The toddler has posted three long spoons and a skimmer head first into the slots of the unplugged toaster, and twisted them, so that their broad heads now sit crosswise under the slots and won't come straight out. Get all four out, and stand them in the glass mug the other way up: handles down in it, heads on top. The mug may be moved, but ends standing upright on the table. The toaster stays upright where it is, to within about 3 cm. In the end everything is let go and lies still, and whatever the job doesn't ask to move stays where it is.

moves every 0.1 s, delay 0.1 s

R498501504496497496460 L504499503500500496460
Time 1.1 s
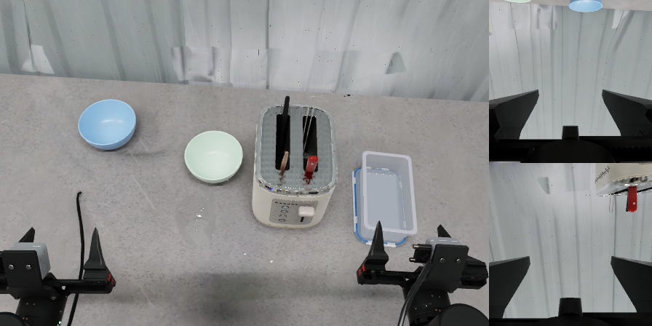C559 R562657317502513599400494503092 L434655315502511599400505502092

R496502507492494493460 L508498506500501491460
R490500515485485485460 L516495513501501481460
R486491522482477480476 L523491518502502473476
R483492527481470478488 L528488522502502467488
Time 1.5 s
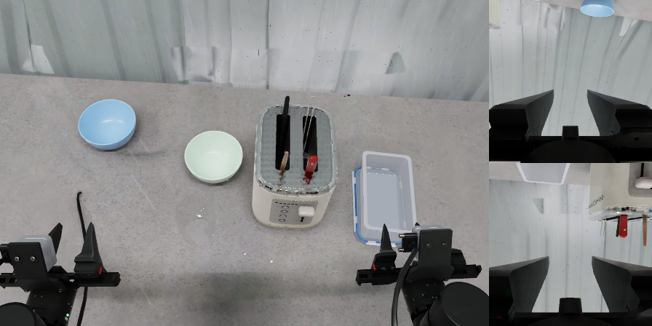C559 R559662322491535593401508487040 L441656319508512599403524505039

R482496528481466480500 L528484523503501464500
R482500527483464484500 L529482523503502463500
R481500526484463488500 L529480523503502462500
R481501525487463493500 L530481523501503462500
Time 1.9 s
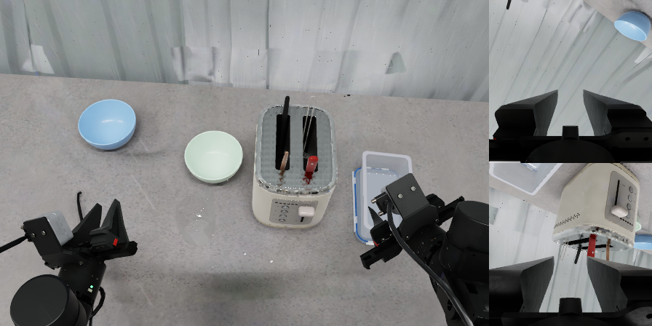C559 R552663332464561571419519444037 L452654327516507599422562508036

R481502525489464498500 L530483523499504463500
R481502524492465503500 L530485523498505463500
R481501524494466507500 L530488522497505463500
R481500523497469512500 L531488521495506463500
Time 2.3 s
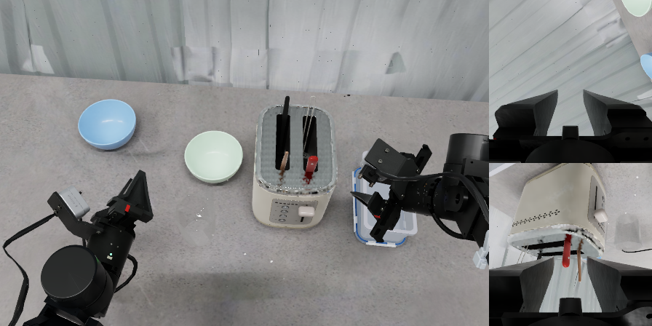C559 R545666343436567538455507411037 L464649338523500597463593509036

R481500522499472516500 L531489521494507464500
R482499522502477519500 L530490521493507465500
R483498522503481521500 L530493520493508466500
R487496517503488518500 L523494514494506474500
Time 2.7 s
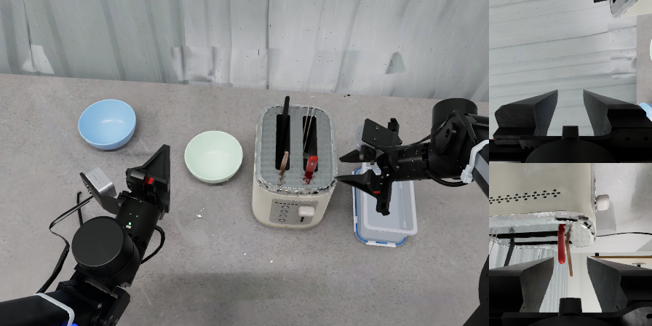C559 R539668351418554519478502402037 L473646346529496596501600504036

R490495511502492514500 L516496509496505482500
R494493506502496508500 L508498504498503491500
R497494503501499505500 L505501501499502497500
R499495502 L503501500
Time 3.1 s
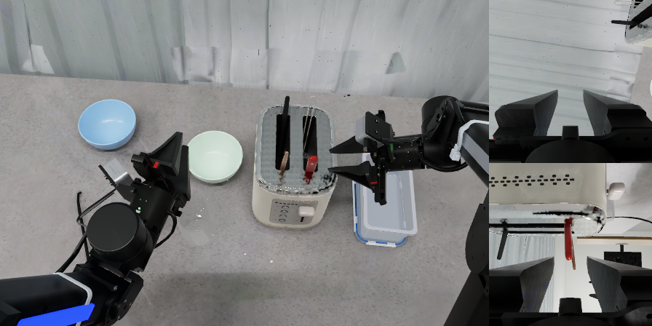C559 R537668353412545514485502401037 L476644348532493595517599501036

R499496503 L502502500
R499496503 L502502500
R499496502 L502502500
R500497502
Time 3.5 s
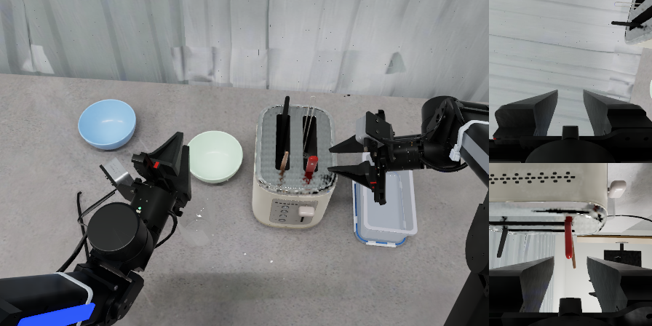C559 R537667353411543515485502401037 L477645348532494595517599501036

R500498501
hold
hold
hold
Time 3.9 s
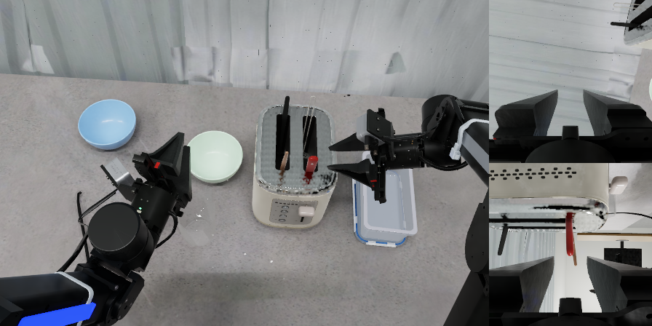C559 R537667353411543515485501401037 L477645348532494594517599501036

hold
R497502501
R493505502 L501501500
R483510503
R476514504
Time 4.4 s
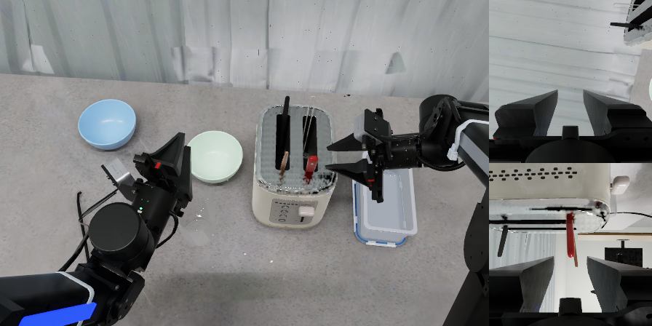C559 R534669353411543514484500401037 L477645348532494594516599501036

R476513505
R480511507
R489507507501501499463
R496504507501501498463
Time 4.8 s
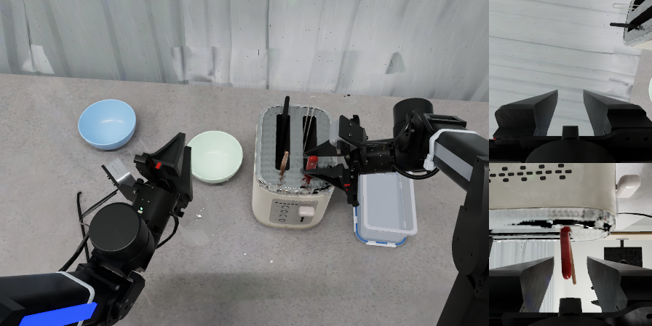C559 R526673354410542514485500401023 L477645348532494594516599501036

R501503507501500498477
R501503507500500498491
R501504505500500498492
R501504503500500498492
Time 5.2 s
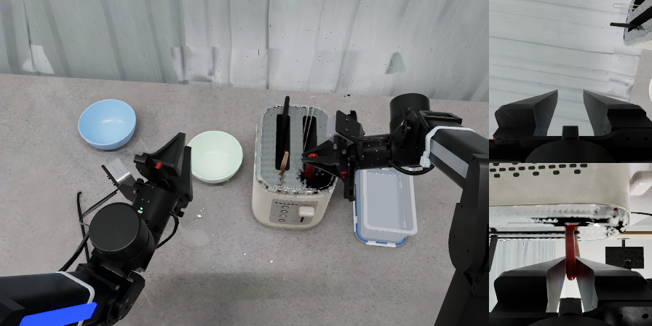C559 R526672357410541514484500401009 L477645348532494594516599501036

R501503503500503498492
R501503503501506498492
R502500505501516498492
R503497507501525499492
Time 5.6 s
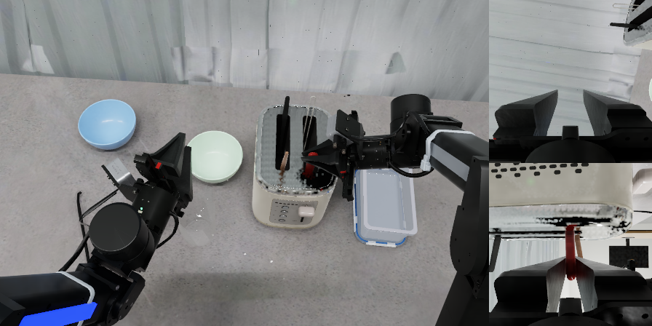C559 R526672357411541521477500403009 L477645348533494594516599501036

R504494512501534499492
R505491516502539500492
R506488518502541501492
R506484517504541502492
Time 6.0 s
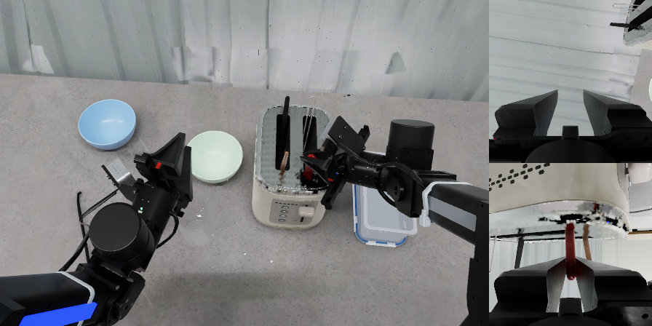C559 R526672358428543554440499420009 L477645348533494594516599501036

R508483517505542502492
R509482516505542502492
R511483514505542503492
R511482512505542503492
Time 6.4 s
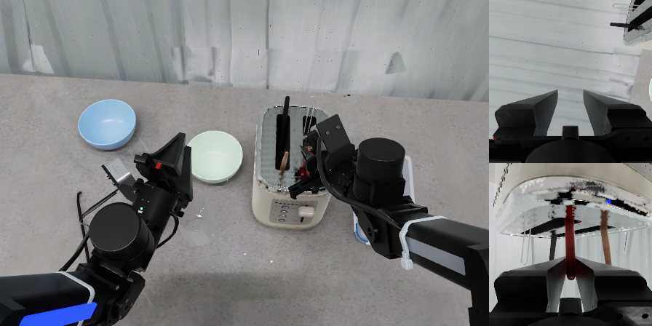C559 R527669362462543582409500458009 L477645348533494594516599501036

R511482510505541503492
R511481510505541503492
R510484508505533502492
R509487504504525502492
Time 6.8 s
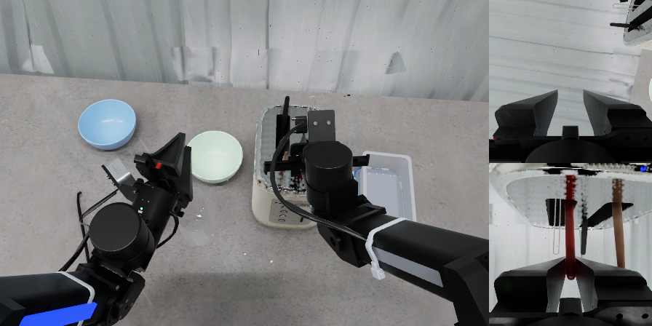C559 R528666365502540591400501502009 L477645348533494594516599501036

R507477502504514502492
R506465501503508501492
R505449500503504500492
R505440500503503500492
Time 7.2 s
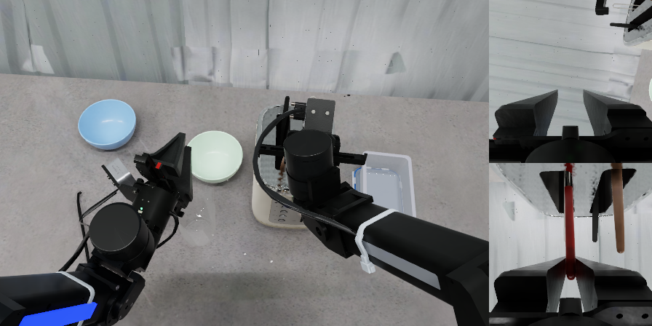C559 R529656365510540591401499512009 L477645348533494594516599501036

R505438499503503499492
R505439498502503499492
R505440497501503499492
R506439497501503499492
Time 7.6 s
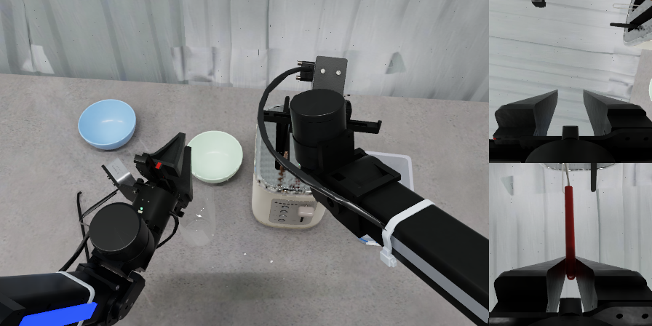C559 R528634366510539592401498511009 L477645348533494594516599501036

R506444497501503499492
R506450497502503499492
R502467498502503504492
R497480498502502510492
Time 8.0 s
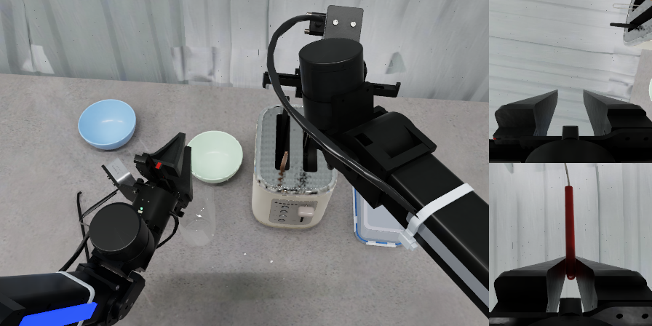C559 R528616366510539592401497512009 L477645348533494594516599501036

R487491499503500522492
R479492499504498532492
R474494499506497540492
R472496499507497544492
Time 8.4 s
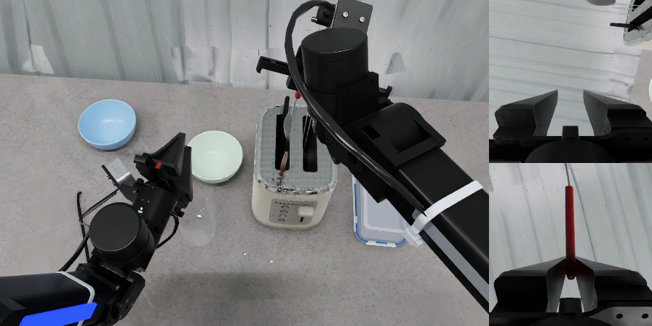C559 R521617364493541591407464509009 L477645348533494594516599501036

R471510500507498545492
R472519501507498545492
R471528501507498546492
R470528501508497547492
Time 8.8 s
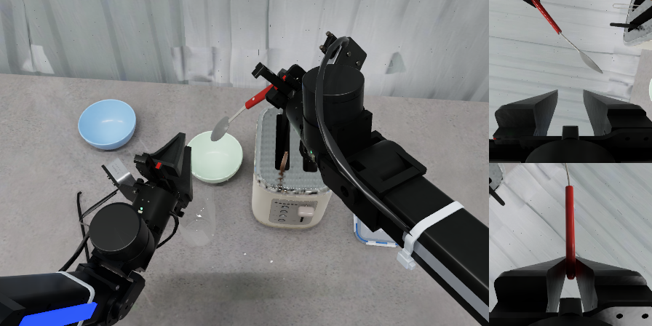C559 R510629363469531590439421507009 L477645348533494594516599501036

R471529501509498546492
R473528501509498545492
R479517501509499537492
R486508500508499530492
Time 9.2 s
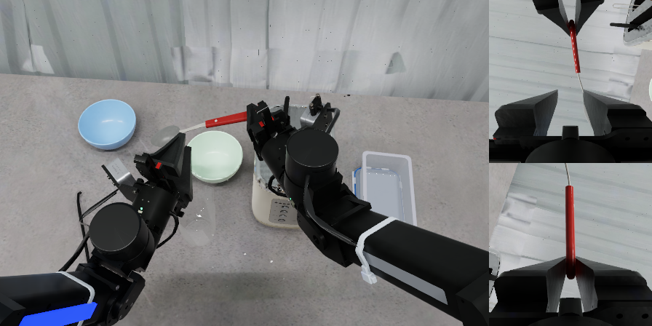C559 R499647362456512589484401506009 L477645348533494594516599501036

R494495500508501518492
R499491500506501509492
R503488500505502504492
R504491500503502502492
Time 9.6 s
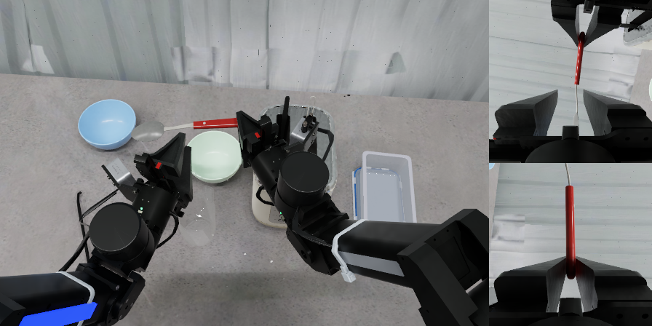C559 R496647362453502589499400502009 L477645348533494594516599501036

R503493500503502502492
R503494500503502501492
R503494500502502501492
R503498501
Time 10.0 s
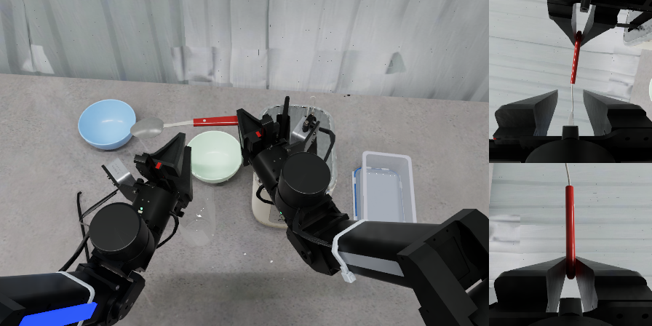C559 R496646362454500589500400500009 L477645348533494594516599501036

R502499500
hold
hold
hold
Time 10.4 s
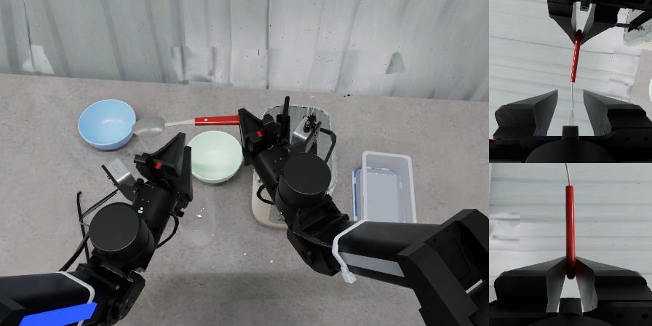C559 R497646362455500589500400500009 L477645348533494594516599501036

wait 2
L500500504
R499500500 L500501509
R499500500 L500502520500498500500
R500500501 L501502528
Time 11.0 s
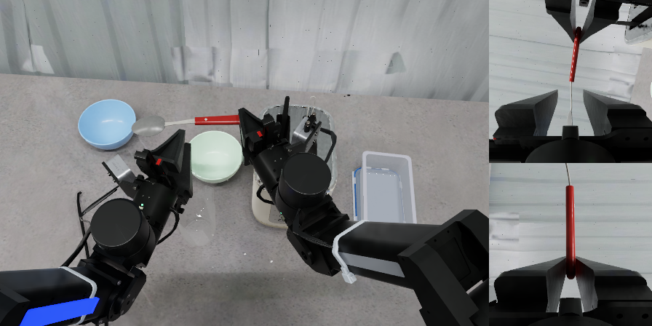C559 R497646362455500589500400500009 L477645352531494595516599501036

L501502529499499500500
L501503525499499500500
L501504515
L500504507
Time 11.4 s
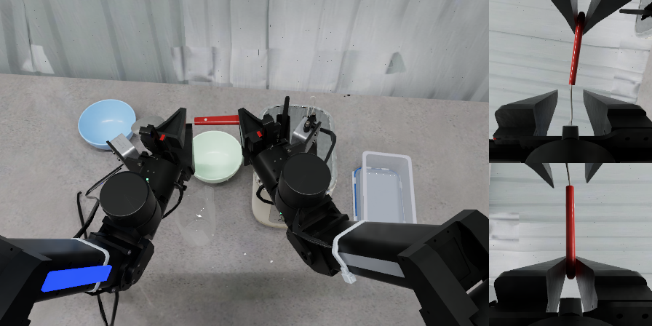C559 R497646362455500589500400500009 L477646361529493596516599502036

L500503502499501500464
L501503500499501500464
L501503500499500500478
L501502500
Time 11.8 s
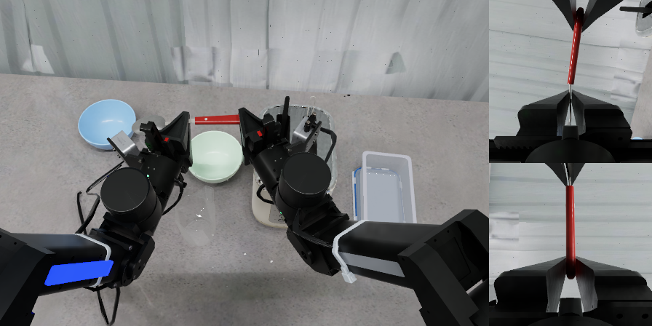C559 R497646362455500589500400500009 L477646362529493595516599502001

L501503500
L501503500
L500502500
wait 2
R499498500501500500528
R500499500500500500528
R500499499500500500522
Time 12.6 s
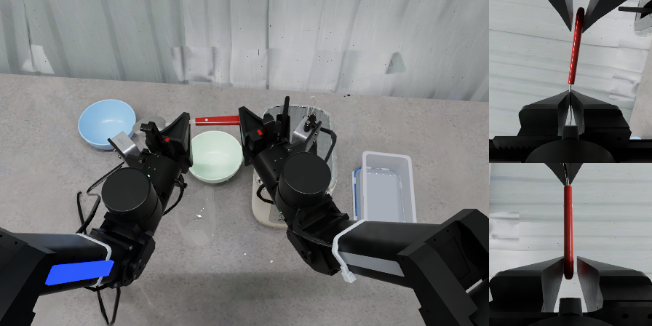C559 R497645363455499589501400499031 L477647362529495596516599500001

R500503499499500500505 L500498500
R500503499 L500497500
R499503499 L500497500
R500503499 L500498500
R500502499 L499498500
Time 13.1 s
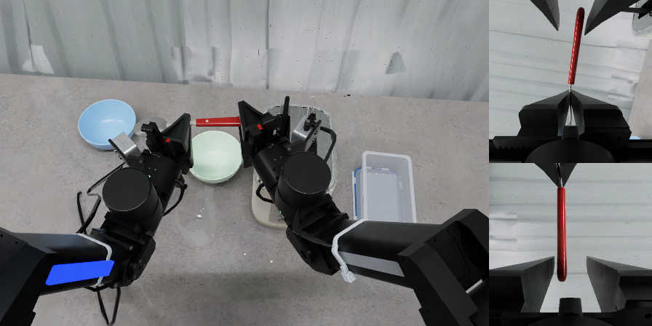C559 R497645362455499589501400499036 L477647362529495596516599501001

hold
R504501494
R508500488
R515500479501499495500
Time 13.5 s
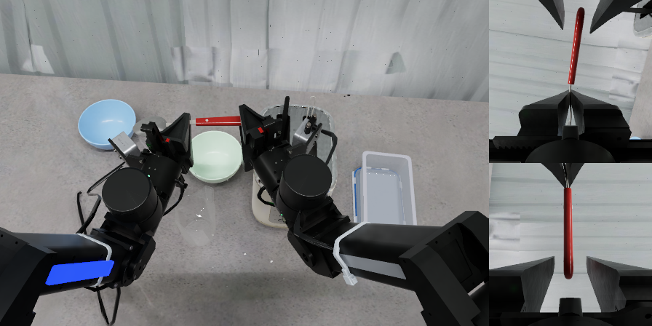C559 R498647360455501589500400501036 L477646362529494596516599501001

R520499473501498489500 L500500499500501501499
R519503481501493472500 L500503496503503510499
R514509490500488458500 L501506493505506518499
R511516496500481449500 L502509488508509529499
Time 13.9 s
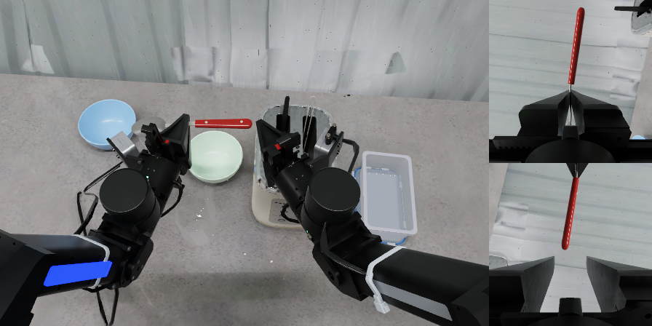C559 R506647353451512587473404498036 L477647361532495594506600503001

R509517497500476447500 L503511485510511536499
R509517497501471450500 L504514484510512541499
R509517496502468454500 L504516484511512542499
R510517496503465460500 L503516484511512543499
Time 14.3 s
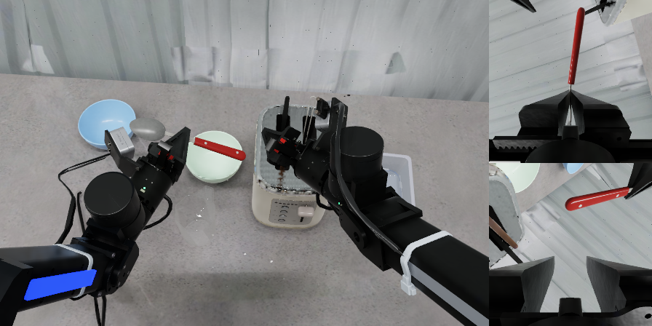C559 R511652354442542570426436478036 L478651355546503589462591516001

R510517496503463465500 L502517484511512543499
R510515496505461472500 L502517483511512543499
R510514495506460478500 L502519483510512543499
R510513495507460485500 L502518483510512542499
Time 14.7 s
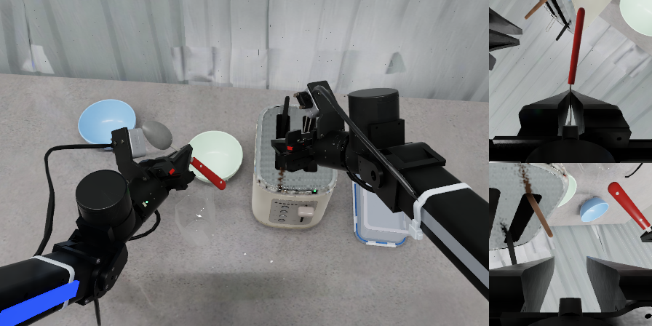C559 R516657354435562544427466441036 L479656349552520583426558533001

R509512495509460490500 L502517484510512541499
R509510495511462497500 L500512488508510533499
R509509494513464502500 L499510492506507525499
R509508495516467507500 L499505496503503514499
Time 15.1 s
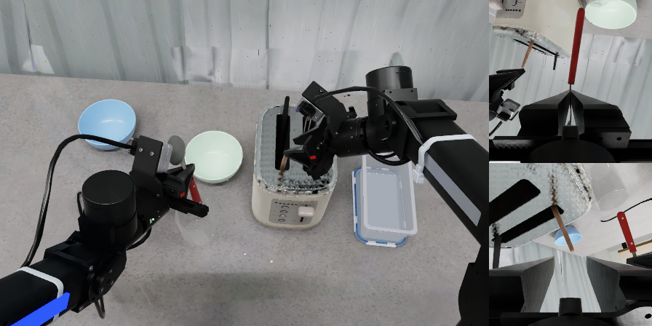C559 R520662354425563520459479412036 L479661344552535578415520548001

R508507496518470511500 L500502499502501506499
R507504497518476513500
R506502497518481514500 L500498501
R503499497513488511500 L500497501
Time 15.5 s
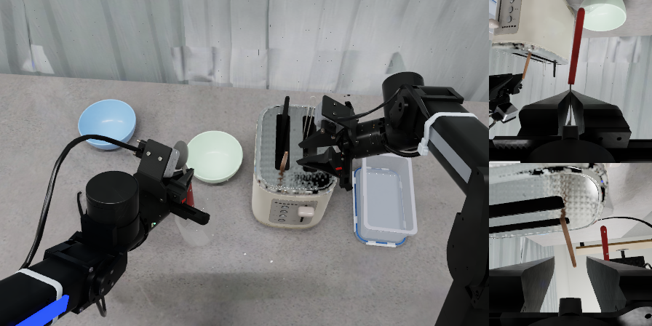C559 R524666354414550507489495401036 L479662343550538578414515549001

R500497498508494508500 L501498501
R498495499503497505500 L501498501
R498496500501499504500 L501498501
R499497499499500503500
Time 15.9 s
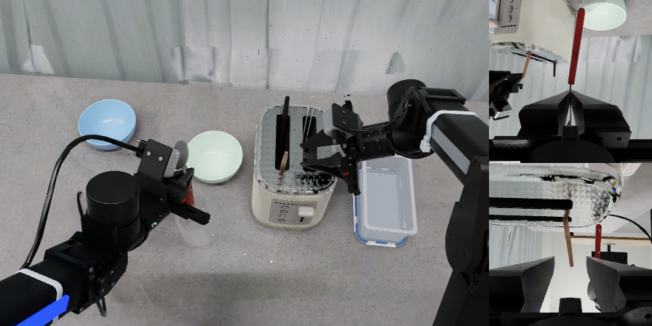C559 R524666354411545506495502400036 L479662343550537578414514549001

R499497499499500503500
R500498499
hold
hold
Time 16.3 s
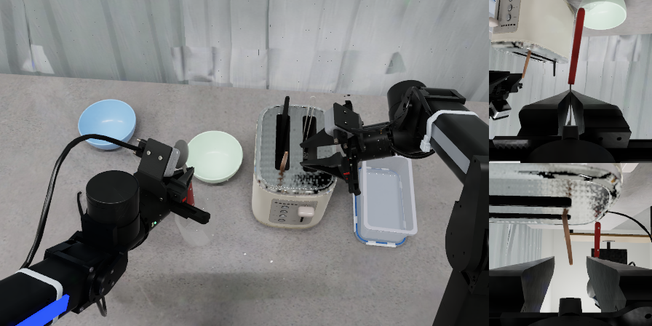C559 R524665354410543505495501400036 L479662343550537578414514549001

hold
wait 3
R496502501 L500505500
R492503502 L500510500500500501499
R482509502 L499520501500500502499
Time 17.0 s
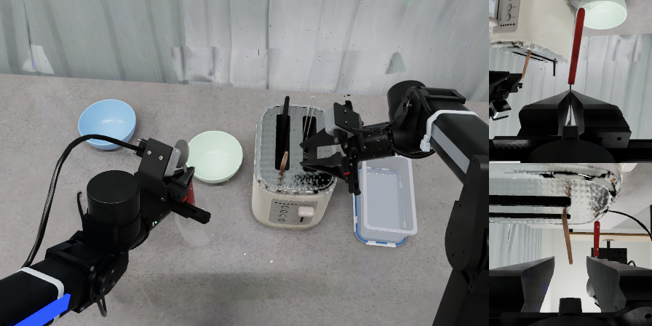C559 R522666354410543505495501400036 L479664344550537578414514549001

R475513502 L499528501500500503499
R476512503 L498530502499500503499
R479509505 L499528504498500503499
R490505508500502499464 L499529505495500502499
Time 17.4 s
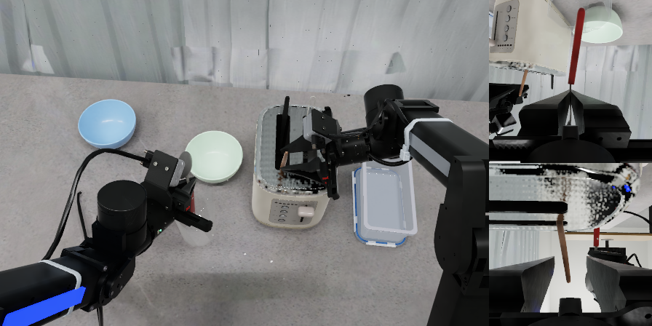C559 R514670354409542504496500400036 L479674345549541577413513548001

R496503510500502499464 L499532505493500502499
R501503513500502499477 L500532506492501501499
R502503514499501498494 L501533506492501501499
R502504510499501498495 L500527504493501501499
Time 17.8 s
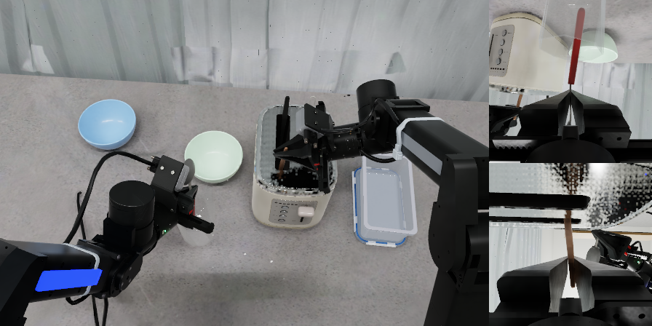C559 R513669358409541505495501400005 L479686347548549573413515547001

R502505507499501498495 L500521502494500500499
R502504505500504498495 L500512501497500500529
R503503504500508498495 L500507499498500500529
R503501505501519498495 L500502499499501500521
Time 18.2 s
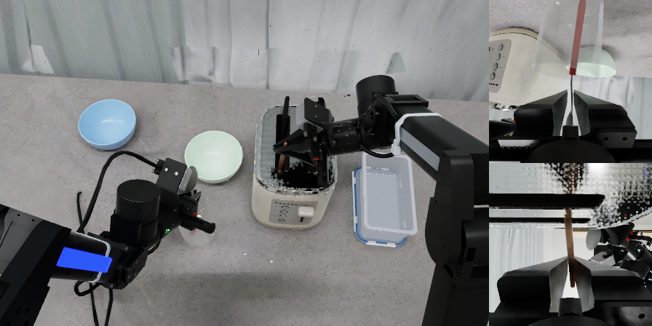C559 R513669359409540508492500400005 L479691348547552571413517546025

R504498508500528498495 L500502498
R505494513500536499495 L499502497
R506491516501540501495 L497502495
R507488517502542502495 L492493488499500500506
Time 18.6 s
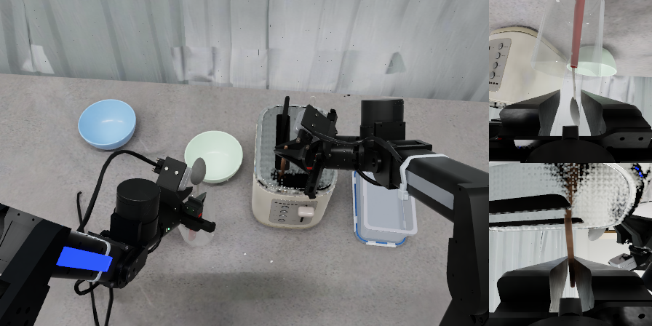C559 R514669359418542539457500410005 L479691348548552570413518546029

R508485516503542503495 L487485481499500500506
R509483515504542503495 L485468479499497496500
R510482514505542503495 L485459478498494492500
R511482513505542504495 L491448488496487482500
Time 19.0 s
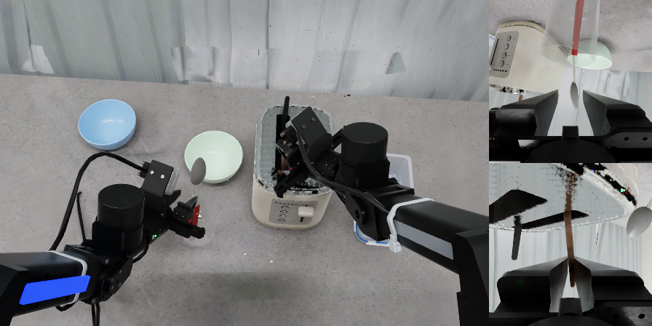C559 R515667362446543573420501440005 L474679341548549573412521543035

R512482512505543504495 L497445496494481473500
R513482510506543504495 L500455503493478466500
R514482509506543504495 L501467507493477462500
R514484507505538504495 L502474509493479459500
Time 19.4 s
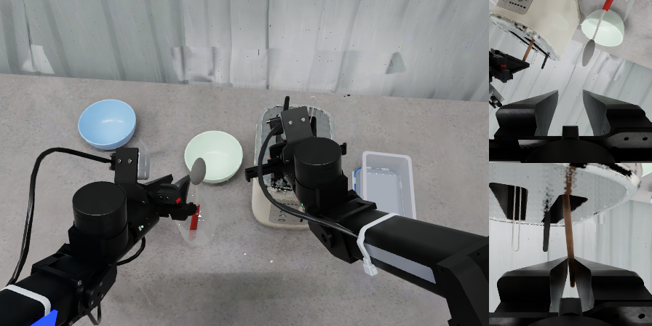C559 R516664365486539591401501484005 L474661341545534582420556521035

R513487505504533503495 L503474510495481457500
R511482502503522502495 L503472510496483455500
R509476500503513502495 L502473510496485453500
R507459500504507502495 L501474509497488454500
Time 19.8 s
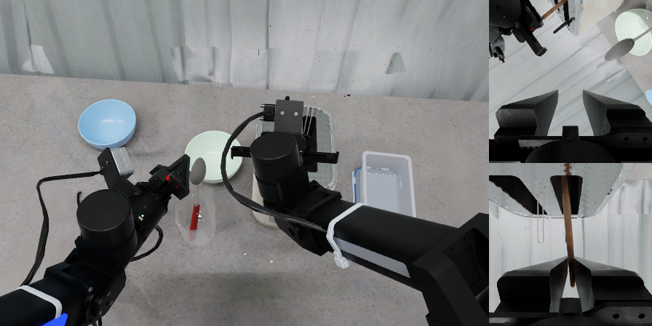C559 R518660366510539591401501510005 L476652345540515591458591503035

R505444500504504502495 L501475508498490456500
R505435500504504501495 L500481505499494468500
R505436499503504500495 L500487503499496479500
R505440498502504500495 L499494501499498490500
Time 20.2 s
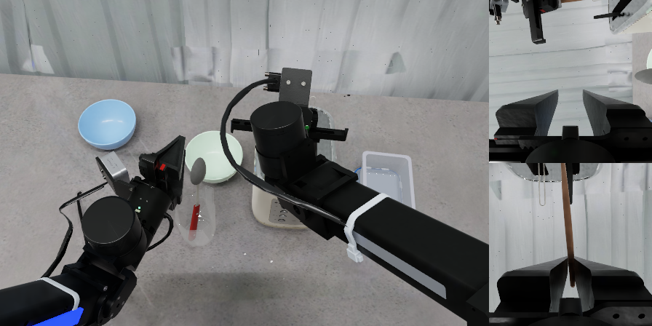C559 R518640367510537592401499511005 L476645347534499594499600501035

R506441497501503500495 L500498501500499496500
R506451497502503502495
R504462497502503503495
R498480497502501513495
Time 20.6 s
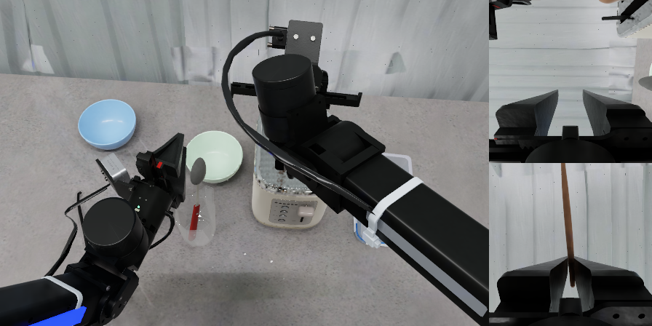C559 R518622366510538592401498512005 L476645348534498594503600501035

R492489498503500522495
R486493498505499533495
R484493498506498540495
R481498498506497545495
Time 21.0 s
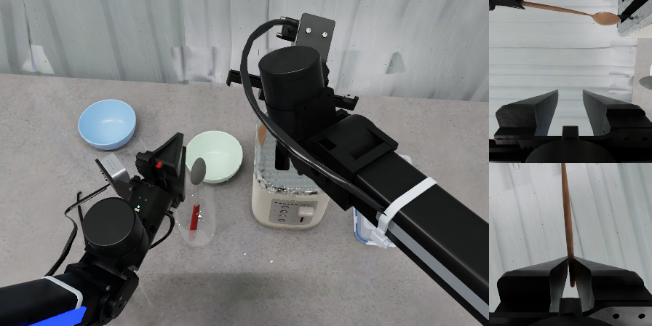C559 R513623365494540592406466508005 L476645348533498594503600501035

R481502499507498547495
R480513500506498547495
R480520500507498547495
R480522500507497547495
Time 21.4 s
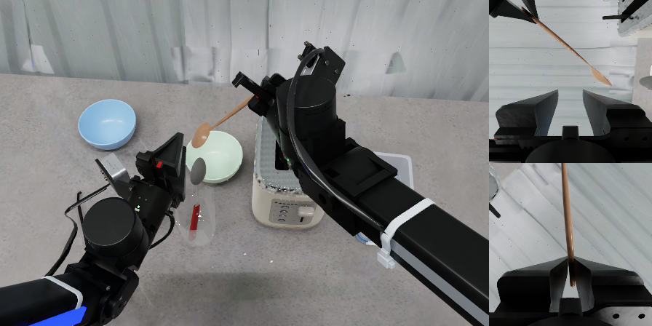C559 R505633363470531590437422506005 L476645348533498594503600501035

R480521501508497548495
R483517501508498544495
R485514500508499541495
R491503500507500530495
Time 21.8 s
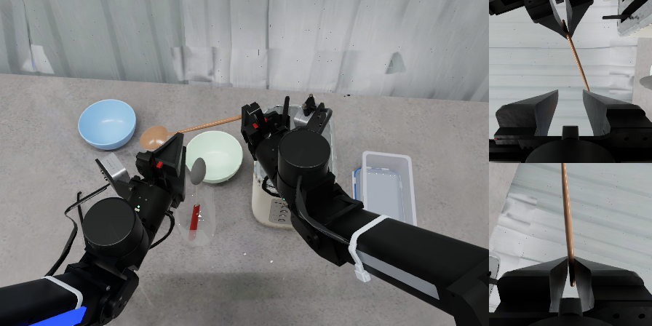C559 R497647363456512589483402504005 L476645348533498594502600501035

R495495499507500520495
R500487500506501511495
R502489499504501506495
R503491499503502503495
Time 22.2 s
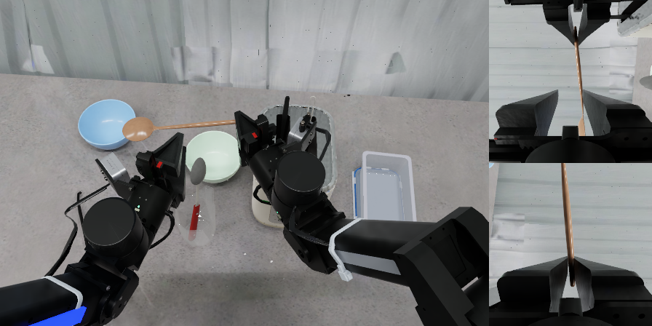C559 R495648362454503589498400502005 L476645348533498594502600501035

R503492500503502503495
R503491500503502502495
R503492500503502502495
R503494500
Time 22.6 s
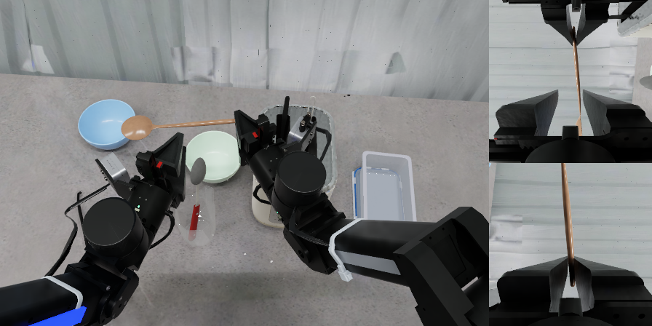C559 R495647362454501589499400501005 L476645348533498594502600501035

R502495500
R501497500
hold
hold
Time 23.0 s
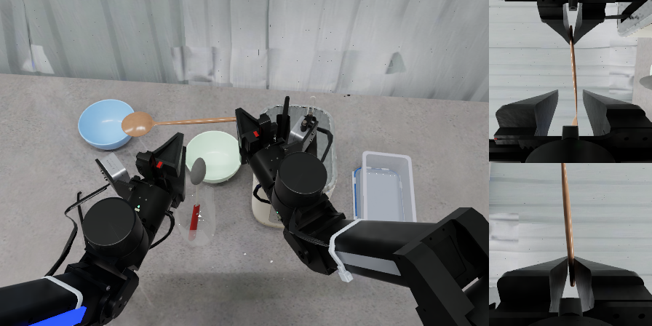C559 R496646362455499589500400499005 L476645348533498594502600501035

hold
L500500504
L500501509
L500502520499498500500
L501503528
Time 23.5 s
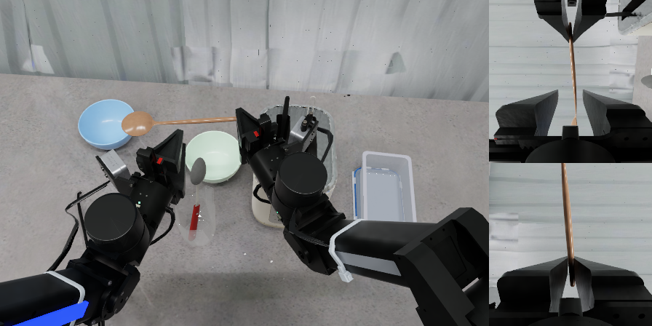C559 R496646362455499589500400499005 L476645351532499595502600501035

L500503529500498500500
L500504526
L501501516
L501500507
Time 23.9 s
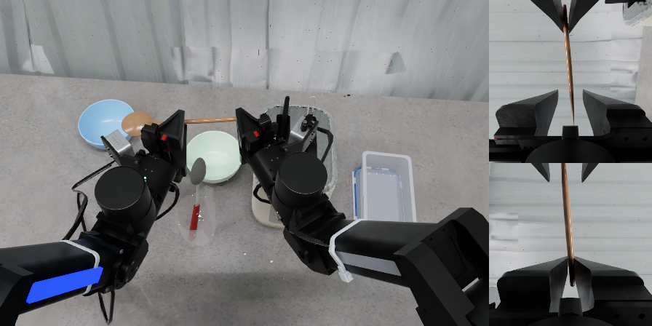C559 R496646362455499589500400499005 L475646361529499596502600500035

L501500502500500499465
L500499501500500499465
L500499500501500499478
L500500500501500499495
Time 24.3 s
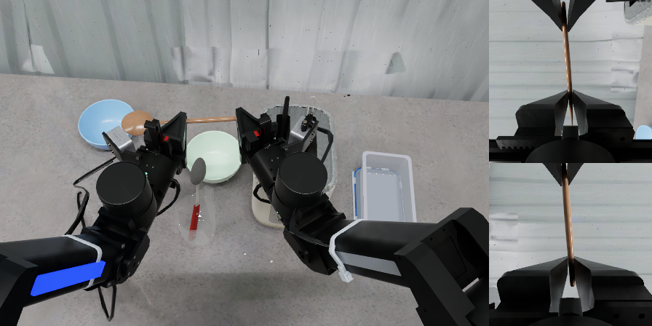C559 R496646362455499590500400499005 L476646362530499596502600500006

L500500500500500499495
L500500500500500499495
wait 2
R500501500500500500531
R500501500500500500531
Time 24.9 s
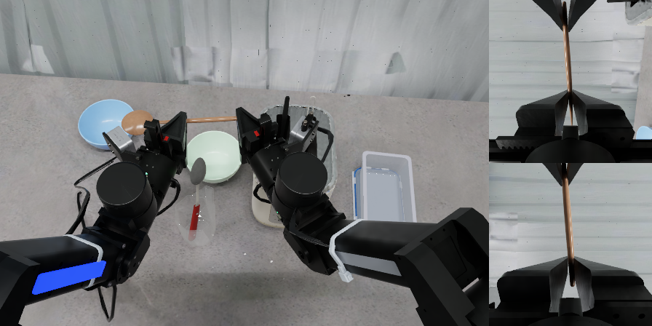C559 R496646363456499590500400499012 L476646362530499595503600500006

R500501500500500500523
R500502500499500500506
hold
hold
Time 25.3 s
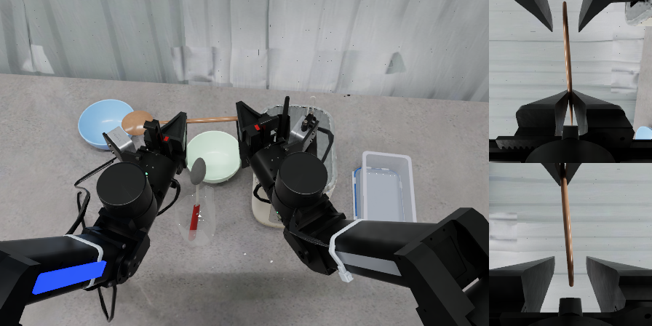C559 R496646363456499590501400499036 L476646362530499595503600501006

hold
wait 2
R503500495
R507500489
R515500481501499495500
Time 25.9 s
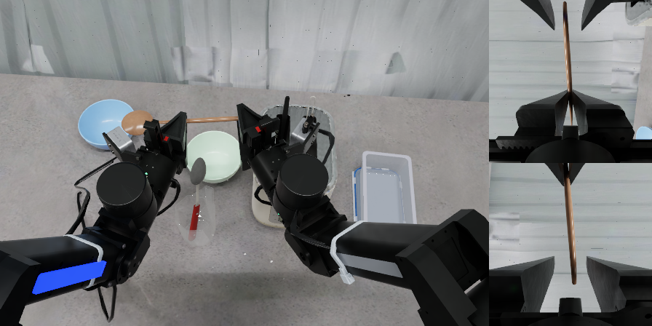C559 R498647359455501590500400500036 L476646362530499595503600501006

R521500476501498490500 L500500499500500501495
R524504489502494473500 L501502496502503510495
R523510502501489458500 L502505492505505517495
R523517513501483448500 L504508488508508529495
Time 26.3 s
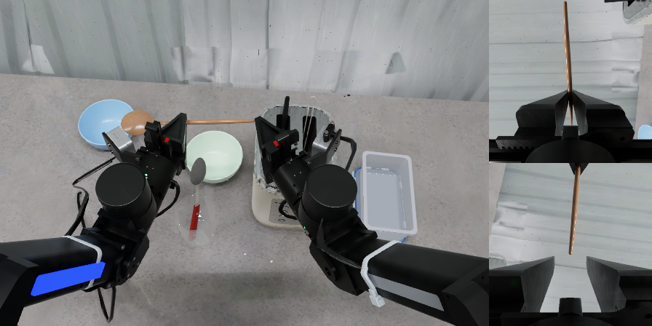C559 R507648357452511587474404498036 L476647360532500595494600503006

R522518516502478446500 L505511485510511537495
R522520517503473450500 L506510483511512541495
R521520516503469453500 L506514482511512542495
R521521516504466460500 L505515482511513543495
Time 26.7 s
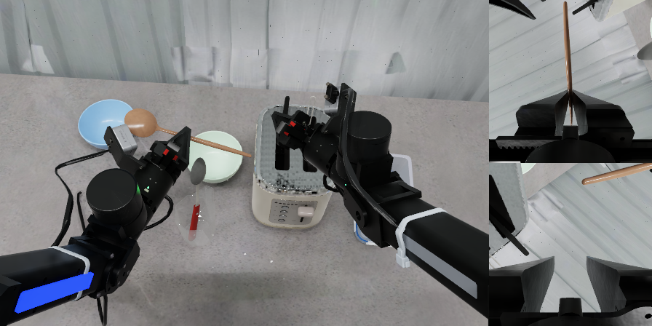C559 R516653365444540572426436478036 L478651354543507590451586517005

R522519515505465465500 L505515482511513543495
R523519514507464472500 L505515482511512543495
R521517514508462477500 L505516482510512543495
R521516514511463485500 L504516482510512542495
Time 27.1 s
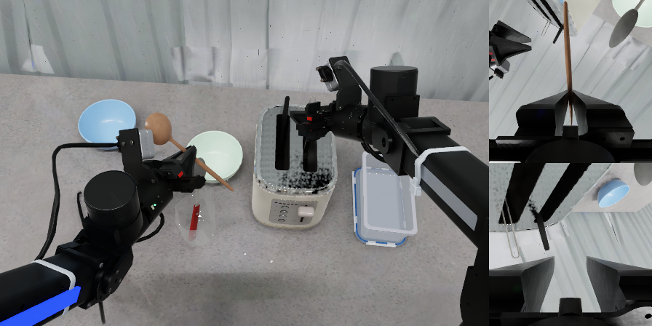C559 R525660373435557550426467441036 L481656348550522584419548535005

R521515513513463490500 L503515484510512541495
R521514514516466496500 L502511488509510533495
R521513514518468500500 L501507491507507525495
R518511512519474504500 L499503496504503513495
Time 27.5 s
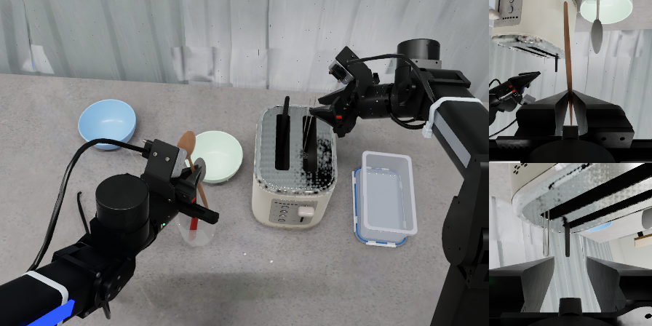C559 R534665381423555531454486412036 L482661342548536580413507549005

R516509509519479507500 L499500499502501505495
R508504505514486507500 L499498501
R503501502508492505500 L500498501
R499497500504496503500 L500498501
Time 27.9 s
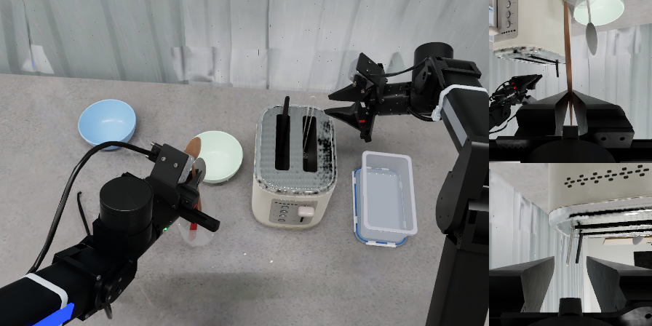C559 R539669384415546525471499404036 L482661342547537580414503550005

R498497500502498503500 L500498501
R498498499500499503500 L500498501
R499499499
R499499500
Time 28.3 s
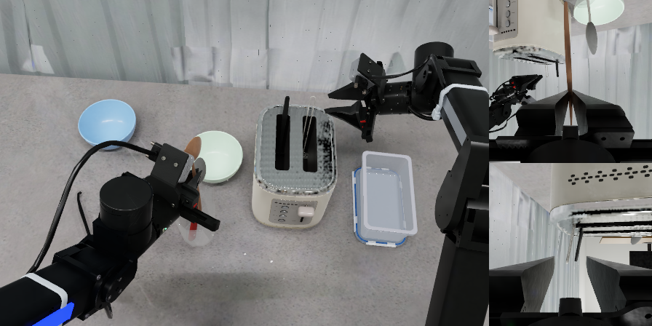C559 R539668385414545525473501404036 L482661342547537580414503550005

hold
hold
hold
hold
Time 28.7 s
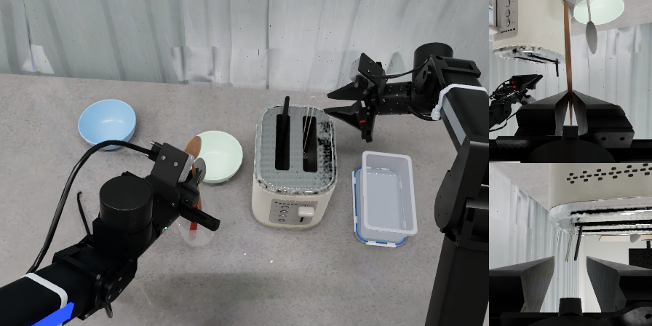C559 R539668385413543524473500404036 L482661342547537580414503550005

hold
hold
R496502501 L500505500500500501495
R492504502 L501509500499500502495
R483508505 L503519500499500504495
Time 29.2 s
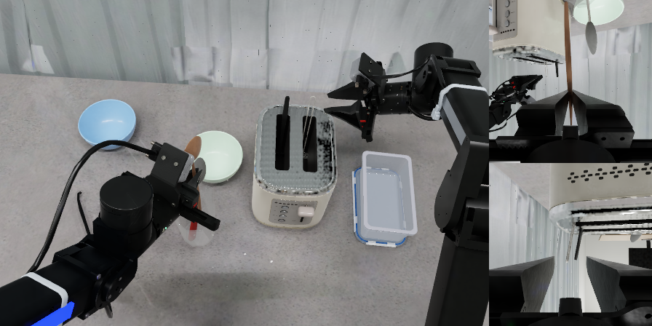C559 R537669385413543524473500404036 L482663342547539580413502550005

R475511508 L504527499498501506495
R476511509 L505531500498501507495
R480511508 L505529502498501507495
R490509503500501498464 L506530503497500506495
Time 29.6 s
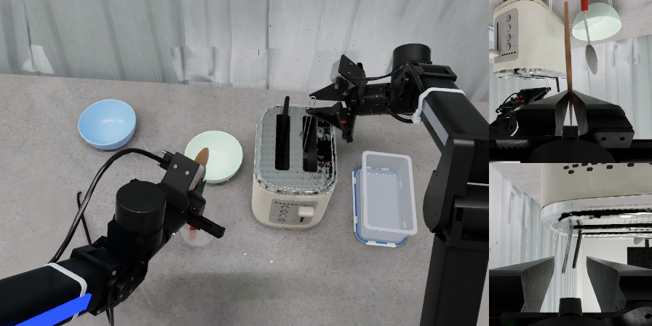C559 R529671387412542523475500403036 L483673342544545578414497551005

R496506499500502498464 L507531503496500507495
R498503496500502498478 L507531504497500507495
R497499495 L507530504497501506495
R498500496 L505523503497500505495
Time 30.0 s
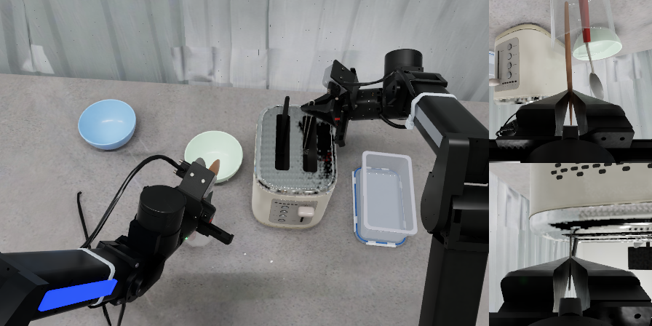C559 R527673384412542524474500403001 L486686344539555574414493551005

R499500498 L504515502498500503495
R500499500500504499500 L502508500500500502525
R501498500500508499499 L501505499500501501525
R502495501499519499499 L501501499500501500519
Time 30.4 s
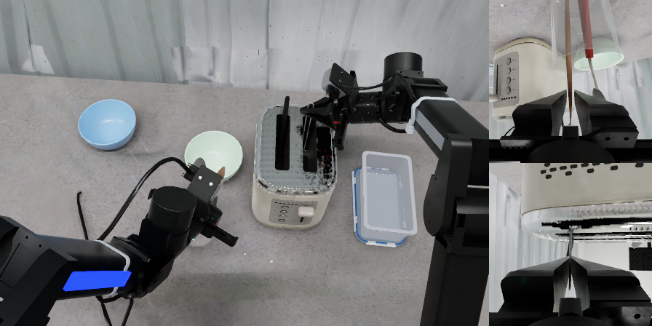C559 R527673383413542526471499404001 L486689345538555574414491551026

R503492502499528498499 L500503498
R504488505500536499499 L498501496
R506484507502540500499 L497499494
R507482508502541501499 L492489484499500500506
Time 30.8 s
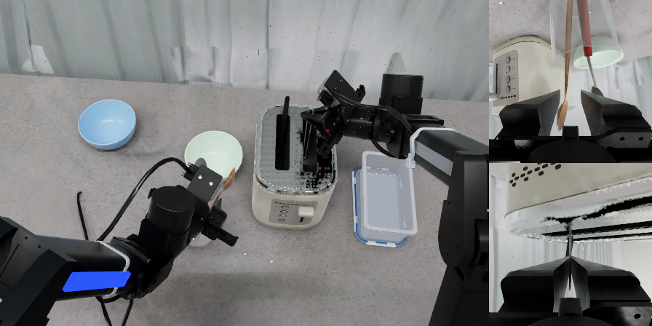C559 R528672381430546555438498422001 L486688344538555574414491551029

R509481507502542501499 L488482475499500500506
R510482504502542501499 L487476476498496494500
R511482503502542501499 L487475481497491488500
R512483502502542501499 L490476493495485476500
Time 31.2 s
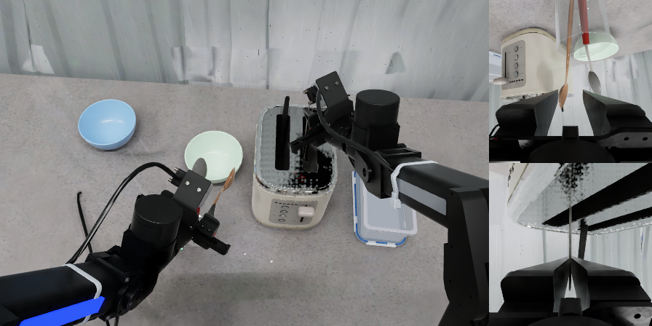C559 R529668381464547580409499459001 L482677337539552576412497547035

R512483500502542501499 L494476502494480467500
R512486498502534501499 L496475508494479461500
R512487498502527501499 L496472510495479458500
R511475500503517501499 L496471511495481456500
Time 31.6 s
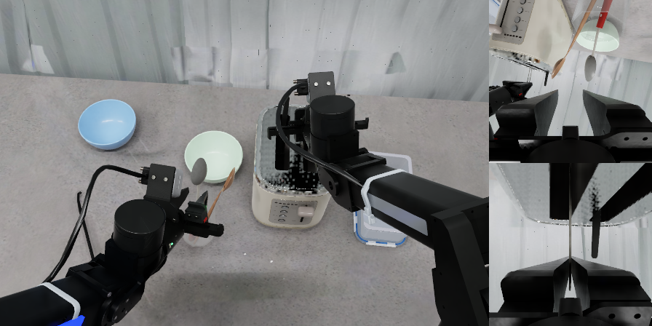C559 R530666380498549587400501497001 L480668339539538584411539524035

R507466501503510501499 L496471511495483455500
R506450500503505501499 L496470511495485454500
R505441499503504500499 L496471510495487454500
R504436499503503500499 L496472510495489454500
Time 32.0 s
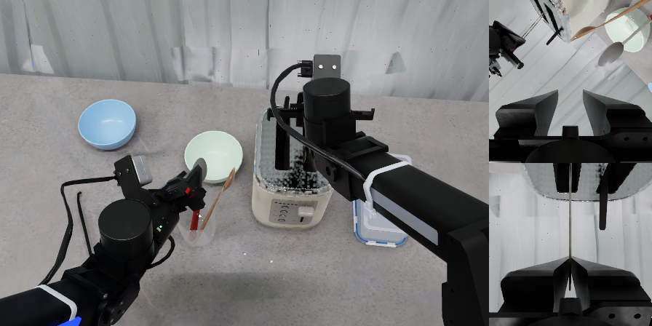C559 R531651381503547588400500503001 L479656343538518591443582507035

R504438498502503500499 L495472510495491454500
R503441497 L496475509496494458500
R502442497 L496477508497496463500
R500458496501502504499 L498485505498498476500
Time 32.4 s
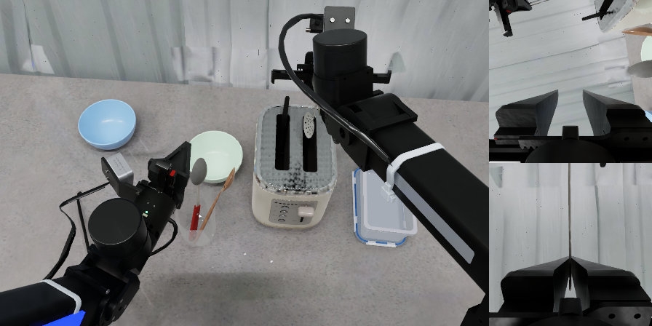C559 R531629381503546589400500504001 L478647347535502594491600501035

R498473495501502506499 L499492503499499487500
R489486492502501517499 L499499501499499495500
R481490489504501527499
R473492486505501537499
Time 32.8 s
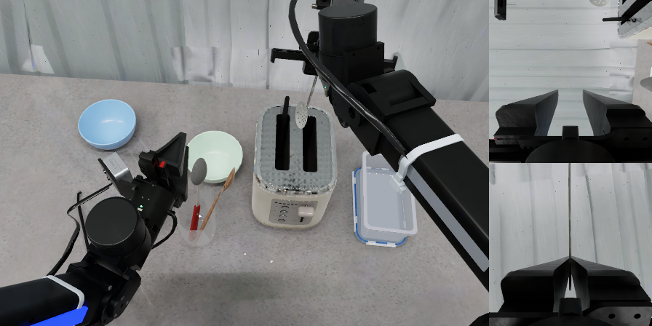C559 R527624378495548588402483503001 L477644348533498594503600501035

R469493486506501543499
R468500487507502546499
R467506487507502546499
R468514487507502546499
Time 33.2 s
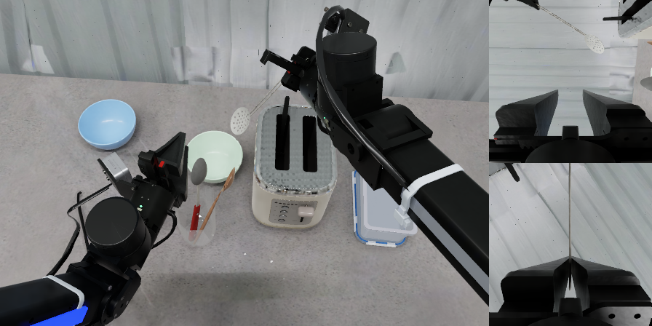C559 R515630371472539588423436504001 L477644348533498594503600501035

R468516487508501547499
R469517488508502547499
R469516488509502548499
R475513490508502541499
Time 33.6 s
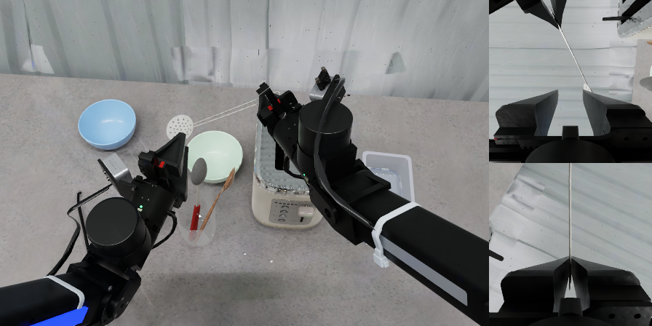C559 R502643365456518588468405504001 L477645348533498594503600501035

R482507491507502535499
R493496496506503524499
R499492498505503514499
R503490500504504507499
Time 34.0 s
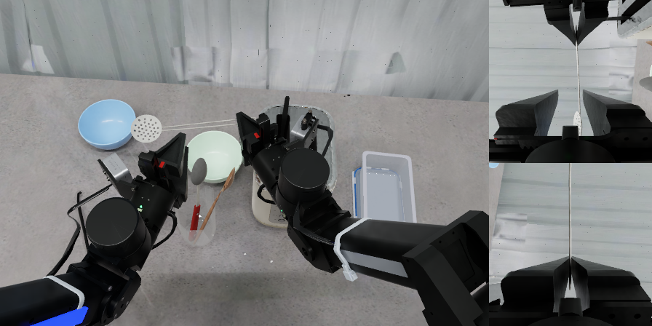C559 R496647362453502588498400501001 L477645348533498594503600501035

R504493500503503504499
R504495500502503502499
R505495500502503502499
R505495500502503501499
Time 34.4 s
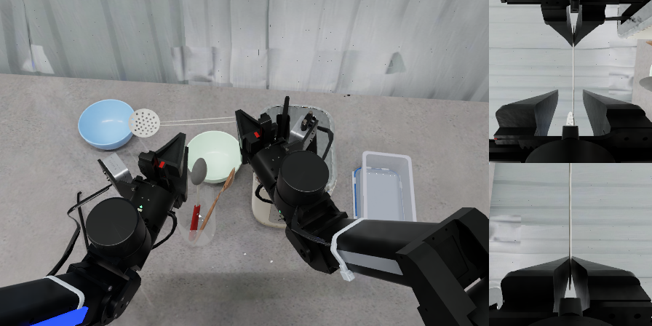C559 R496647362454501589500400500001 L477645348533498594503600501035

R505495500502503501499
R503495500
R502496499
R501497499
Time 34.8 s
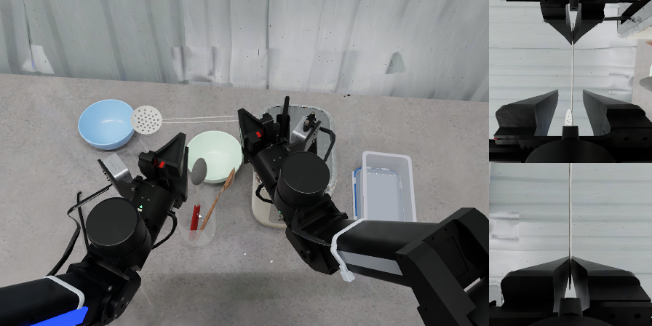C559 R497646363455499590500400499001 L477645348533498594503600501035

hold
hold
hold
L501500505
L501500509
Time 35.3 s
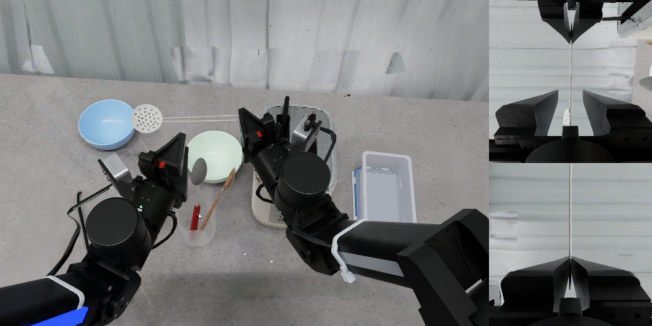C559 R497645363456499590500400499001 L477645348533499594503600500035

L500499521
L501499529501499500500
L502499530
L502498527
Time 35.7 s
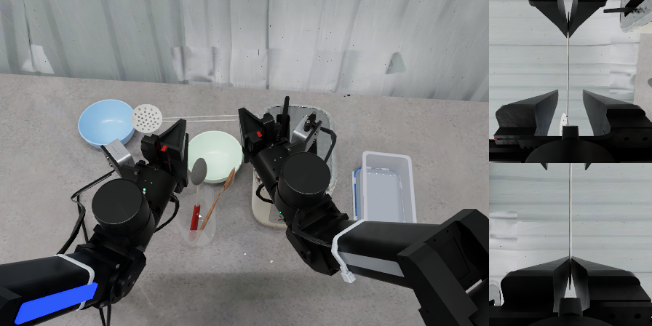C559 R497645362456499590500400499001 L477646357531499595502600500035

L501498517
L501500509
L501500503500500500465
L501499502500500500465
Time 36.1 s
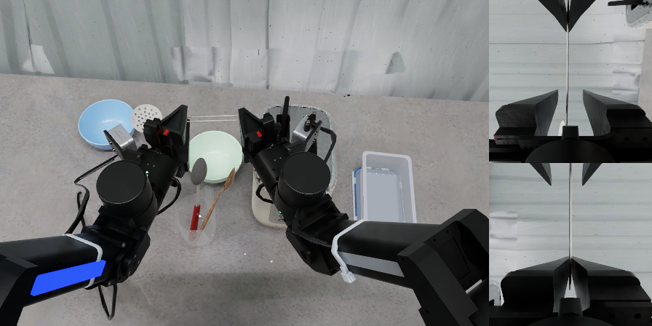C559 R497645362456499590500400499001 L477645362531498595502600501022

L501499501500500500478
hold
hold
hold
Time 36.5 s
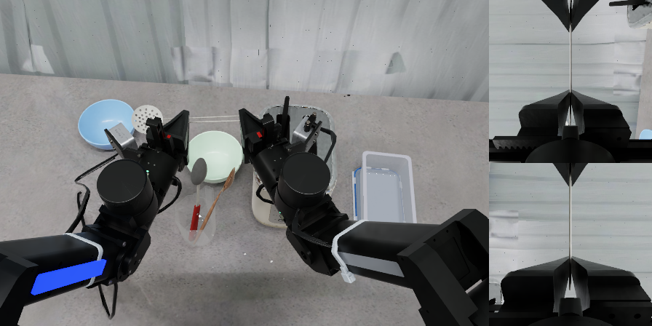C559 R497646363456499590500400499006 L477645362532498595502600501001

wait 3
R499499500500499501535
R499499500500499501535
R499500500500500500526
R500502501499500499507 L500498500
R500502501
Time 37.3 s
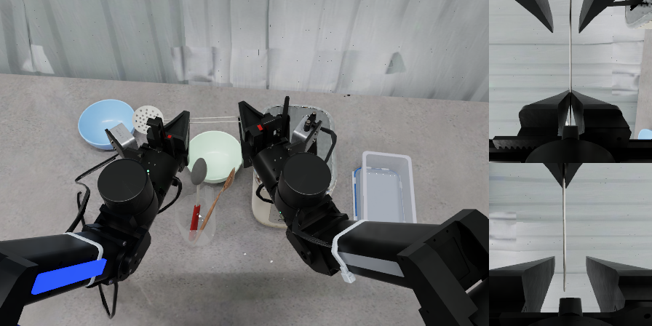C559 R497645362455498590501400498035 L477646362532499595502600500001

R501502501
R501502500
hold
hold
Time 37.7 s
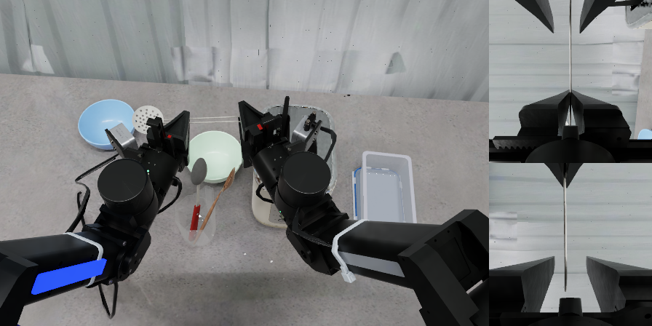C559 R497645362456499590501400499035 L477645362532499595502600501001

R503501495
R506501490
R514502481500499496500
R520503475501498492500
R520507487501494475500 L500502496502502508499
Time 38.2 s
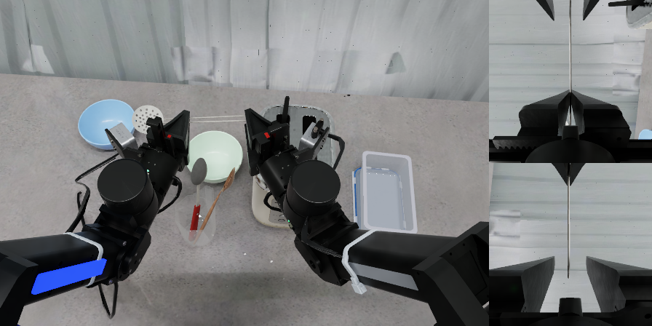C559 R502645357455500589497400499035 L477645362532499595502600501001

R517512500500490461500 L500505493504504515499
R515518511501483451500 L500511489507508528499
R513521515501478447500 L501516486509510537499
R512523516502473449500 L502517484510512542499
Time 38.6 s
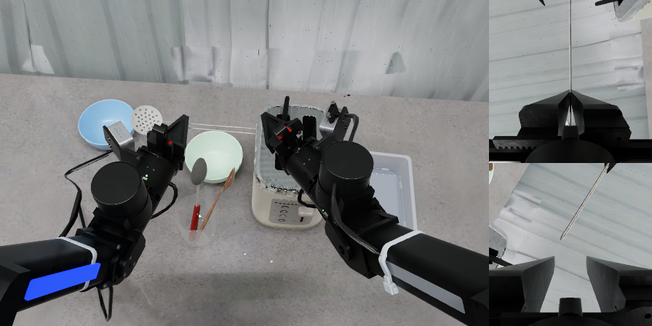C559 R509649361446523581448415490035 L477647359538502592475596509001

R512524516502470453500 L502518483511512543499
R513525515503467460500 L501519483511512543499
R513523514504465465500 L501520483511512543499
R513522514506463471500 L500519483511513543499
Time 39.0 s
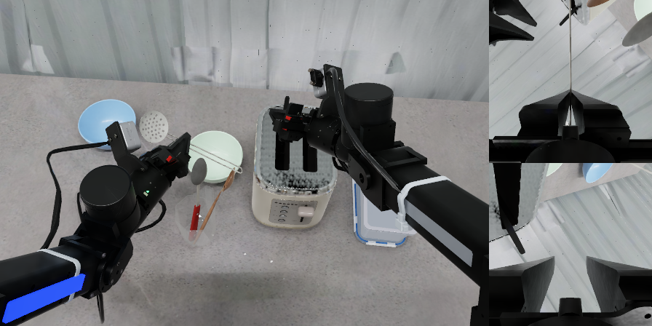C559 R515655369438549561423451460035 L478653353548514587433570526001

R512521513507462476500 L500519483511513543499
R512520512509463483500 L499520483510512543499
R512519512511463489500 L499520483510512543499
R512518513513464495500 L499517487508509534499
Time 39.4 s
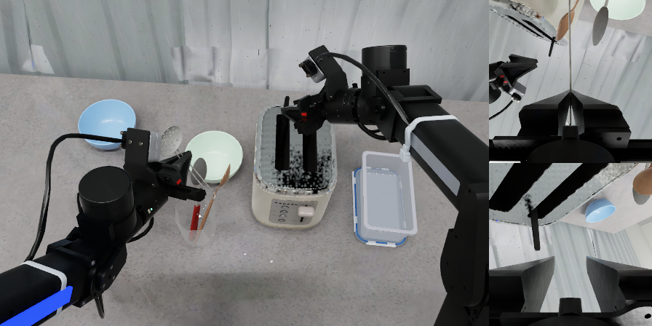C559 R521661377428559537440476423035 L479658347550530581414525544001

R512518512515466499500 L499512491506507526499
R511516511517470504500 L499506495504504515499
R510514511518473508500 L499502498502502507499
R506510507514481508500
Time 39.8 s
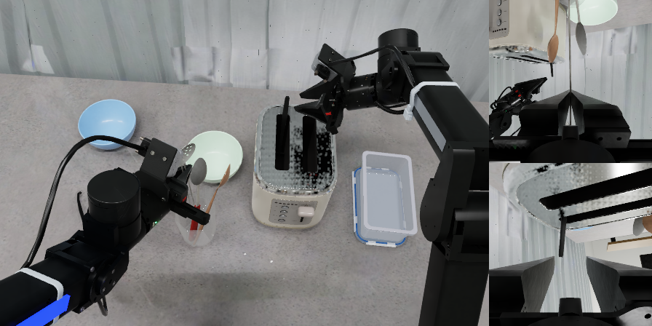C559 R527667385415549519476496403035 L478661344547537580413503550001

R503508502509488507500
R499502499505493505500
R497500498501497503500
R498501498
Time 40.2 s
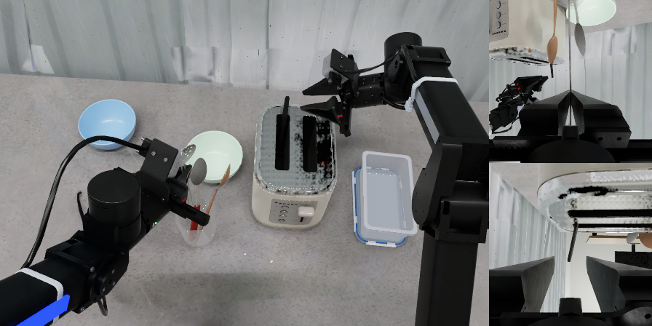C559 R527668386412545516484502401035 L478662344547537580413502550001

R498502498498499502500
R498502498
R498503498498500502500
R498502499
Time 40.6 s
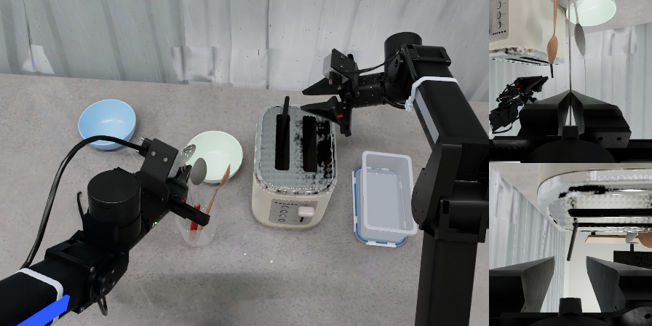C559 R527668386412544515484502401035 L478661344547537580413502550001

hold
R499498500
hold
hold
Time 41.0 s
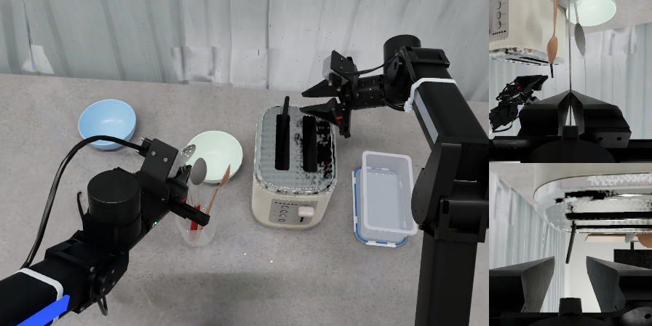C559 R527669385411544515484501401035 L478661344547537580413502550001

hold
R496501501 L499505501
R492503501 L498510502500500502499
R483507504 L497519504499500504499
R476510506 L496525505499500505499
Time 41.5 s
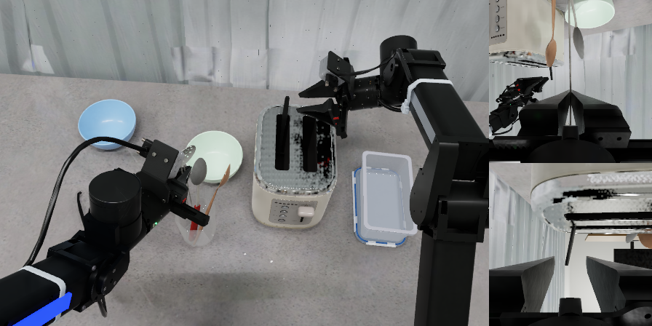C559 R524670386411543515484500401035 L478665345546539579413501550001

R477511506 L496529506497500503499
R481510506 L497529506496500502499
R491507503500502499465 L499530506494501500499
R498504500500502499464 L501531507493501500499
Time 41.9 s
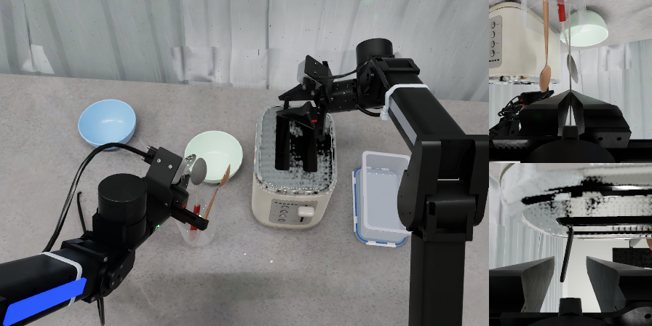C559 R515673386410542514485500401022 L476677347544546577413501550001

R501503496500501498478 L501530507493501499499
R501502495502501497500 L501529507493500499499
R500504496 L501522505494500499499
R501503499 L502515503496500499499
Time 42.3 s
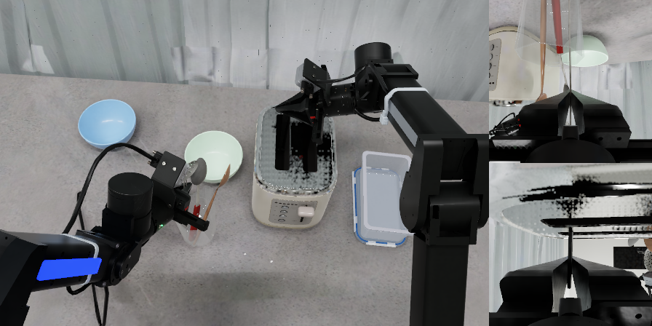C559 R515673384410542514484500401002 L476688350544554572413505549001

R501502501500504498500 L502507501498501499529
R502502501500508498498 L501503499499501499529
R503499502500519498498 L501500499500500499521
R504496504500529498498
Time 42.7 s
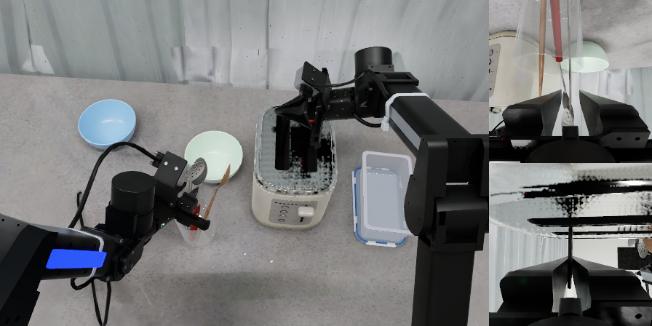C559 R515673382412542522476499403002 L476689350544554571413506549029

R505493508500537499498 L499499497
R506490510501540500498 L497496494
R507487510501541501498 L490486485499500499507
R508485509502541501498 L485479477499500499507
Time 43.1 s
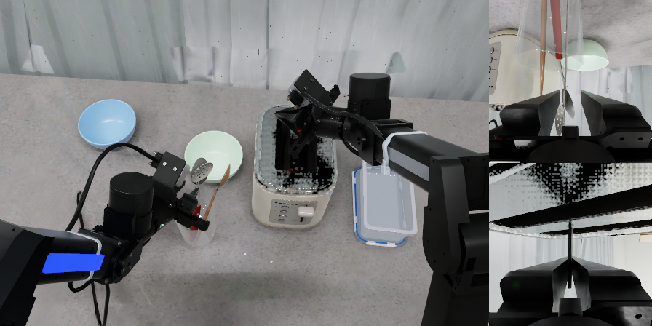C559 R515672381431545556437498423002 L475686348544553572413506549032

R509485508502542501498 L487463477498495492500
R510486507502542500498 L491452480496490487500
R512487505501542500498 L498449490495484476500
R513488503501542501498 L502455498493480469500
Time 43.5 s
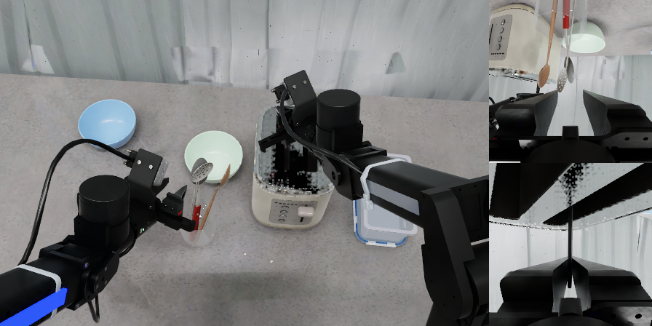C559 R515668382465546581408499460002 L471667342544545577410519540036

R514489501501543501498 L505467503492478463500
R514490500501543500498 L506474505493478460500
R514490500501538500498 L506479506494480457500
R514494498500533500498 L505479507495482455500
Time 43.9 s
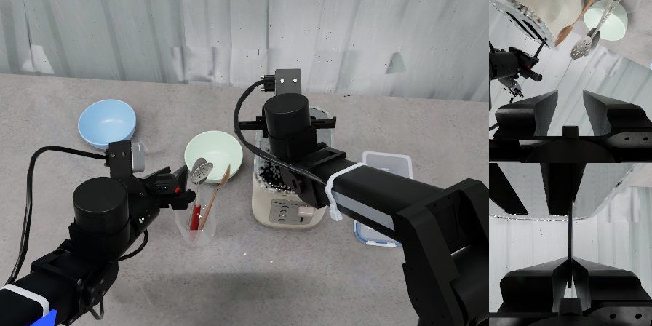C559 R516665381505547588400499506002 L474657343542530586423562515036

R513489498500522500498 L506477508496484453500
R511482498501513499498 L506476507496486452500
R509464500502507499498 L505477506497489453500
R507448500502505499498 L504478506497491454500
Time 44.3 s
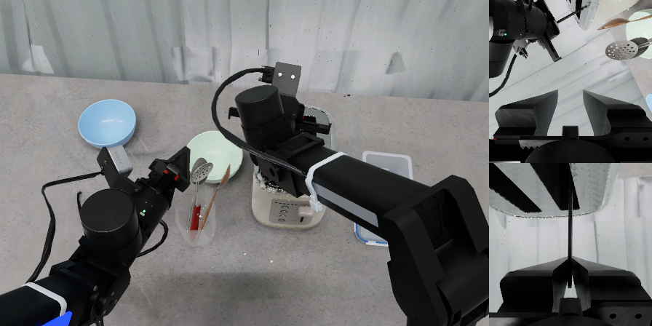C559 R518660381520549585403500523002 L477649346537510592468595503036

R506437500503504499498 L503484504498495465500
R507438498502504498498 L501488502498497475500
R507443497500503497498 L500494500499498487500
R507443497500503498498 L500499500499499495500
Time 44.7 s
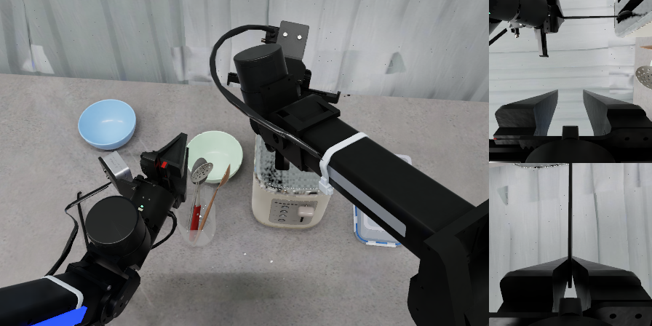C559 R518637381520547586403498524002 L477644348534498594502600501036

R507454497500503499498
R506465496501503500498 L500502500
R500483493502501509498 L500502500
R494492491504500518498 L500502500
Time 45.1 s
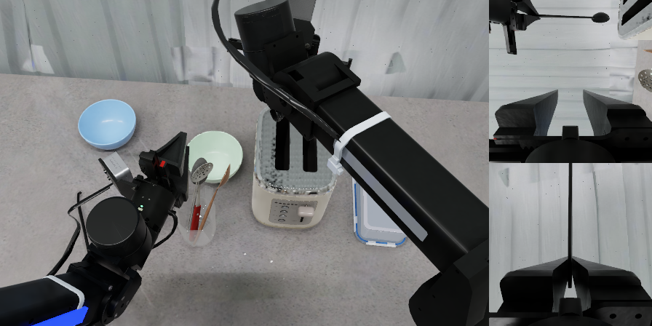C559 R518624380518547586403494524002 L477644348534498594503600501036

R487496488507498530498 L500502500
R484494488509497538498
R482498488511497542498
R481502488511497543498
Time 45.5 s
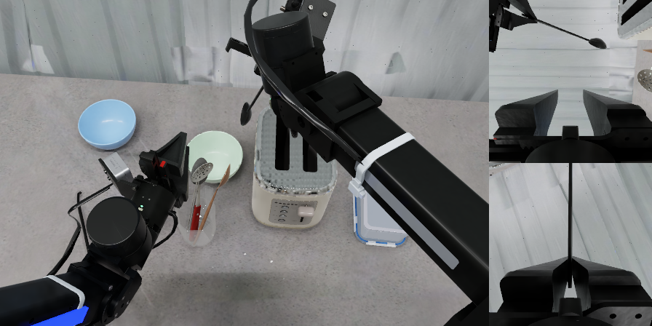C559 R512625374493546588413454518002 L477644348533498594503600501036

R480512488511497544498
R480517489511497545498
R481519489512497545498
R481518489512497545498
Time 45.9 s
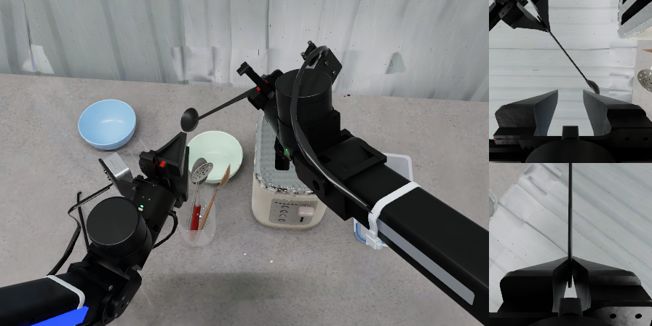C559 R503637367467531589449415510002 L477644348533498594503600501036

R483514490512498542498
R484513490511498539498
R491506493509499529498
R496499496508500520498
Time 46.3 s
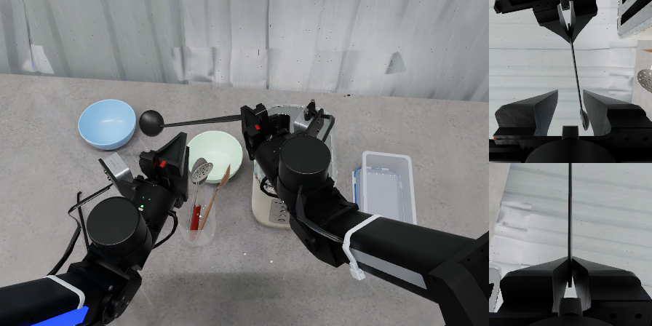C559 R497647362455507589491400504002 L477645348533499594503600501036

R501492500506501510498
R502493500504502504498
R503495501502502501498
R504496501
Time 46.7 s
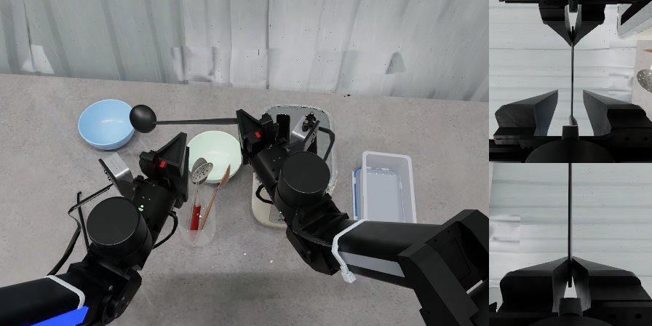C559 R496646362454500589500400500002 L477645348533499594503600501036

R504497502
R504497502
R504497501
R503498501
R502498501
R502499501
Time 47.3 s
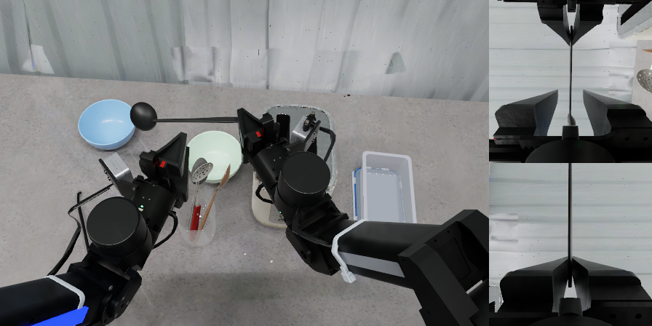C559 R497645362455499589501400499002 L477645348533499594503600501036

hold
hold
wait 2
L500500504
L500500509
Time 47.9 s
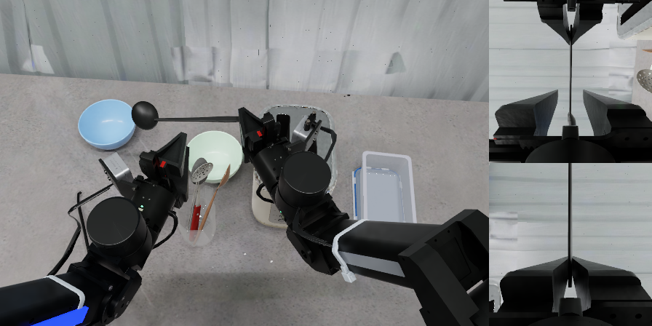C559 R497645363455499589500400499002 L477645348533499594502600500036

L500499521
L502498529
L503498529
L502498526
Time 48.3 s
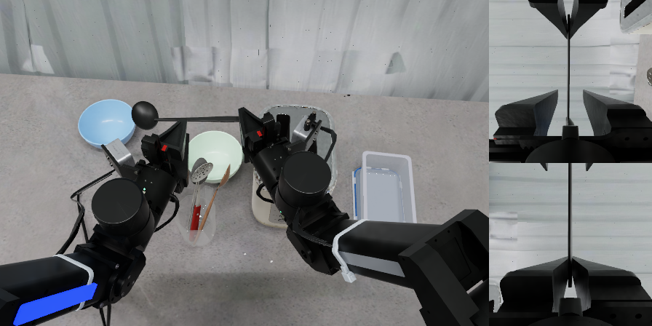C559 R497645363455499589500400499002 L477645357532499595502600500036

L501499517
L501499509
L501499503500500500464
L501499501500500499464
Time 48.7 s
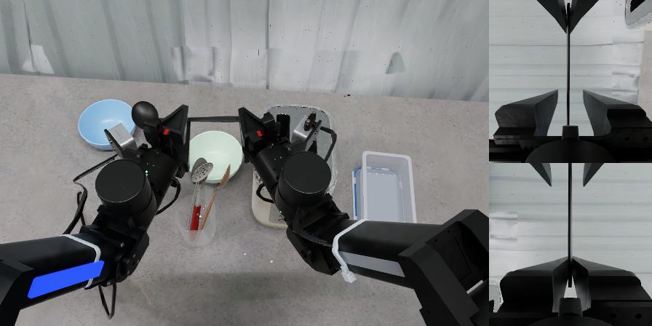C559 R497645363455499589500400499002 L477645362533499595502600500022

L500499501500500499478
hold
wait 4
R499499500500500501534
R499499500500500501534
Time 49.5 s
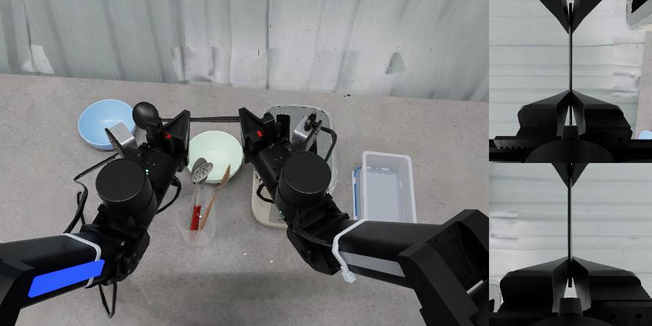C559 R497645363456499590501400499010 L477645362533499594503600500003

R499501500500500500525
R499502500499500499507
hold
R500502500
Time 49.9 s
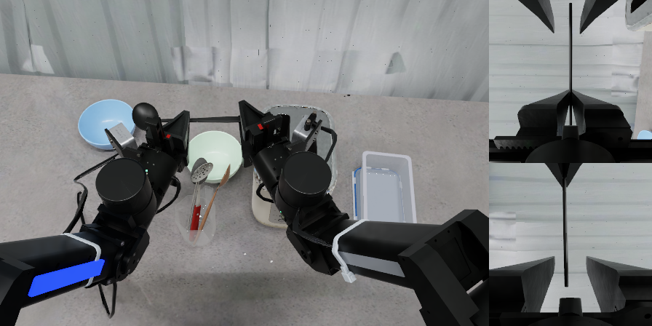C559 R497645362455499589501400499035 L477645362533499595503600500003

hold
hold
hold
R503501495
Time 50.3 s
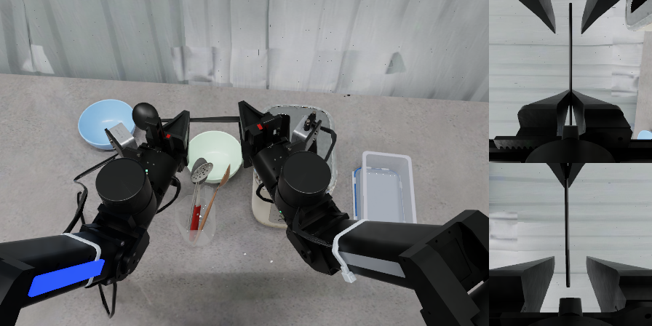C559 R497645362455499589501400500035 L477645362533499595503600500003

R507500489
R518500477 L501499499501500501498
R527499468
R539496469 L502503496503502509498
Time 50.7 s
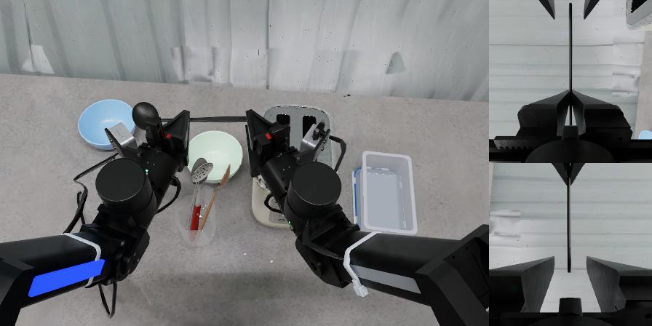C559 R504645355456500590500400500035 L477645362533499594502600501003

R545494472 L502506492505504516498
R539495480 L503511487508508528498
R528498485 L505513483510510536498
R513501491 L506516481511511541498
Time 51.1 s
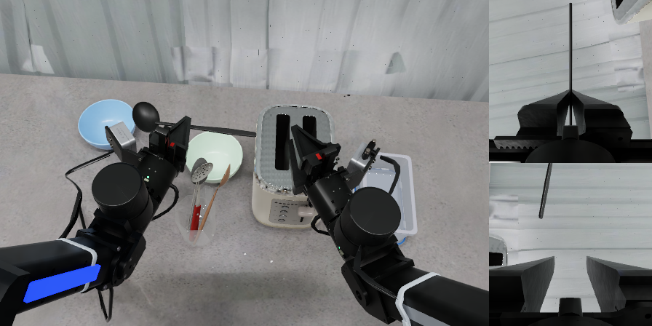C559 R519642348457498590500400498035 L478647358540502592474596509003

R504502496 L506518480511511542498
R499504498 L506519481511511542498
R500503498 L506520481511511543498
R500503499 L506520480511512543498
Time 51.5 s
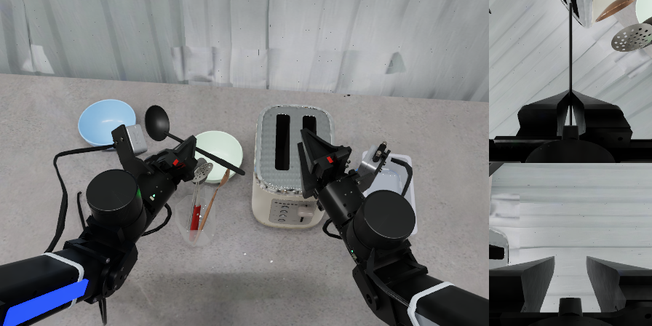C559 R520642347456499590500400499035 L481652351548514587432569526003

R500502499 L505520479511512543498
L505520480511512542498
L504520481511511542498
L502517485509508534498
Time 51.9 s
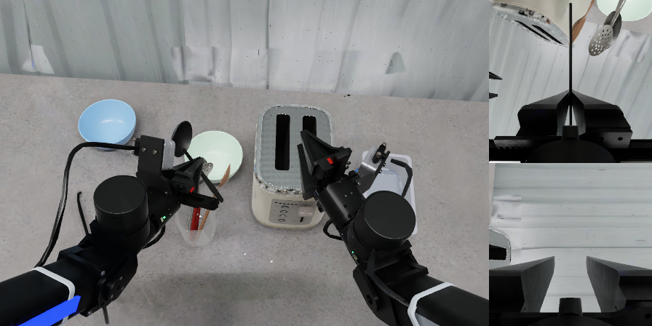C559 R520643347456499590501400499035 L484658344550529582414523545003

L501514488507506527498
L499509493503503515498
L498505496501501507498
L499502498
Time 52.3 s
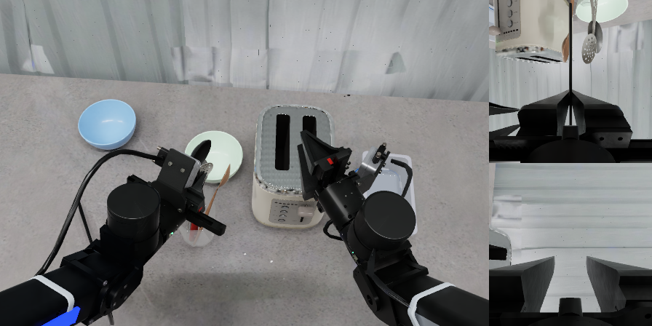C559 R520643347456499590501400499035 L484661341547535581414500550003

L500502499
L500502499
L499502499
hold
hold
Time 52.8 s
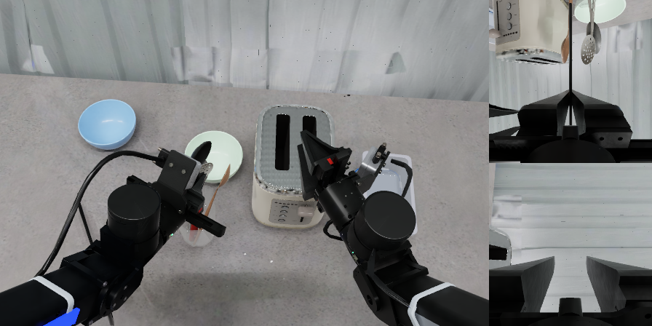C559 R520643347456499590501400499035 L484662341547536581414499550003

hold
hold
L501505499500500501498
L502509499500500502498
L505517498500500504498
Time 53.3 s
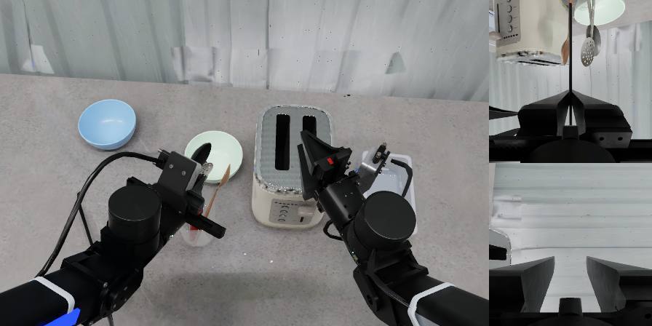C559 R520643347456499590501400499035 L484664340546537580414498550003

L506522498500500505498
L506527500500500505498
L505527502501500504498
L505528503501500504498
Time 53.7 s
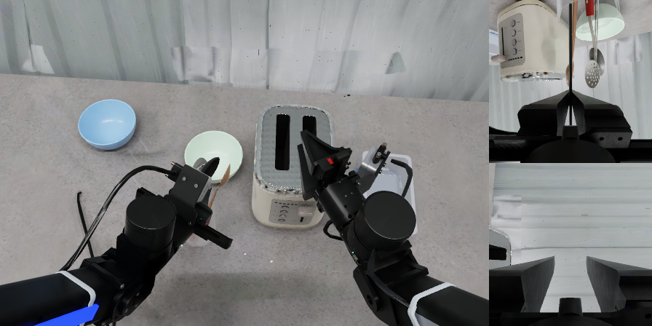C559 R520643347456499590501400499035 L486675340543542579414494550003

L505528503501500504498
L505527503500500504498
L505526502500500504498
L504517502
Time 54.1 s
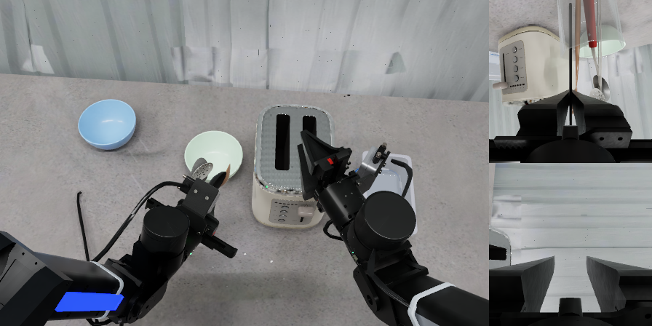C559 R520643347456499590501400499035 L487687340541547578414490551003

L503508502
L502500503502500500528
L502499502501501500528
L501499501501501500520
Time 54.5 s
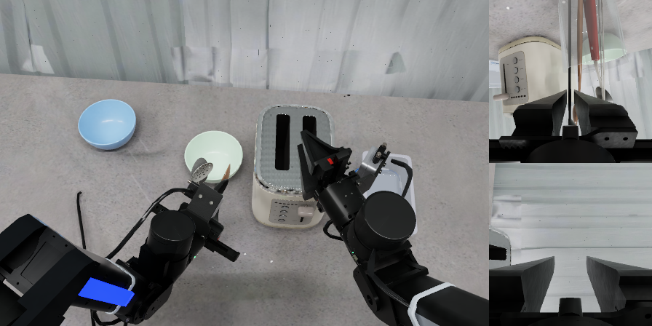C559 R520643347456499590501400499035 L488689341540547579414488550026

hold
hold
hold
hold
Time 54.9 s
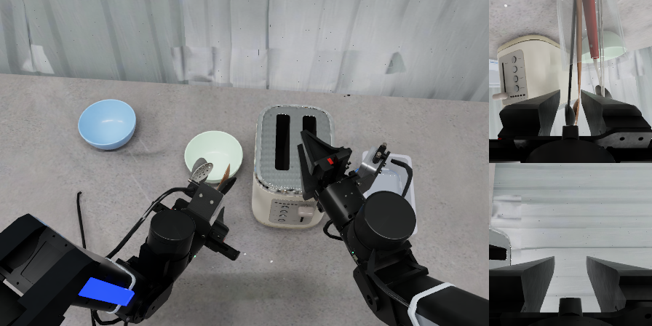C559 R520643347456499590501400499035 L488689341540546579414488550029

hold
hold
L498497496
L496493492
L490484481
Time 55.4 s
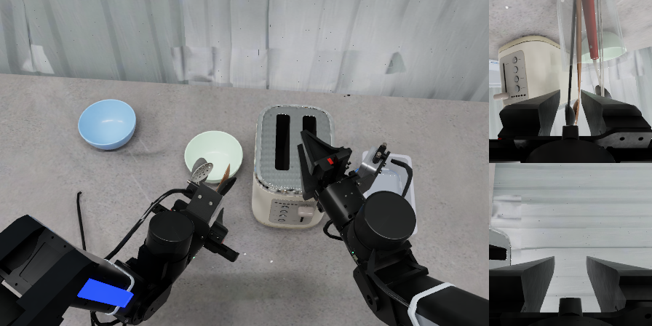C559 R520643347456499590501400499035 L487688340540546579415488551029

L485478471
L481472463
L478470460
L480477466
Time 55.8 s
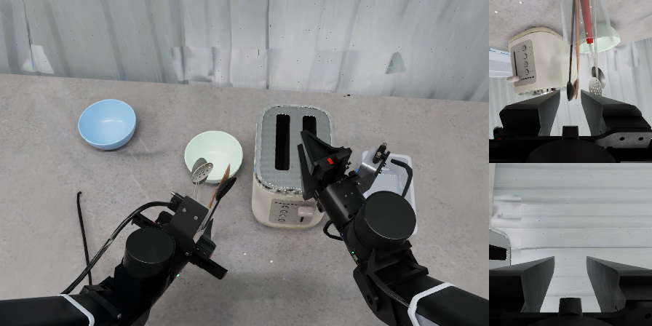C559 R520643347456499590501400499035 L482675327542543580415488552029

L483486473497499502500
L490497484497499502500
L495501493497499501500
L498502498
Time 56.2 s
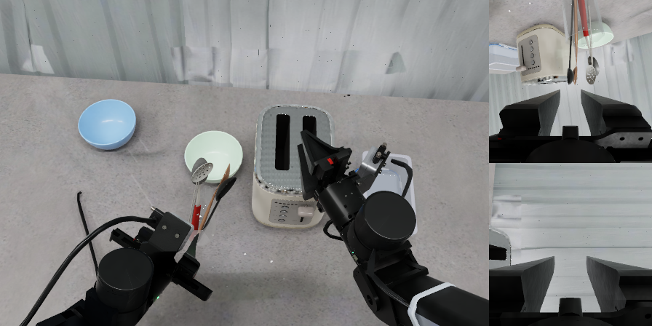C559 R520643347456499590501400499035 L478672320542545579415488552029

hold
L499498500
L500498500
L500498501
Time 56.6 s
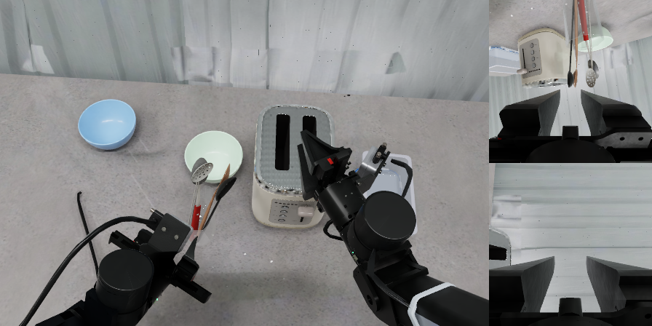C559 R520643347456499590501400499035 L478672319541546579415488552029

hold
hold
hold
hold
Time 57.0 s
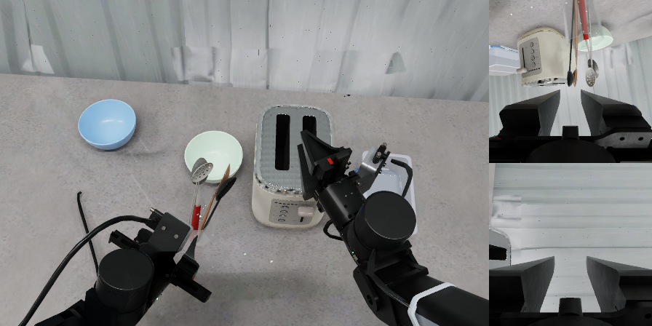C559 R520643347456499590501400499035 L478672319541546579415489551029

hold
hold
hold
hold
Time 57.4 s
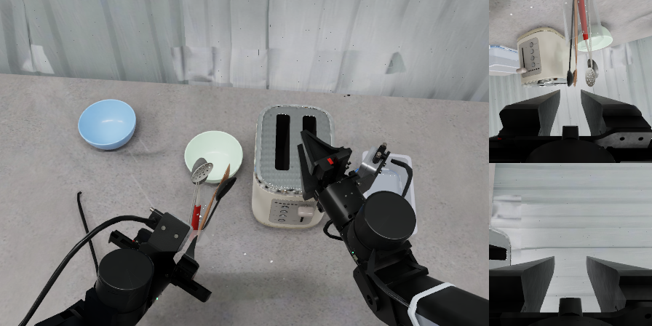C559 R520643347456499590501400499035 L478671320541546579415489551029

hold
hold
hold
hold
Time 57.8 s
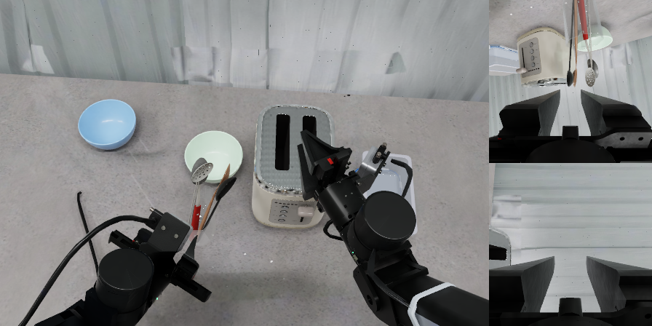C559 R520643347456499590501400499035 L478671320541546579415489551029

hold
hold
hold
hold
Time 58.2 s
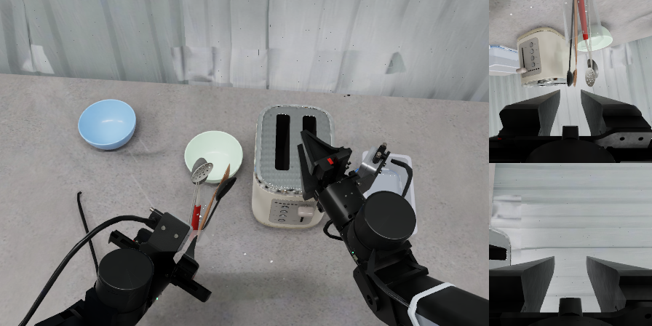C559 R520643347456499590501400499035 L478671320541546579415489551029

done
